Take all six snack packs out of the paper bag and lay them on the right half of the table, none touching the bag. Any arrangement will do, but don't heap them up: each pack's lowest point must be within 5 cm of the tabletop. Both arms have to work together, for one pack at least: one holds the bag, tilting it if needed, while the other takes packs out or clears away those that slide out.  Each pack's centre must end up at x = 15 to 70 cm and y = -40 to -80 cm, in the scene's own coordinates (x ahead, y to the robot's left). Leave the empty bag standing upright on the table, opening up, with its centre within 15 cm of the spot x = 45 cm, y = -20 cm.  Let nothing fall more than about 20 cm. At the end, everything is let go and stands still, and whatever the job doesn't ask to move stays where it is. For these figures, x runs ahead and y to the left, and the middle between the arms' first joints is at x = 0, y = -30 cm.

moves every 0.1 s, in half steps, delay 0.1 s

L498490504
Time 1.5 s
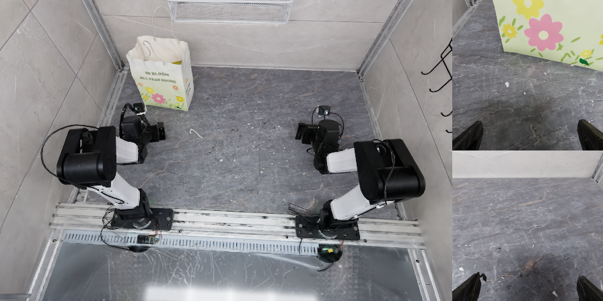C561 R585697387510543590599498490092 L426703391498555584600496505093

L498482508498502500500
L495458518498506500495
L492428531500508502495
L486396545500510504492
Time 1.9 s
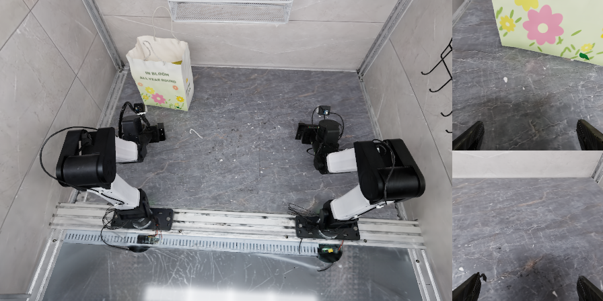C561 R585697387510543590599498490092 L426703391499558582600496504090

L487386547496514504495
L486384545488516505491
L486386539482518505494
L488386533480520503490
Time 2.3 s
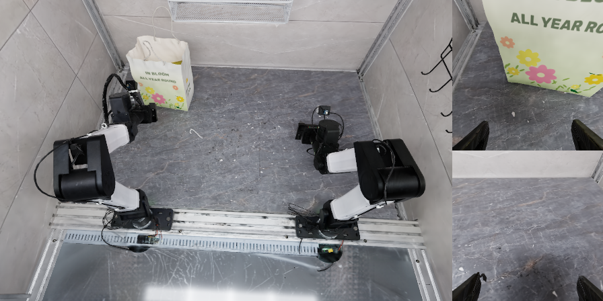C561 R585697387510543590599498490092 L423683401502556583600497499079

L488384531478522503493
L488396531476522503490
L490410535474522503494
L490426543476518501491
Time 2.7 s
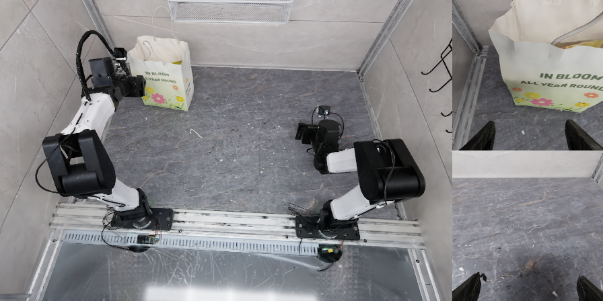C561 R585697387510543590599498490092 L420661411508559580600499491067

L489434551478516501494
L487450555482512501492
L489466549486510501495
L490478537488508499500
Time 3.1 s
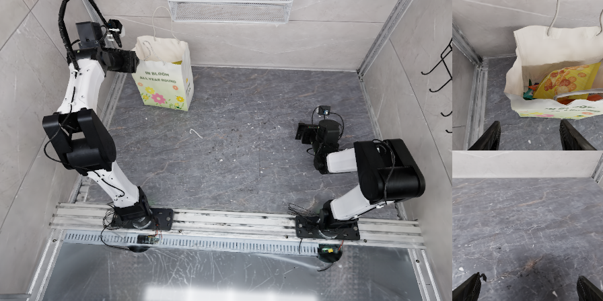C561 R585697387510543590599498490092 L418649423512565575599500484056

L493486520490506499500
L493486518494504500500
L493486518
L491484525
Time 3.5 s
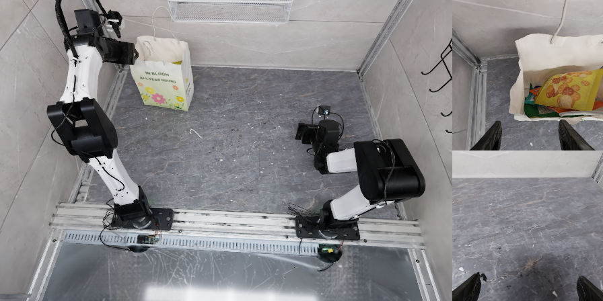C561 R585697387510543590599498490092 L417648428514568572598498483055

L491484525
L493486518
L495484512
L495482512
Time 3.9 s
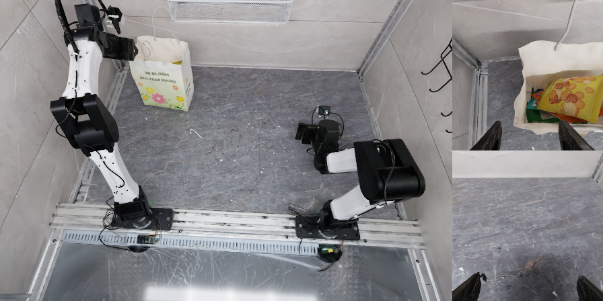C561 R585697387510543590599498490092 L416648432514569571598498482055

L495482516
L493484518
L495486514
L496488508
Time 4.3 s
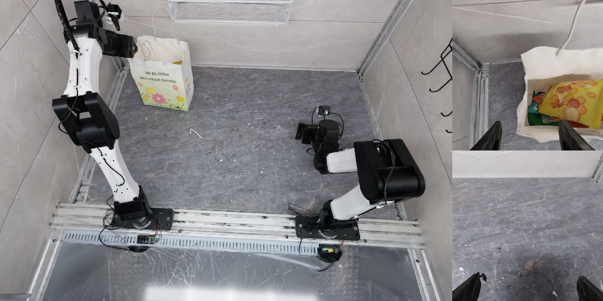C561 R585697387510543590599498490092 L416647434514569571598498482055

L496488502
L498486500
L498484502
L498484502
L498484502
L496484502
L498484502
L498484502
L496484502
L496484502
L496484502
L496484502
L496484502
L496484502
L496484502
L498486502
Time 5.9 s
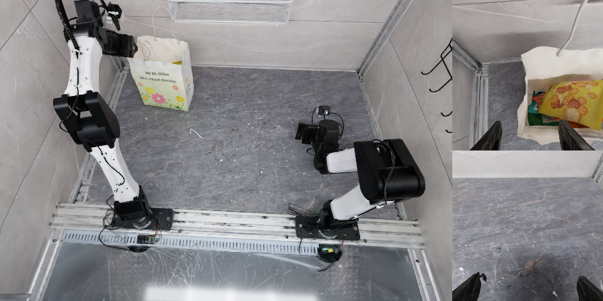C561 R585697387510543590599498490092 L416647435514569571598498482055

L498492502
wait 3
L498506506
L501514512
L501530526500500500493
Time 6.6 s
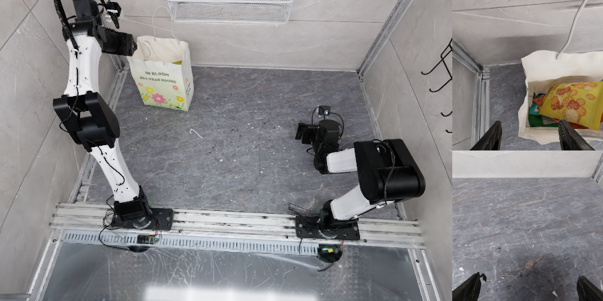C561 R585697387510543590599498490092 L416646435514569571598499481055

L504540540502500500493
L507544552504500500491
L511540553506500500495
L511528549506498500500
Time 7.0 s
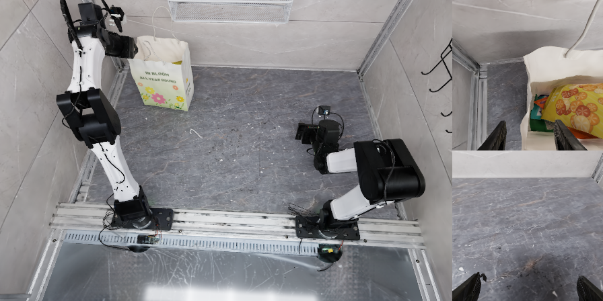C561 R585697387510543590599498490092 L415653439515570569598498481045

L514508535508498502500
L514504531506498502495
L512504527506498502495
L508508530506496502500
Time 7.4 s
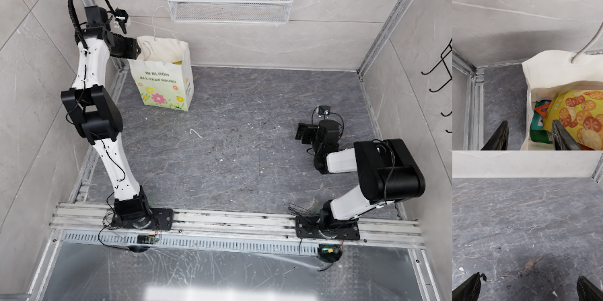C561 R585697387510543590599498490092 L416656443516570570598498480040

L508508528504496502500
L507510526
L507508522
L509510518
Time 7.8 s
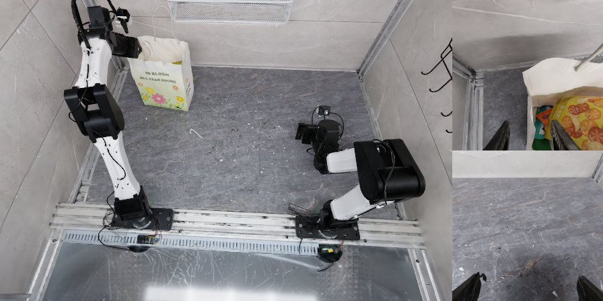C561 R585697387510543590599498490092 L416658446516569571598498480039

L507512520
L509512520
L507510516
L507510512
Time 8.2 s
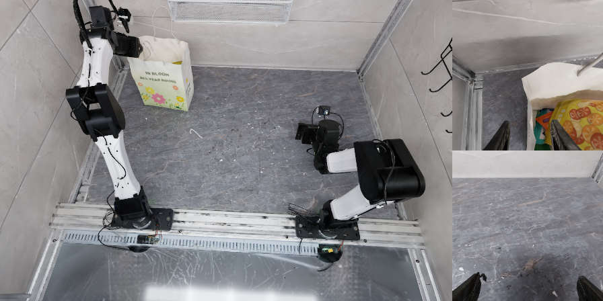C561 R585697387510543590599498490092 L417658448516568571598498480039

L506508508500496500462
L506508508500496500462
L504510508500496500484
L508510506
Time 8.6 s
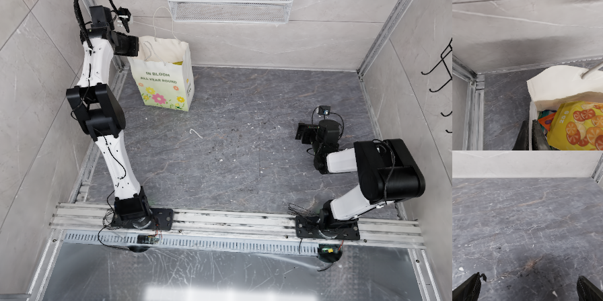C561 R585697387510543590599498490092 L416658449515568572598499481003

L508510506
L508510506
L508510506
L508510506
L508510506
L508510506
L508510506
L508510506
L508510506
L506510504
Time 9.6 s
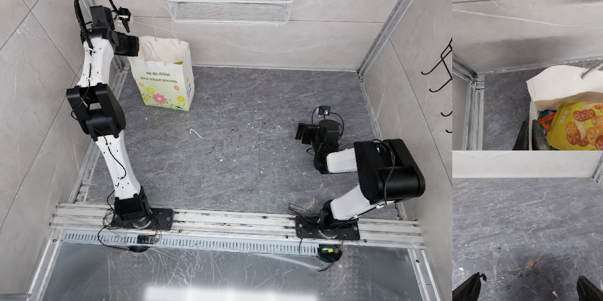C561 R585697387510543590599498490092 L416658449514568572598499482003

L506510504
L506510504
L510498497500498500499
L513486489500496500499
L523464475500492500499
L532440460502488500499
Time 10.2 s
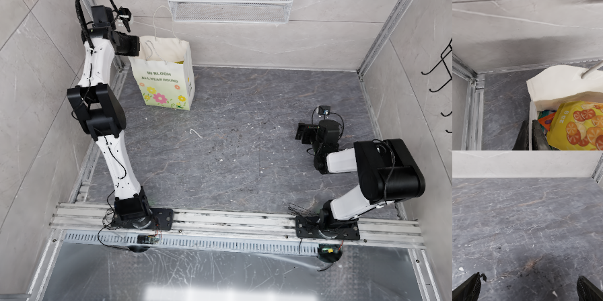C561 R585697387510543590599498490092 L417658449513568572599499483003

L532432456502490500499
L543414448504492500499
L551398441506492500499
L556384435508492502499
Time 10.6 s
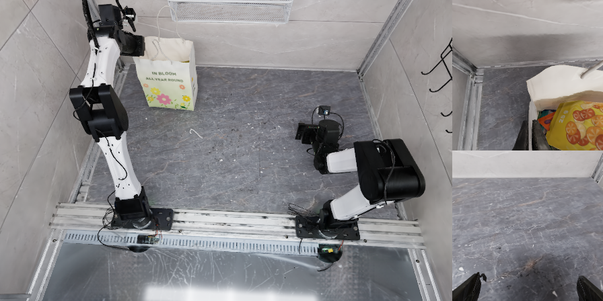C561 R585697387510543590599498490092 L422657446508571570599500489003

L569380436512496501499
L577376442518498501499
L577374448522500501499
L550378461524498499499
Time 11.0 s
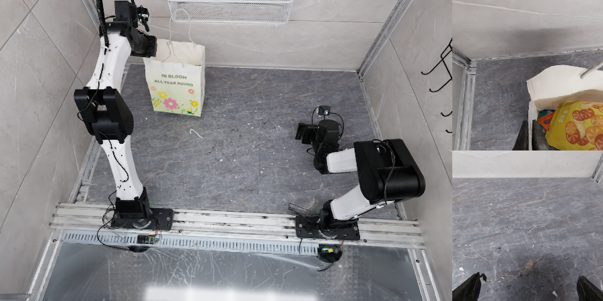C561 R585697387510543590599498490092 L434654440505575566599505488003

L548380465526500501499
L552382465528502502499
L564378462530506504499
L556376465532506502499
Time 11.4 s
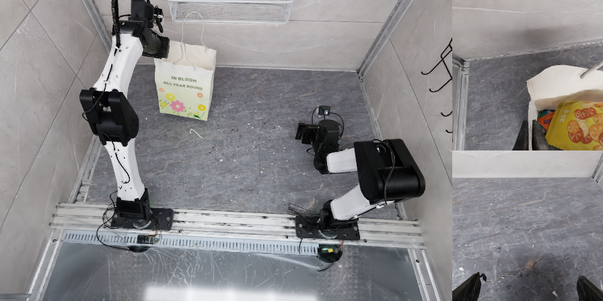C561 R585697387510543590599498490092 L444652436503576565598510484003

L564380462530510502499
L562384463530510504499
L564384462531512508499
L550386465530510506499
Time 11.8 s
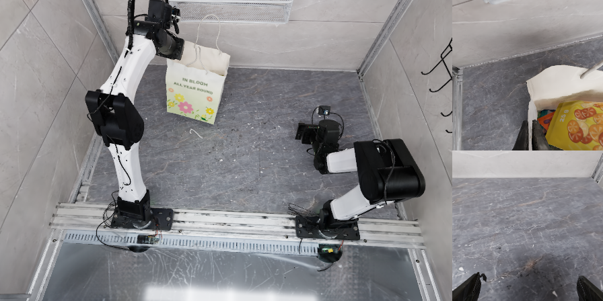C561 R585697387510543590599498490092 L458650433504575566596515477003

L550384463530512506499
L552384463531512508499
L558382461533514512499
L544386466531512508499
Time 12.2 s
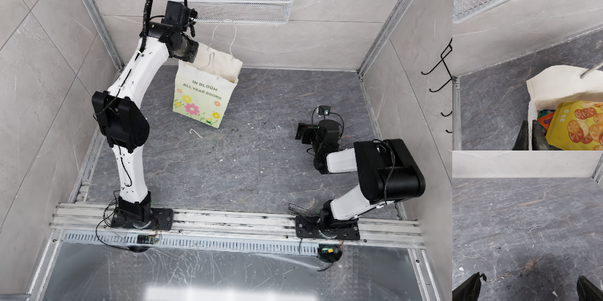C561 R585697387510543590599498490092 L469648429505573568593522470003

L550390465531516508499
R500500498 L552390463531518512499
R502498498 L552388463533520514499
R506496492498502504500 L562390459535526518499
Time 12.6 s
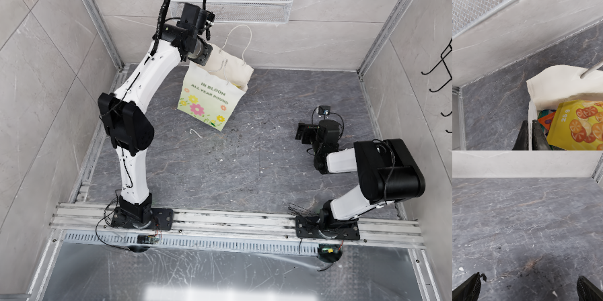C561 R585697387510543590599498490092 L480645425505571571588531463003

R509492483496504508500 L564392458537528520499
R507490482496504508500 L546396465535524514499
R514486471497510516500 L544398466537526516499
R520490459493512522500 L544396466539526518499
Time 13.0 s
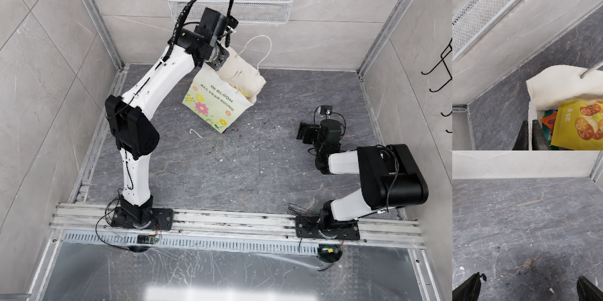C561 R586695385511543590599499488092 L494642419509567574577543452003

R520494459491512521500 L533398472537520516499
R522492455489514525500 L540398470539522518499
R521496449486514529500 L542396470541524518499
R519502453485512527500 L531398476539520514499
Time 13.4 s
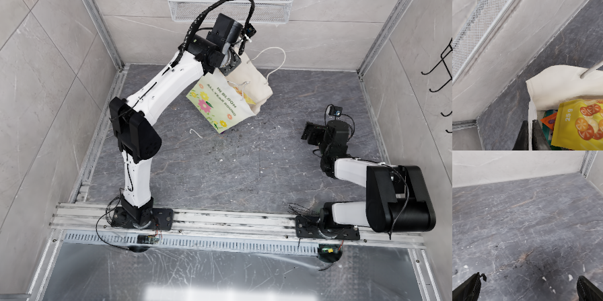C561 R589691380513545588598508481092 L504641414514563577563554444003

R519502449486512529500 L537398474543522516499
R519506443482512531500 L543398474545524516499
R515504451483512527500 L533398478543518512499
R513496451486512529500 L537404478547518509499
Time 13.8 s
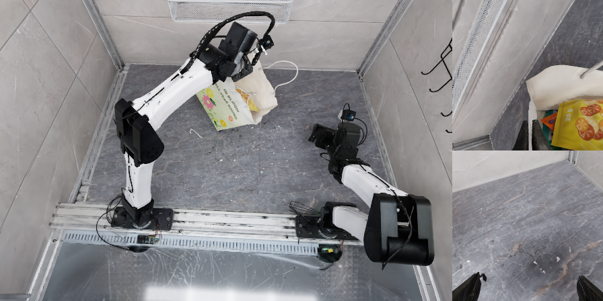C561 R594689373514550585594519473092 L515640409520559579547565440003

R513494451486512531500 L541408478551520509499
R516486459487512527500 L533408484548516505499
R516476459491512527500 L541414484550518503499
R514478457490510529500 L547422481552518501499
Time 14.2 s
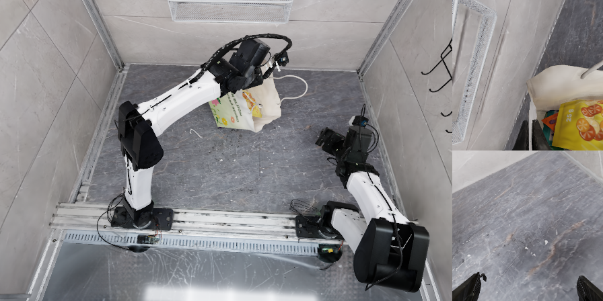C561 R598688366515556581589528465092 L524641403526552581531575442003

R512480459489510527500 L541422484550516499499
R510478457490510529500 L547426481550518499499
R510476455490510531500 L553428481550522499499
R510478457492508529500 L547426483546520495499
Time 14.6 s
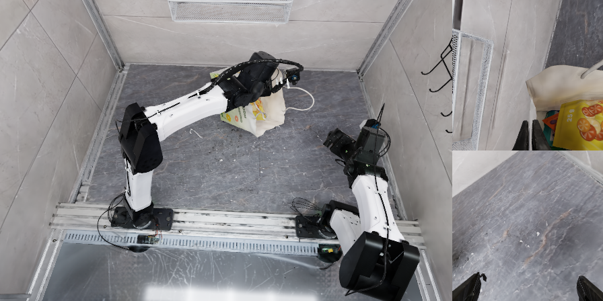C561 R602685359514561578583536456092 L534644399533543584518585450003

R508476456492508529500 L555428479548522495499
R503476454492506531500 L563430476548524497499
R502476458494506528500 L559428481548522495499
R500474460494504528500 L567432480548522495499
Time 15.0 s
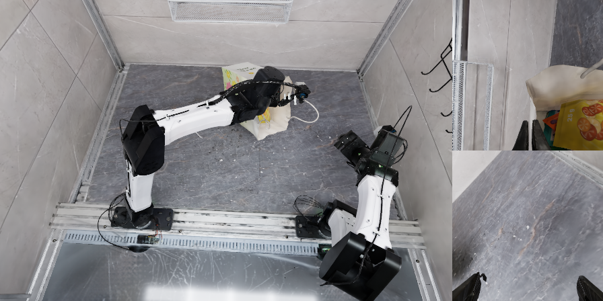C561 R607682352514566574572544447092 L543647394541536584506591459003

R498476460494502528500 L569434480550522493499
R500476460493502526500 L569434480550520491499
R498476460493502526500 L571438480549520489499
R494478462493500526500 L571440478547518489499
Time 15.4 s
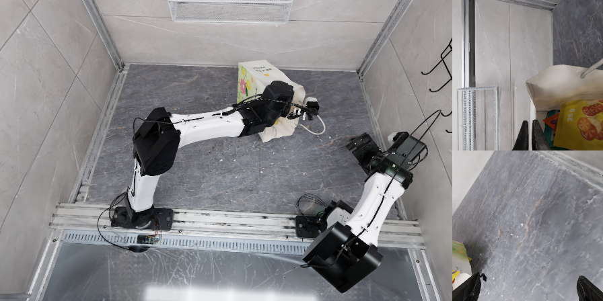C561 R611679346512569571563550440092 L554652389550528582496595470003

R494480460493500526500 L573442478547518487499
R488482473497498520500 L553432483541514486499
R485482477499496520500 L555434483539514484499
R485484479499496520500 L559436483539516484499
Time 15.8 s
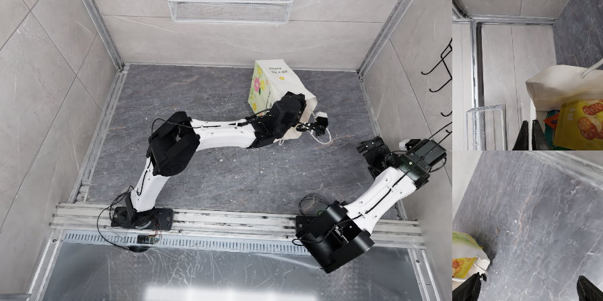C561 R614677340509573567553554435092 L565658385557520580490598483003

R491476476499498520500 L571442478541518484499
R491478480499498516500 L561434481537516482499
R485482487501494514500 L561436475539518482499
R481486489501494512500 L560440471541520482499
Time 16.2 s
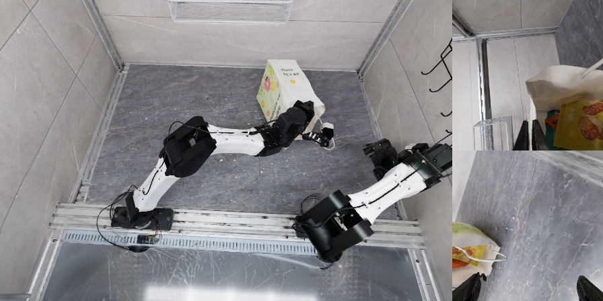C561 R615675337506575566548556432092 L574664383561513578486599495003

R483486491503496512500 L562444467541522480499
R484484495503496510500 L552444469537520484499
R484484499504496508500 L544454466538518490498
R484486503504494506500 L536462466536516494498
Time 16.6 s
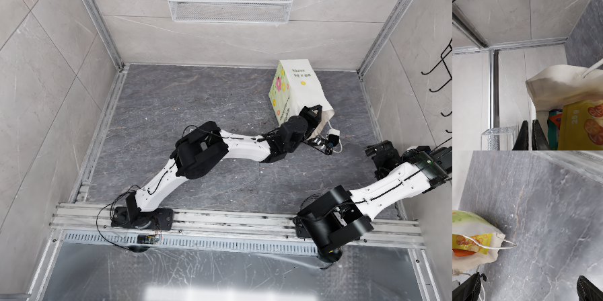C561 R615675335504576565546556431092 L581666380566501575493600505003

R484486503504494506500 L534468468536514498498
R486486503504496506500 L530474470534514500498
R486486503504496506500 L527478474530512502498
R486486503504496506500 L523482479528510502498
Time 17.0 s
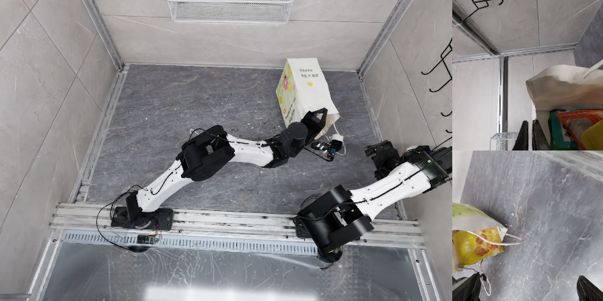C561 R615675335503576565546556431092 L585667377569493572496599514003

R486486503504496506500 L519486481524510503498
R486486503504496506500 L519490483524510505498
R486486503504496506500 L517494483522510505498
R486486503504496506500 L517498485522510505498
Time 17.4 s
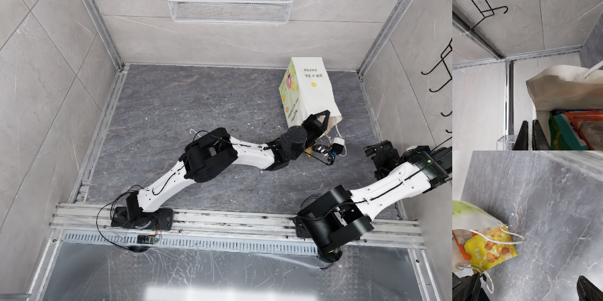C561 R615675335503576565546556431092 L586667375570488570496598520003

R488488503504496506500 L515496487518508505498
R492494502 L514496491516506505498
R494500500 L512496493512506505498
L510496493512506505498
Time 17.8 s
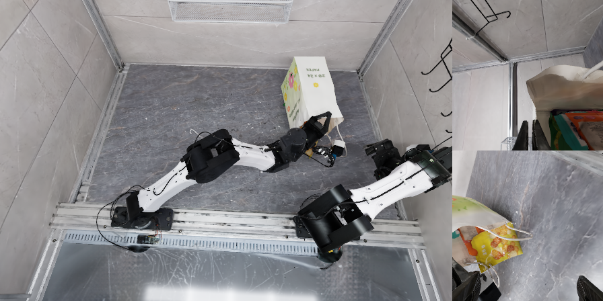C561 R614673335501575566546558433092 L587667374571485569497597524003

L510496495512506505498
L510496495512506505498
L510496495510506505498
L510496495510506505498
L510496495510506505498
L510496495510506505498
L510496495510506505498
L510496495510506505498
L508496496510506505498
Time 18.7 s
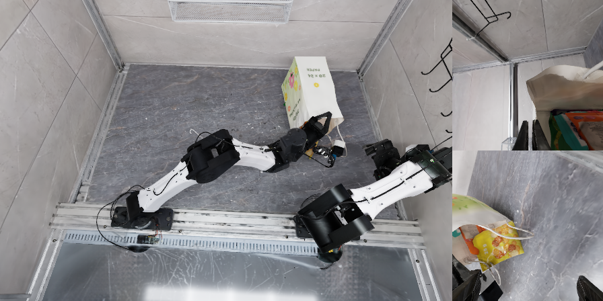C561 R613673335500575566546559433092 L588667374572485568497597525003

L506496498508504506498
L502496500506502504498
L502494502506502504498
L500494502
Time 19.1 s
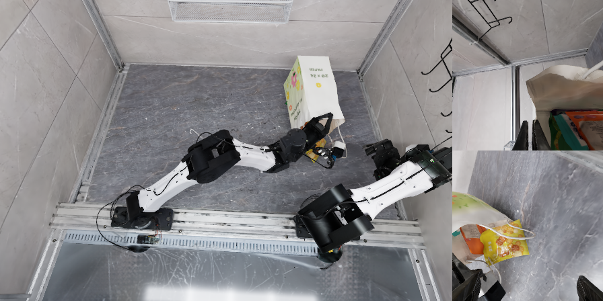C561 R613673335500575566546559433092 L588667373573484566497596527003

L500494502
L500496502
L500494502
L498494508506502502498
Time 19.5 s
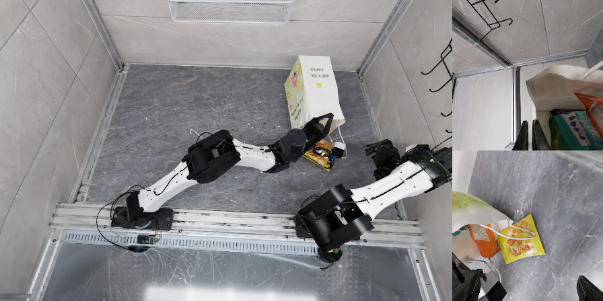C561 R613673335500575566546559433092 L589667373574484566496596528003

L497492514510504501498
L495490526518512501498
L492488542524516501498
L486486565528518500498
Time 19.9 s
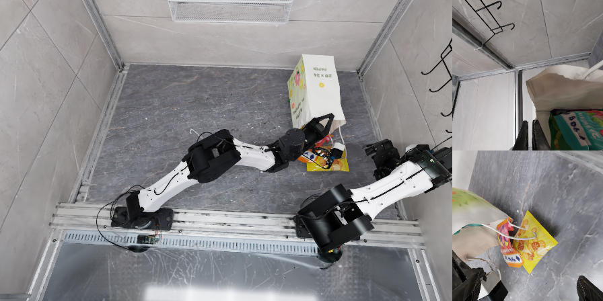C561 R613673335500575566546559433092 L590668373577482561498595531003

L478482581530518500498
L471482592526516499498
L467482590524514499498
L473478564518508497498
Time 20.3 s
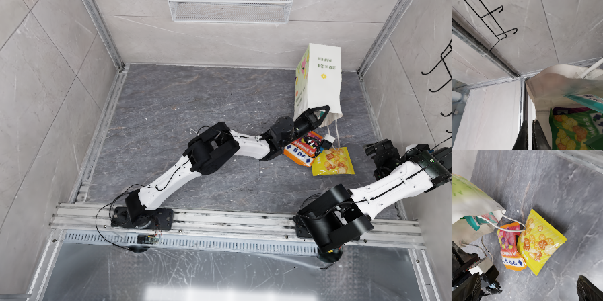C561 R613673335500575566546559433092 L588669384584476548503592540003

L477480555514506497498
L479480549510504495498
L479480551508504496498
L478480545506502496498
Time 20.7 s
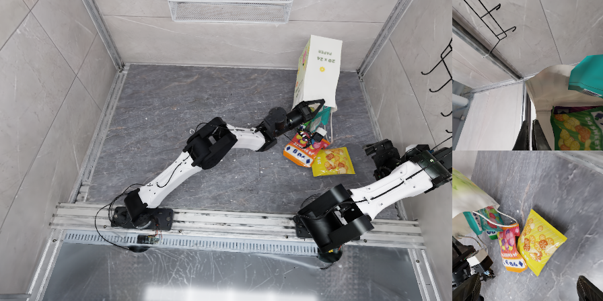C561 R613673335500575566546559433092 L586670391587474541506589545003

L476482545504498496498
L478484545504496496498
L478484545502496494498
L476486545502494494498
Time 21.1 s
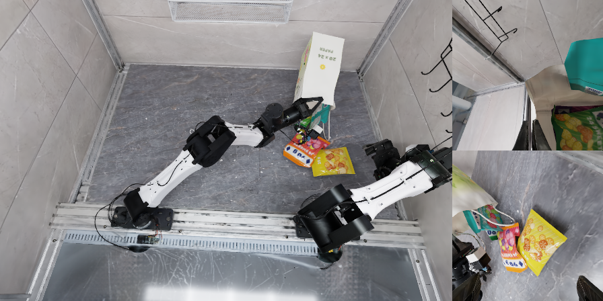C561 R613673335500575566546559433092 L586671394589473536508588547003

L476486543500494496498
L476488543500494496498
L476492545500494496498
L476492543500492496498
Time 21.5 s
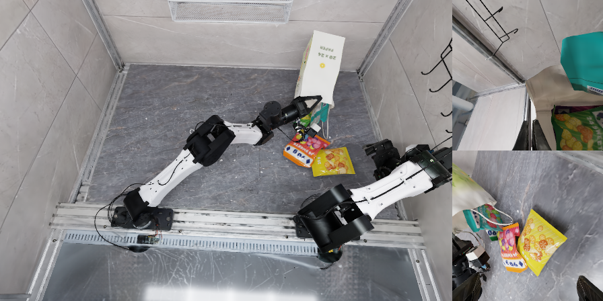C561 R613673335500575566546559433092 L585671396590471533510587548003

L478490539498490496498
L480490535498488496498
L480490535496488496498
L480488535496488496498
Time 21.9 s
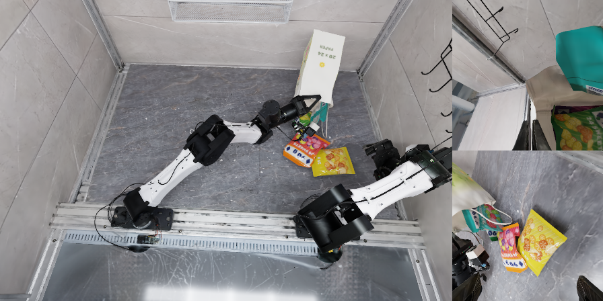C561 R613673335500575566546559433092 L585671396590471532511587548003

L480488535496488496498
L480488535496488496499
L480488535496488496498
L480488535496488496498
L482490533496488498499
L484490531498488498498
L487490523498490498498
L493490514500492498498
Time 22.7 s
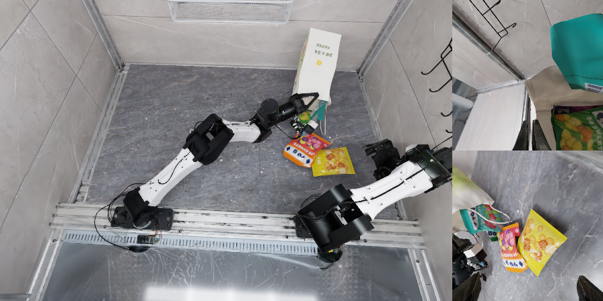C561 R613673335500575566546559433092 L583671399589471534510587548003

L496490508
L496490508
L496490508
L496490508
L498490506
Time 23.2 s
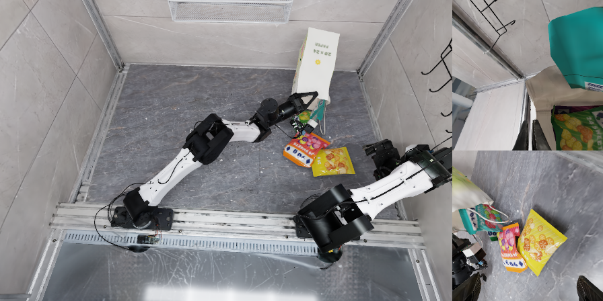C561 R613673335500575566546559433092 L583671400589471535510587548003

L498492504
L498492502
L500492500
L500492498
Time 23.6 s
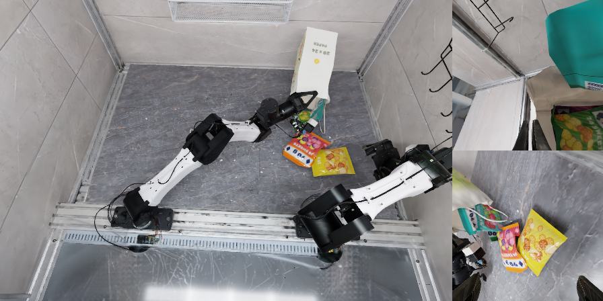C561 R613673335500575566546559433092 L582671401588471537509588548003

L500492498
L500492498
L500492498
L500492498
R498508502500500502500 L500492498
R496516502498500506500 L500492498
R492534504499500514492 L500492498
R490546507499500520492 L500492498
R488560509500500528486 L500492498
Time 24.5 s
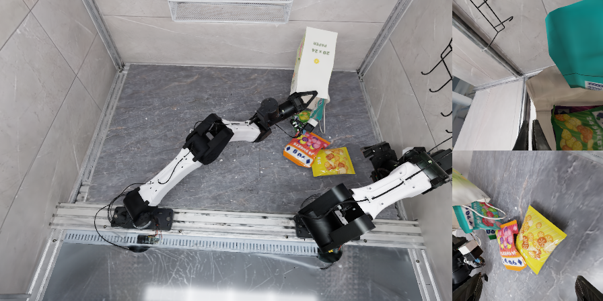C561 R612677335496576565543560433087 L582671401588471537509588547003

R489558511502498528490 L500492498
R491550513501498524495 L500492498
R497528512505500514500 L500494498
R499522512505500510493 L500494498
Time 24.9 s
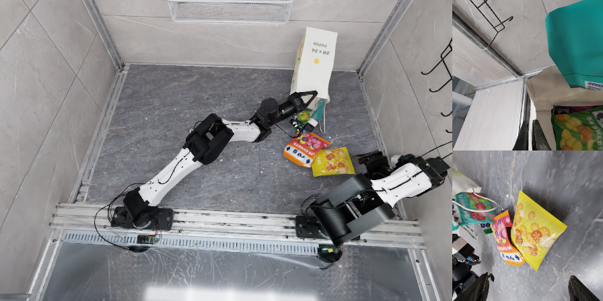C561 R609687335484576563534564431076 L582671401588471537509588547003

R499520510505500510493 L500494498
R496524508503500514500 L500494498
R496522508501500512500 L500492498
R496518508503500510500 L500494498
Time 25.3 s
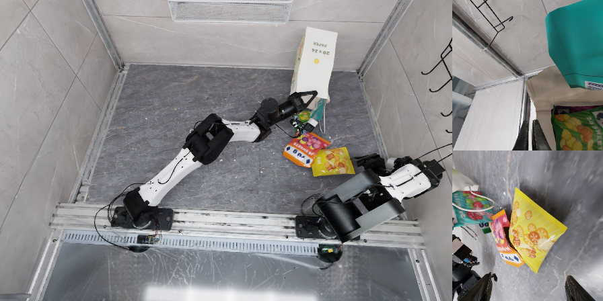C561 R608691336480575563531566432069 L582671401588471537509588547003

R498510506502500508500 L500494498
R496512506502500508500 L500494498
R494512506501500510500 L500494498
R494516504501500510500 L500494498
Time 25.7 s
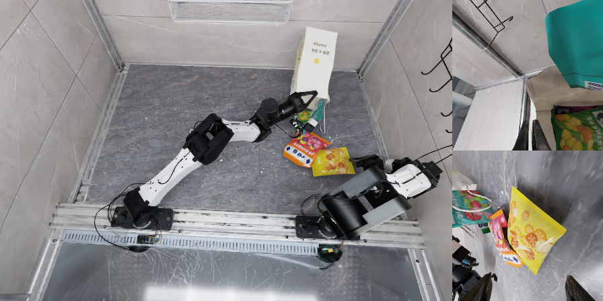C561 R608693336477574564529567432069 L582671401588471537509588547003

R494510504500500508500 L500494498
R496506504502500506500 L500494498
R496500504 L500494498
R498500504 L500494498
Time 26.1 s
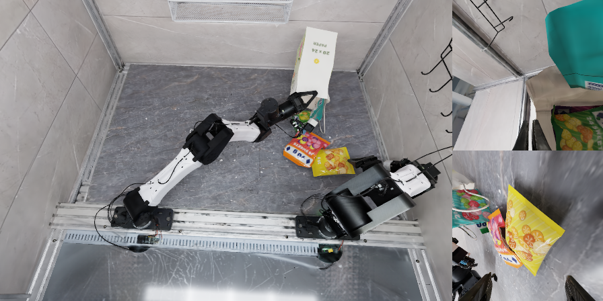C561 R608695336476573564527568432069 L582671401588471537509588547003

R496500502 L500494498
R496502502 L500494498
R496502502 L500494498
R496502502 L500494498
R496500502 L500494498
R496500502 L500494498
L500494498
L500494498
L500496498
L500496498
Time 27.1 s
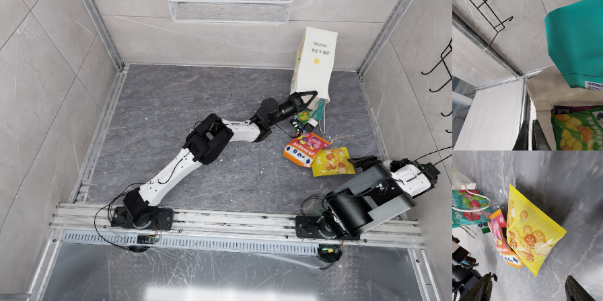C561 R607695337475573564527569432069 L582671401588471537509587548003

L500494498
L500496498
L500496498
L500494500
L500496498
L500494498
L500494498
L500494498
L500494498
L500496498
L500496498
R498512504 L500496498
R497526510 L500496498
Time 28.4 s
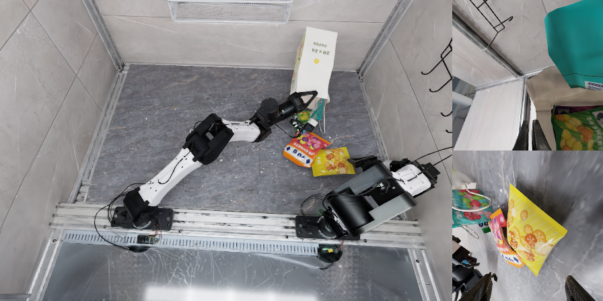C561 R607695337474572564526569432069 L582671401588471537509587548003

R495546518 L500496498
R496556528 L500496498
R502548534502502494500 L500494500
R510536538503502490500 L500496498
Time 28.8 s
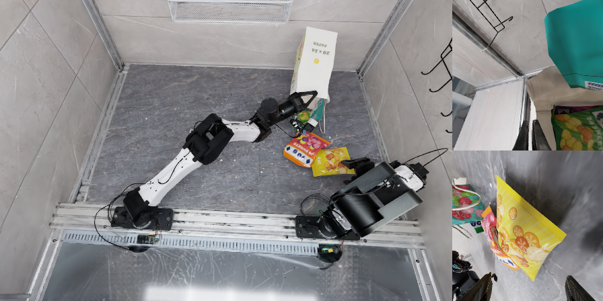C561 R604702338471572562523569431069 L582671401588471537509587548003

R512520543503504488500 L500496498
R510514543503504490500 L500496500
R508510544501506490500 L500496500
R510510541499508490500 L500496498
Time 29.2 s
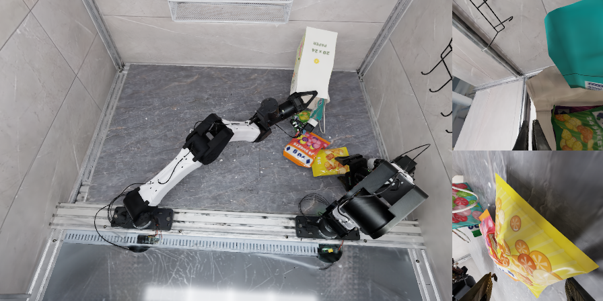C561 R601705344470571563525570433069 L582671401588471537509587548003

R510508538499508490487 L500496498
R514506535499508490487 L500496500
R516504529501506490477 L500496500
R516504527501506490483 L500496498
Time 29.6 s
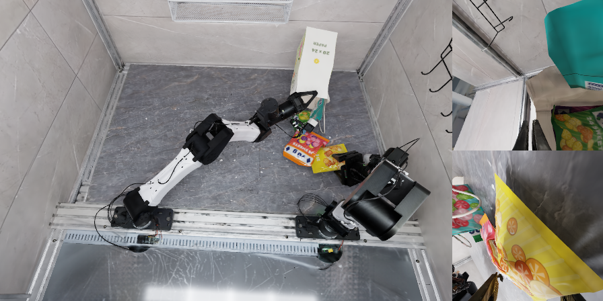C561 R600706349470572563524569432053 L582671401588471537509587548003

R515502523501506490484 L500496498
R515500519501504488492 L500496498
R517500515501504488495 L500496498
R519500511501504488500 L500496498
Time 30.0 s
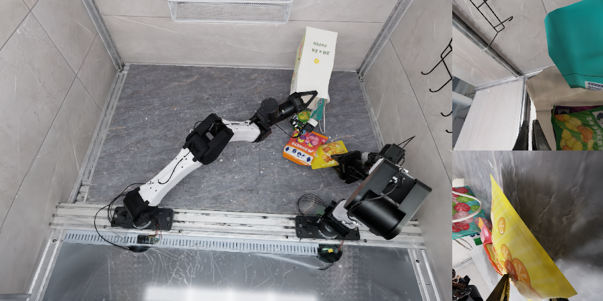C561 R599706351470572563523569431034 L582671401588471537509587548003

R519500511503502488467 L500496498
R519500509503502488467 L500496500
R519502509501502488475 L500496500
R517502509501502488475 L500496500
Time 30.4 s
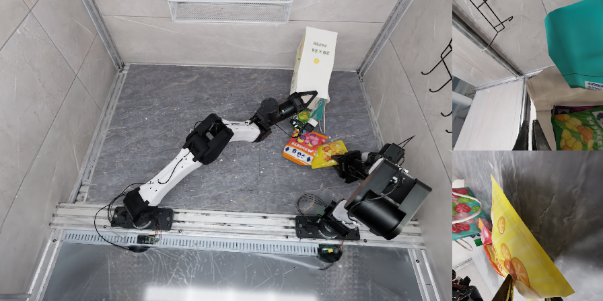C561 R599706351471572563523569431027 L582671401588471537509587548003

R517502509501502488475 L500496500
R517494509501502488490 L500496500
R516488507501502488490
R518474507501502488490 L500496500
R518462507501502488490 L500496498
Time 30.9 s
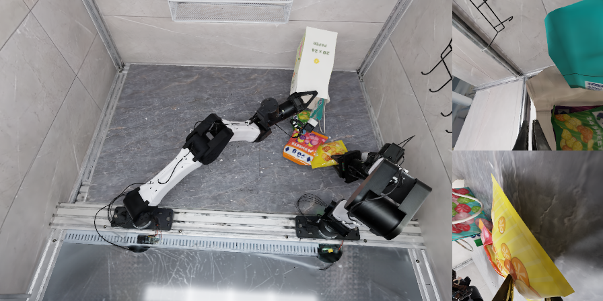C561 R599706351471572563522569431026 L582671401588471537509587548003

R519456509503502488490 L500496498
R519456513505502488490 L500496500
R519466511503500488490
R519476511503500490490 L500496500
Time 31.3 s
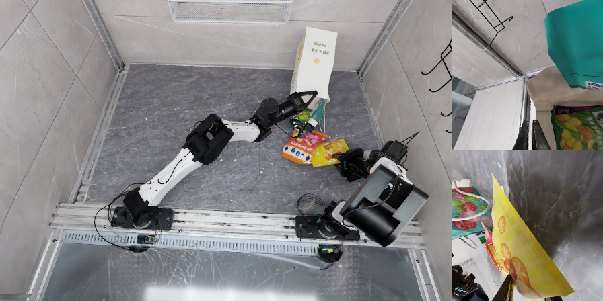C561 R599702351471573562522569431026 L582671401588471537509587548003

R519480513503500488490 L500496498
R519482513505500488490
R519482515505500488490
R521482515507500488490
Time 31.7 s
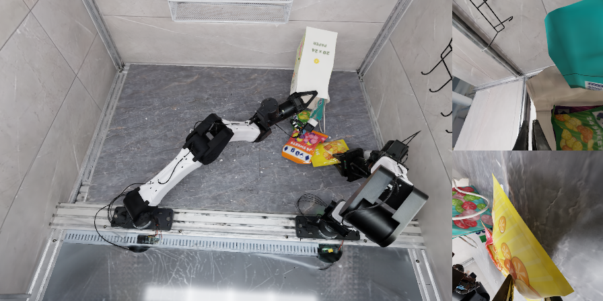C561 R599702351470573561522568430026 L582671401588471537509587548003

R521482515507500486490 L500496500
R521482515507500486490 L500496500
R521482515507500486490
R521482515507500486490
R521482515507500486490
R519482515507500488490
R517484513505500490490
R511490511506500494490
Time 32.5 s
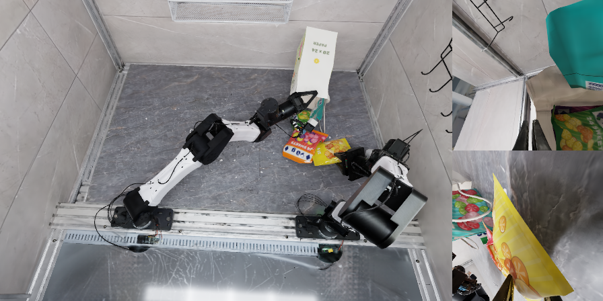C561 R600701351473573562523568430026 L582671401588471537509587548003

R508494508504500494490
R506494508504500496490
R506494508504500496490
R506494508504498496490
R506494508504498496490
R506494508504498496490
R504496508
R504496508
R504496506
R504496506
R504496506
R510494499504502496490
R516492491502504496490
R529488476502512496490
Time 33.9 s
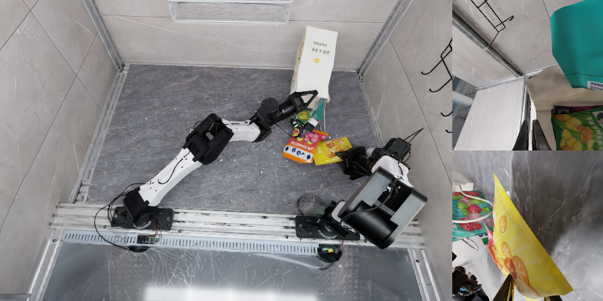C561 R601700352474573563525568431026 L582671401588470537509587548003

R536488464500516498490
R541490452496522500490 L498502498
R541496446494524502490 L498504496502502500498
R533508448494522504490 L496508494506504498498
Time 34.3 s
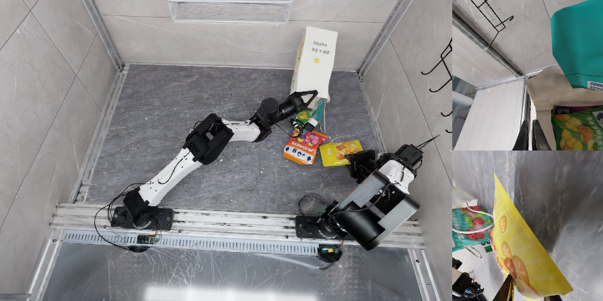C561 R609698347484573566519568429025 L582671401588470537509587548003

R526518455494520504490 L491510490512504497498
R512528465496512504490 L487514489516506495498
R503536474496508506490 L485522485522506495498
R493540478496504508490 L485530481524508495498
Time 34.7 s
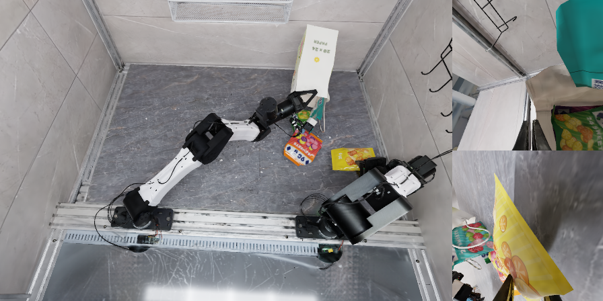C561 R615698341493574567512567427025 L581670401588468535511586550003

R487540485496500508490 L485534481526508495498
R487530489498500506490 L485528483526508495498
R488522493 L485518483528506492498
R488520493498500506490 L483510485528506492498
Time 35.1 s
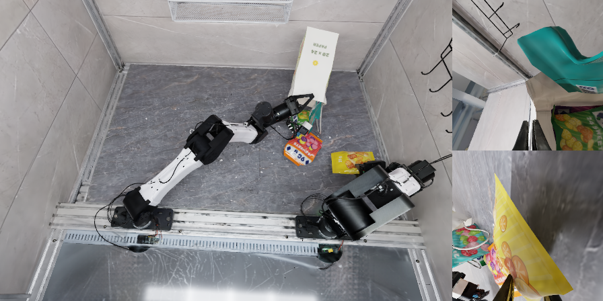C561 R616701340493575566511566426025 L580674400589464528515581557003

R486518493498500506490 L483508487528506492498
R485518491498500508490 L483500489524506493498
R483520491498500508490 L483494491522504493498
R483520491498500508490 L481482491518504495498
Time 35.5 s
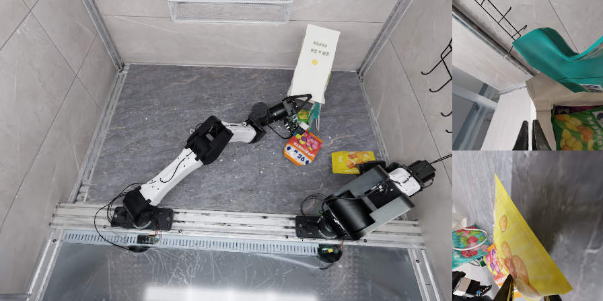C561 R616701340493575566512566426025 L578673400588458522520574564003

R483520491498500508490 L483476491516502495498
R483520491498500508490 L488478493512502497498
R483520491496500508490 L490474495510502497498
R483520491497500510490 L490468495510500497498
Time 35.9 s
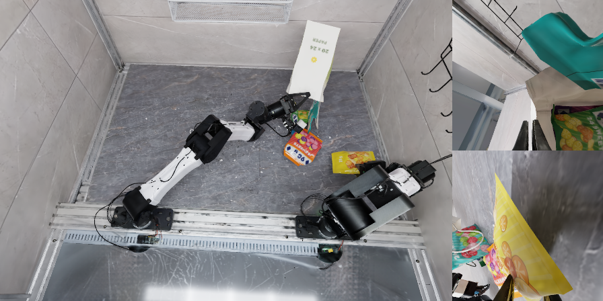C561 R616701340493575566512566426025 L576671400588456518522571567003

R483520491499502510490 L490462495510500497498
R483518491498502508490 L490456495510500497498
R484518493498502508490 L490454495510500497498
R484518493498500508490 L490448495510500495498
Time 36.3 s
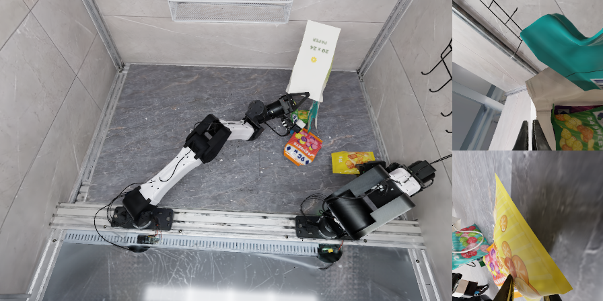C561 R616701340493575566512566426025 L575671400588456517522571567003

R484518493498502508490 L490442495510500495498
R483518491498502508490 L490446493508498496498
R483518491498502508490 L492448492508498496498
R483518491498502508490 L492454492508498496498
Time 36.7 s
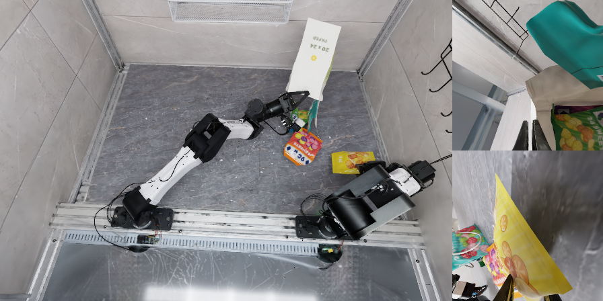C561 R616701340493575566512566426025 L575669400588455516523570568003

R484516493498500508490 L494462494506498498498
R484516493498500508490 L494468494506498498498
R484516493498502508490 L494468494506498498498
R484516493498502508490 L494468494506498498498
R483516491498502508490 L494468494506498498498
R483516491498502508490 L494468494506498498498
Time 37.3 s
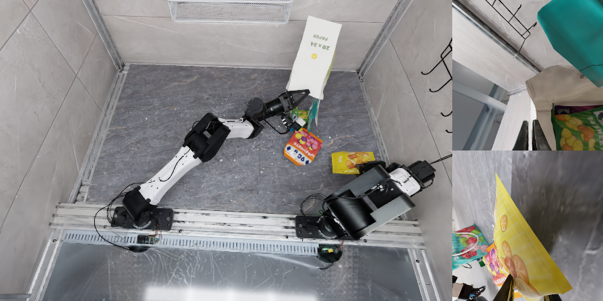C561 R616701340493575566512566426025 L575668400588455516523569568003

R483516491498502508490 L494470494506498498498
R483516491498502508490 L496476496
R484516493498500508490 L498488498
R484516493498500508490
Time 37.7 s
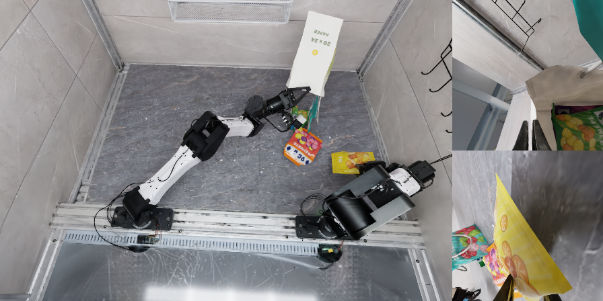C561 R616701340493575566512566426025 L574663400587453515524567570003

R484516493498502508490 L500508500
R484516493498502508490 L500508500
R483516491498502508490 L500508500
R483516491498502508490 L500508500
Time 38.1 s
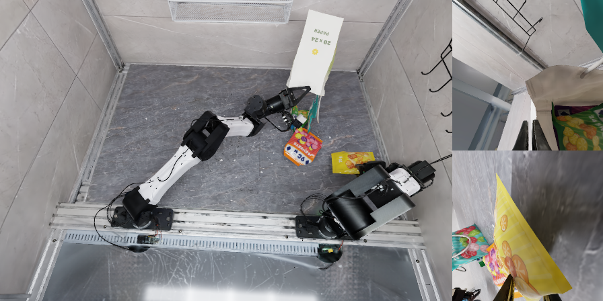C561 R616701340493575566512566426025 L574663399587453515524566571003

R483516491498502508490 L500508500
R484516493498500508490 L504512500
R484516493498500508490 L506516502492502504498
R484516493498502508490 L512532505486502509498
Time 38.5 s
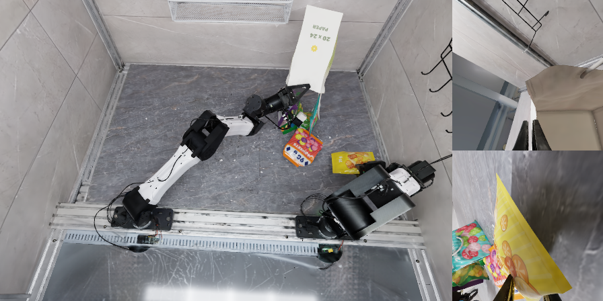C561 R616701340493575566512566426025 L572658399585449513526561575003

R484516493498502508490 L517548509483504513498
R483516491498502508490 L519560513481504515498
R483516491498502508490 L521564513481504515498
R483516491498502508490 L521564515481504515498
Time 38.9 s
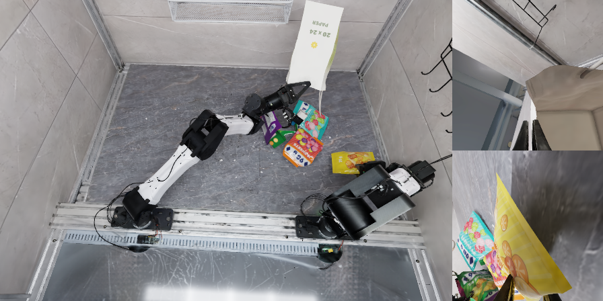C561 R616701340493575566512566426025 L571655398584446512527559576003

R484516493498502508490 L521562515481502515498
R484516493498500508490 L521562515481502515498
R483516491498502508490 L521562515481502515498
R483516491498502508490 L521564515479504515498
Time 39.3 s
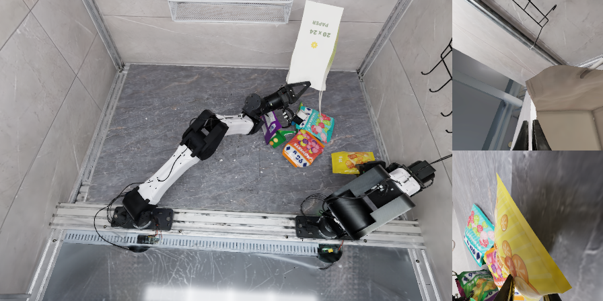C561 R616701340493575566512566426025 L571655398584446512527559576003

R484518493498500508490 L521550515479504515499
R484518493498500508490 L523536515477504515498
R484520493498502508506 L525506515473504518498
R483522491498502508500 L527478515469504518499
R483522491499502510500 L525472513471504518499
R483522491497502510515 L525462513469502516499
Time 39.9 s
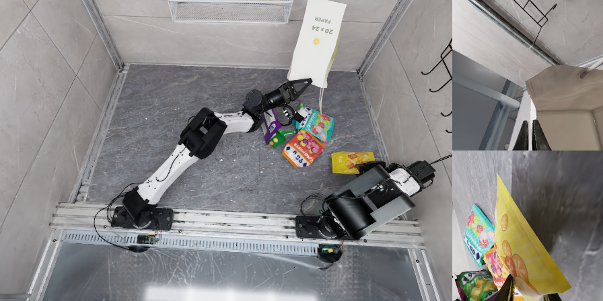C561 R616701340494575566512566426025 L572650398585448513526561575003

R483520491497500510515 L531472512463502520499
R483522489499500510510 L539484514457502522499
R483520489498502508500 L539514516459502522498
R485508483498502508513 L544514504455502525499
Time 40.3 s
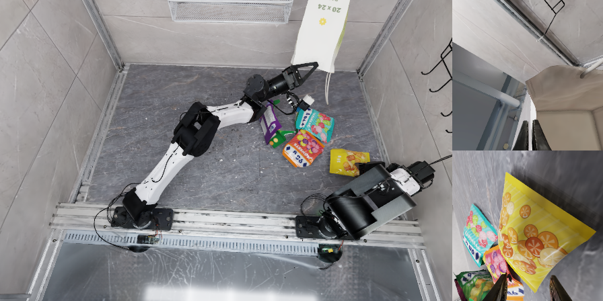C561 R616702340493575566512566426039 L572634397585449514526563573003

R485498475498500508513 L548510497449500527499
R482492471499500510507 L546506493449500527499
R482460465499498510500 L543492478443500525499
R484428461500496508500 L542494466435498528499
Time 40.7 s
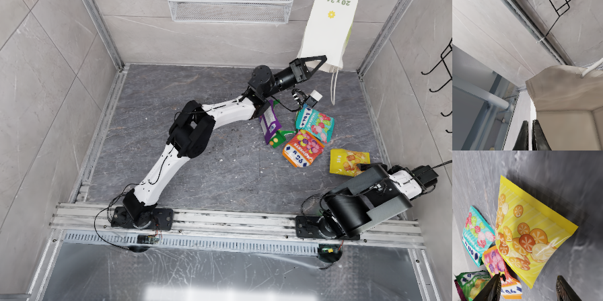C561 R617701337495575565510566425051 L575625394587455519523573565003

R482410465500496508500 L531516474432494530499
R470412470501494512500 L521536483434490530499
R459424474499494518500 L510556493436488530499
R457426480499494522500 L488572507434482530499
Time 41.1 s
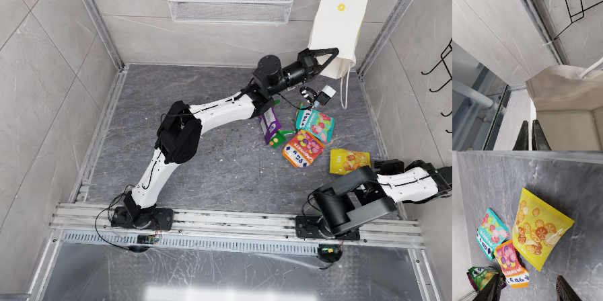C561 R621685332499575566514566426051 L575613385589464527519585550003

R459422486499496520500 L469580512431478528499
R462444492499496520500 L475576511443480523499
R464462492499498520500 L464564508445478519499
R465476492499500520500 L454562507443476519499
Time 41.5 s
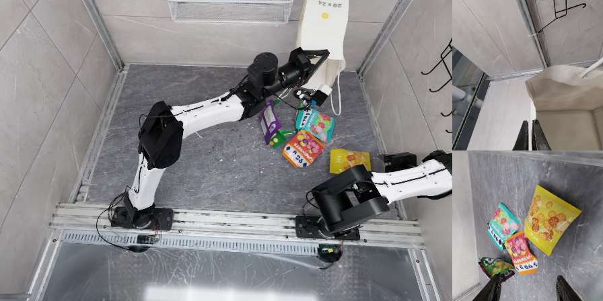C561 R619673331497575566515565426051 L568613384588477542509594531003

R474486493499500518500 L443574511435472520499
R478494497501500516500 L435570518433470516499
R480502497501500516500 L436572530433466512499
R482506497501502514500 L438584539433466512499
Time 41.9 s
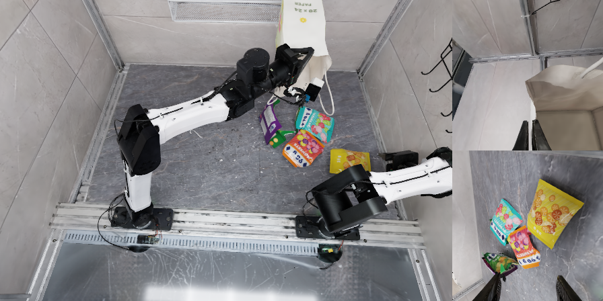C561 R618670330495576565514565425051 L557611384582489556505599512003

R486506499501502514500 L439594549431464512499
R486504499501502512500 L437602556431464512499
R486504499501502512500 L429596560430462510499
R486504499501502512500 L425580558432460506499
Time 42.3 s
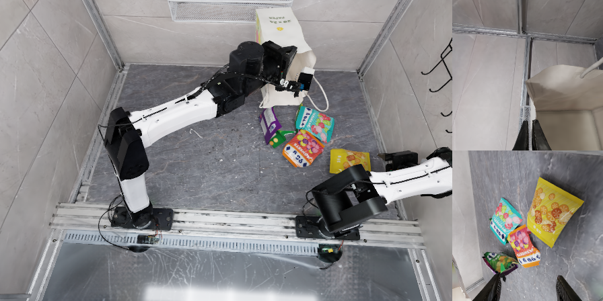C561 R617670330494576565513565425051 L547614388573505569505599488003

R486504499501502512500 L423564554436462500499
R486504499501502512500 L419554551438462495499
R488504501503502512500 L417560553440464493499
R492504500503502510500 L419568553439464491499
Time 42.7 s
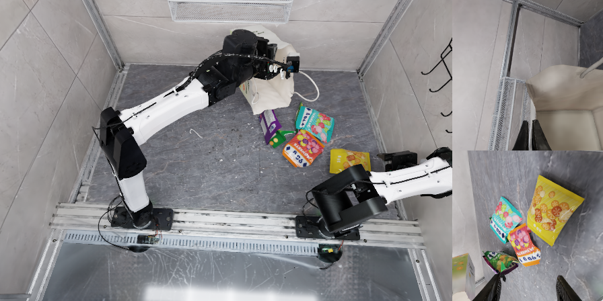C561 R616670330493576565512565425051 L535617397560521577511593466003

R494504500500500508500 L440570539450472495499
R496504500 L444574537452474493499
R496504500 L444574541451476491499
R498502500 L450568537455478490499
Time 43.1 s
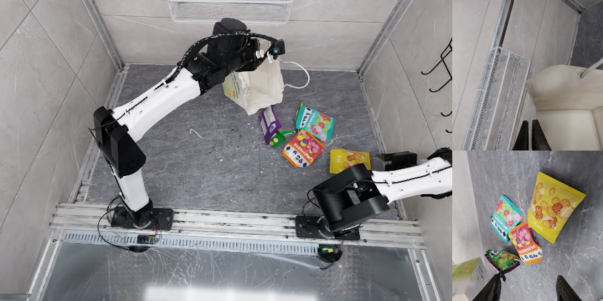C561 R616670330491575565510566425051 L523620403551531580523585452003

L448568543455478488499
L450578543451478487499
L462580538453482489499
L458590544449480489499
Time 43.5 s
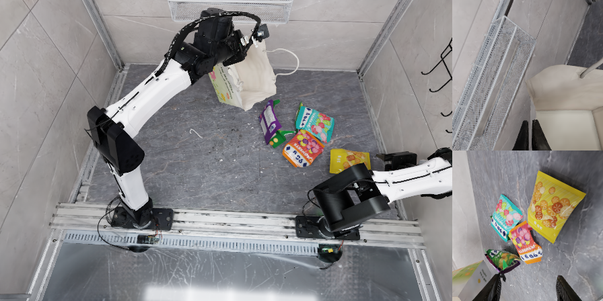C561 R616670330491575565509566425051 L512619410545537582537576446003

L459602548445480489499
L466604542447484491499
L458608540445480489499
L454610537445480485499
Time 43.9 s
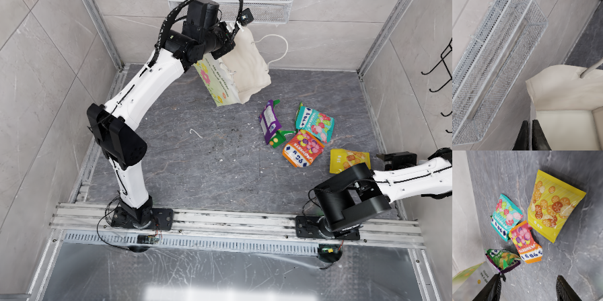C561 R616670330490575565509566425051 L503621417540544581549564441003

L466602530451484487499
L458608528449482483499
L453612527447480479499
L465604520453484481499
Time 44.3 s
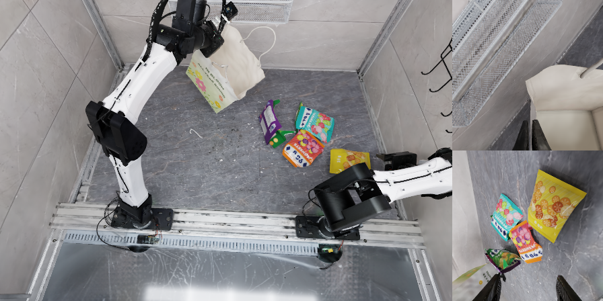C561 R616670330490575565509566425051 L494626422537550578560551439003

L459610518451482477499
L457618514448480473499
L466618510453484479499
L458618508451482475499
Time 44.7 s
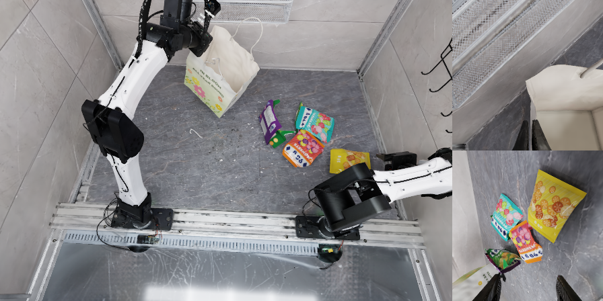C561 R616670330490575565509566425051 L485631425536555575571536440003

L454610507452482471499
L464596504459484474499
L466596504463484476499
L480590501467488476499
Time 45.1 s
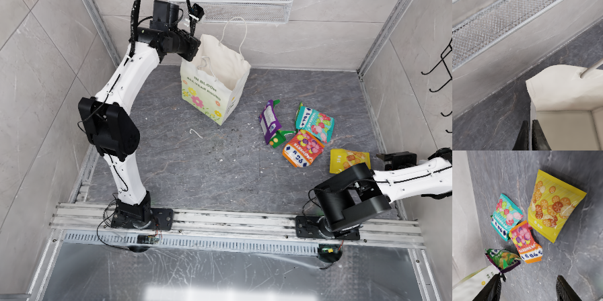C561 R616670330490575565509566425051 L476640427535561571580519443003

L482588499469490478499
L488568499473492483499
L494562498479494485499
L502562496481496487499
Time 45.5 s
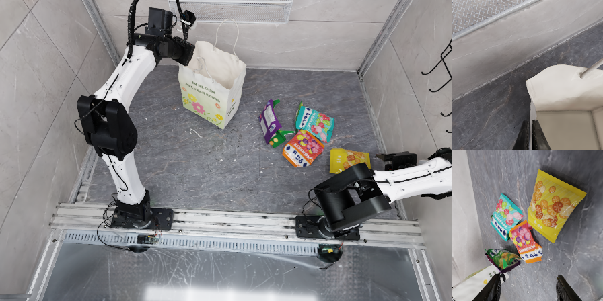C561 R616670330490575565509566425051 L472647428537563568584509446003

L500570494479496489499
L498566494479496491499
L498558496482496493499
L500552494482496493499
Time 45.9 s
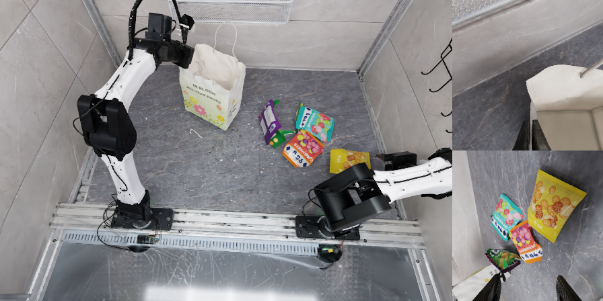C561 R616670330490575565509566425051 L471651429538563568585505447003

L502552492482498495499
L502556492482498495499
L501562490482498495499
L501558490482498495499
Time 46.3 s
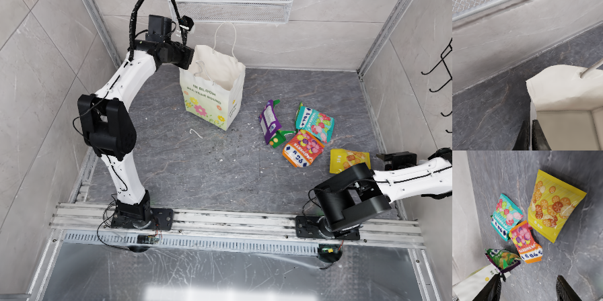C561 R616670330490575565509566425051 L471652429538563568585505448003

L501550490482498495499
L502542492484498495499
L502540492484498495499
L501542490482498495499
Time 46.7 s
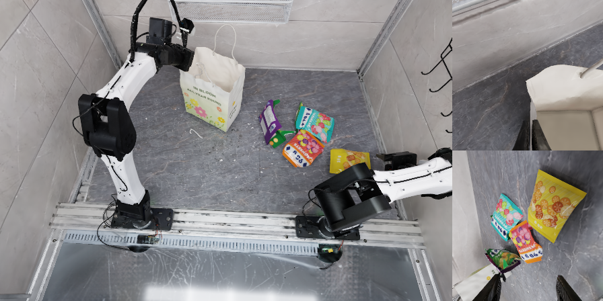C561 R616670330490575565509566425051 L471654429538563568585504448003

L501544490482498497499
L501544488482498497499
L501544488482498497499
L501544488482498497499
L501544488482498497499
L501544488482498497499
L501542490482498497499
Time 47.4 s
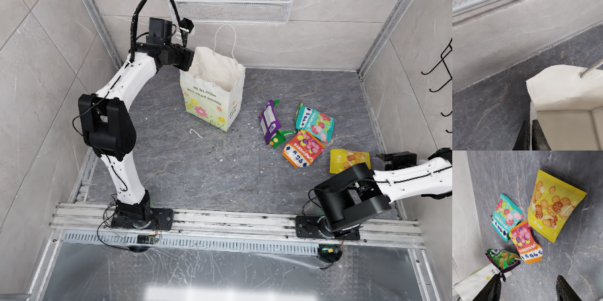C561 R616670330490575565509566425051 L471654429538563568585504448003

L501538490484500497499
L502534494486500499499
L500532494488500501499
L500532496488500501499
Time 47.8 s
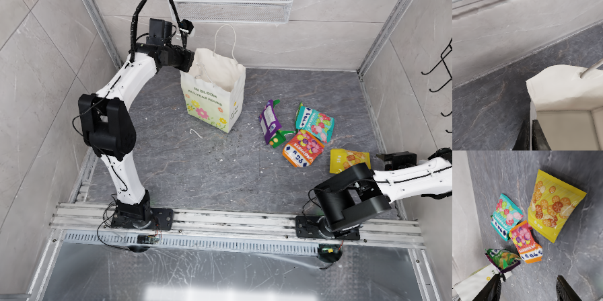C561 R616670330490575565509566425051 L471655428539564566586501448003

L500532496488500501499
L500532496490500501499
L500532496490500503499
L500532496490500503499
L500526498490500503499
L500526498490500503499
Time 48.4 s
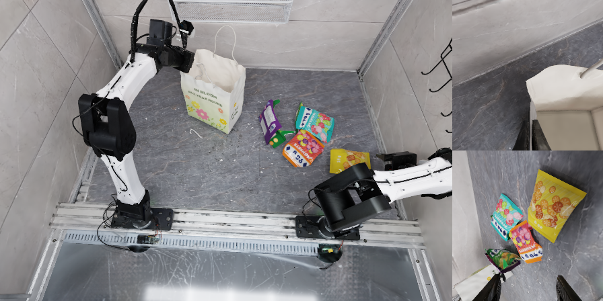C561 R616670330490575565509566425051 L471656428539564566586500448003

L500526498490500503499
L500526498492500502499
L500524500492500502499
L500524500492500500499
L500524500492500500499
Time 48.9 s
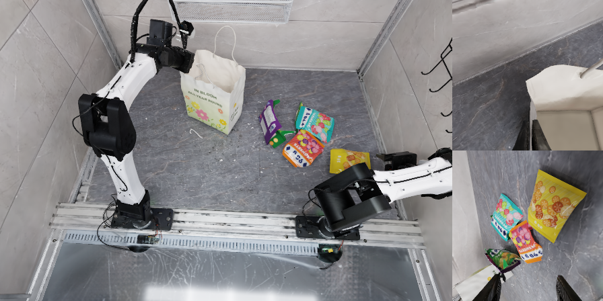C561 R616670330490575565509566425051 L471656428539565565586500448003

L500526500492500500514
L500528500492500502500
L500530500492500502506
L500534500494500502500
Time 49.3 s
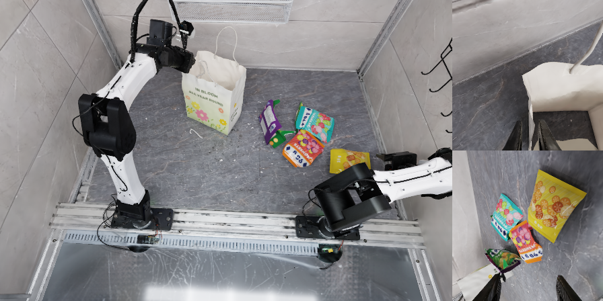C561 R616670330490575565509566425051 L471656428539565565586500448015

L498532498494500502511
L498530496494500502513
L491504488496500500517
L483484477496500500510
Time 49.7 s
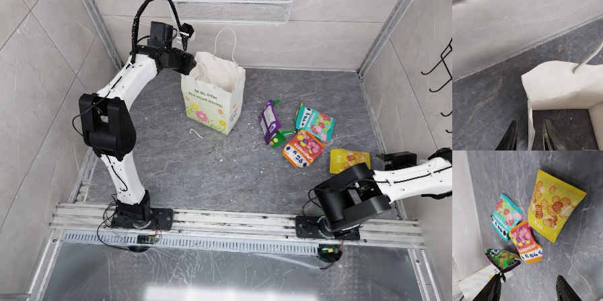C561 R616670330490575565509566425051 L471658427539566564586499448027

L469454454496500500507
L460428430
L460418422
L464420422
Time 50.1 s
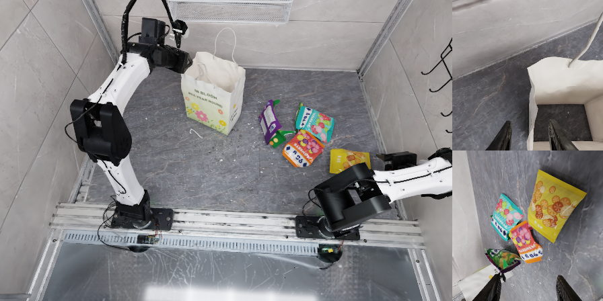C561 R616670330490575565509566425051 L466650422539565565587498450036

L473448439494504504500
L481468455494504504500
L490488470494504504500
L495498482494504504500
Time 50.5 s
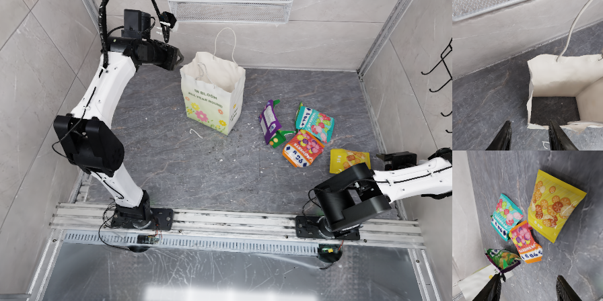C561 R616670330490575565509566425051 L462640414539565565587498450036

L497498490496504504500
L498496494498504504500
L498492496
L498492498
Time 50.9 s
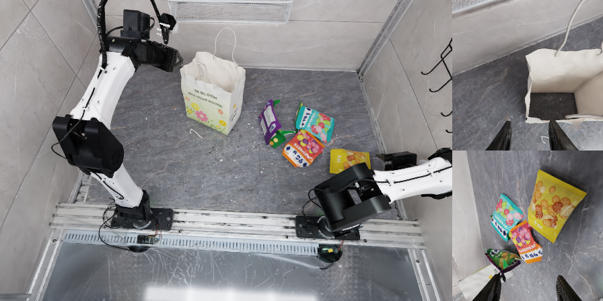C561 R616670330490575565509566425051 L462641412539567564587497450036

L498492498
L500494498
L500494498
L500494498
L500494498
L500494498
L500494498
L500494498
L500494498
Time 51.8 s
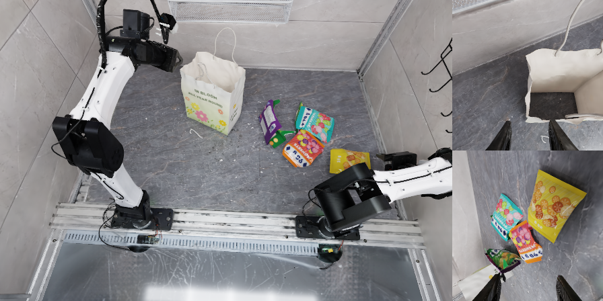C561 R616670330490575565509566425051 L462641412539567564586498450036

L500494500
L500498500
hold
L500508500
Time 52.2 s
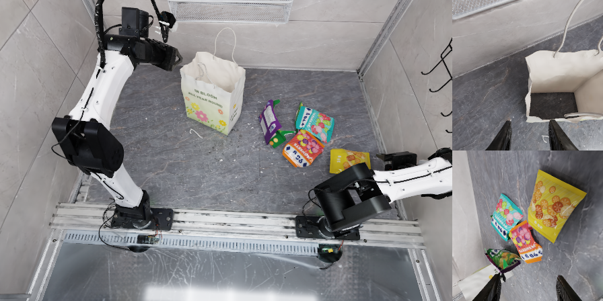C561 R616670330490575565509566425051 L462639412539566564586499449036

L500506502
L500506502
L500506502
L500506502
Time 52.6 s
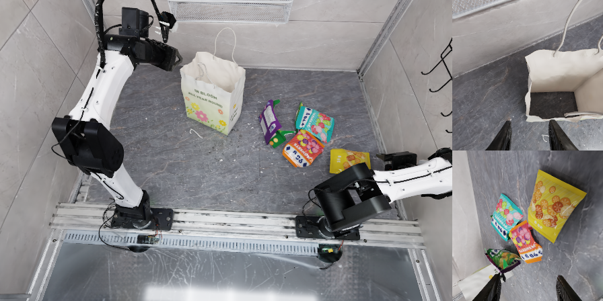C561 R616670330490575565509566425051 L461639412539567564586499449036

L500506502
L500506502
L500506502
L500506502
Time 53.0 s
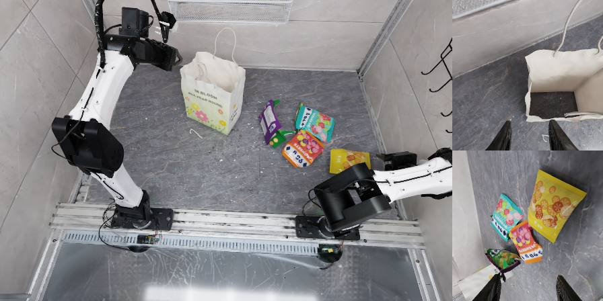C561 R616670330490575565509566425051 L462639412539567564586499449036

L500506502
L500506502
L500506502
L500506502
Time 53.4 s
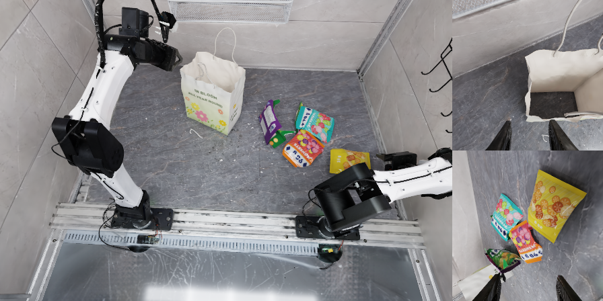C561 R616670330490575565509566425051 L462639412539567564586499449036

L500506502
L500506502
L500506502
L500506502
done
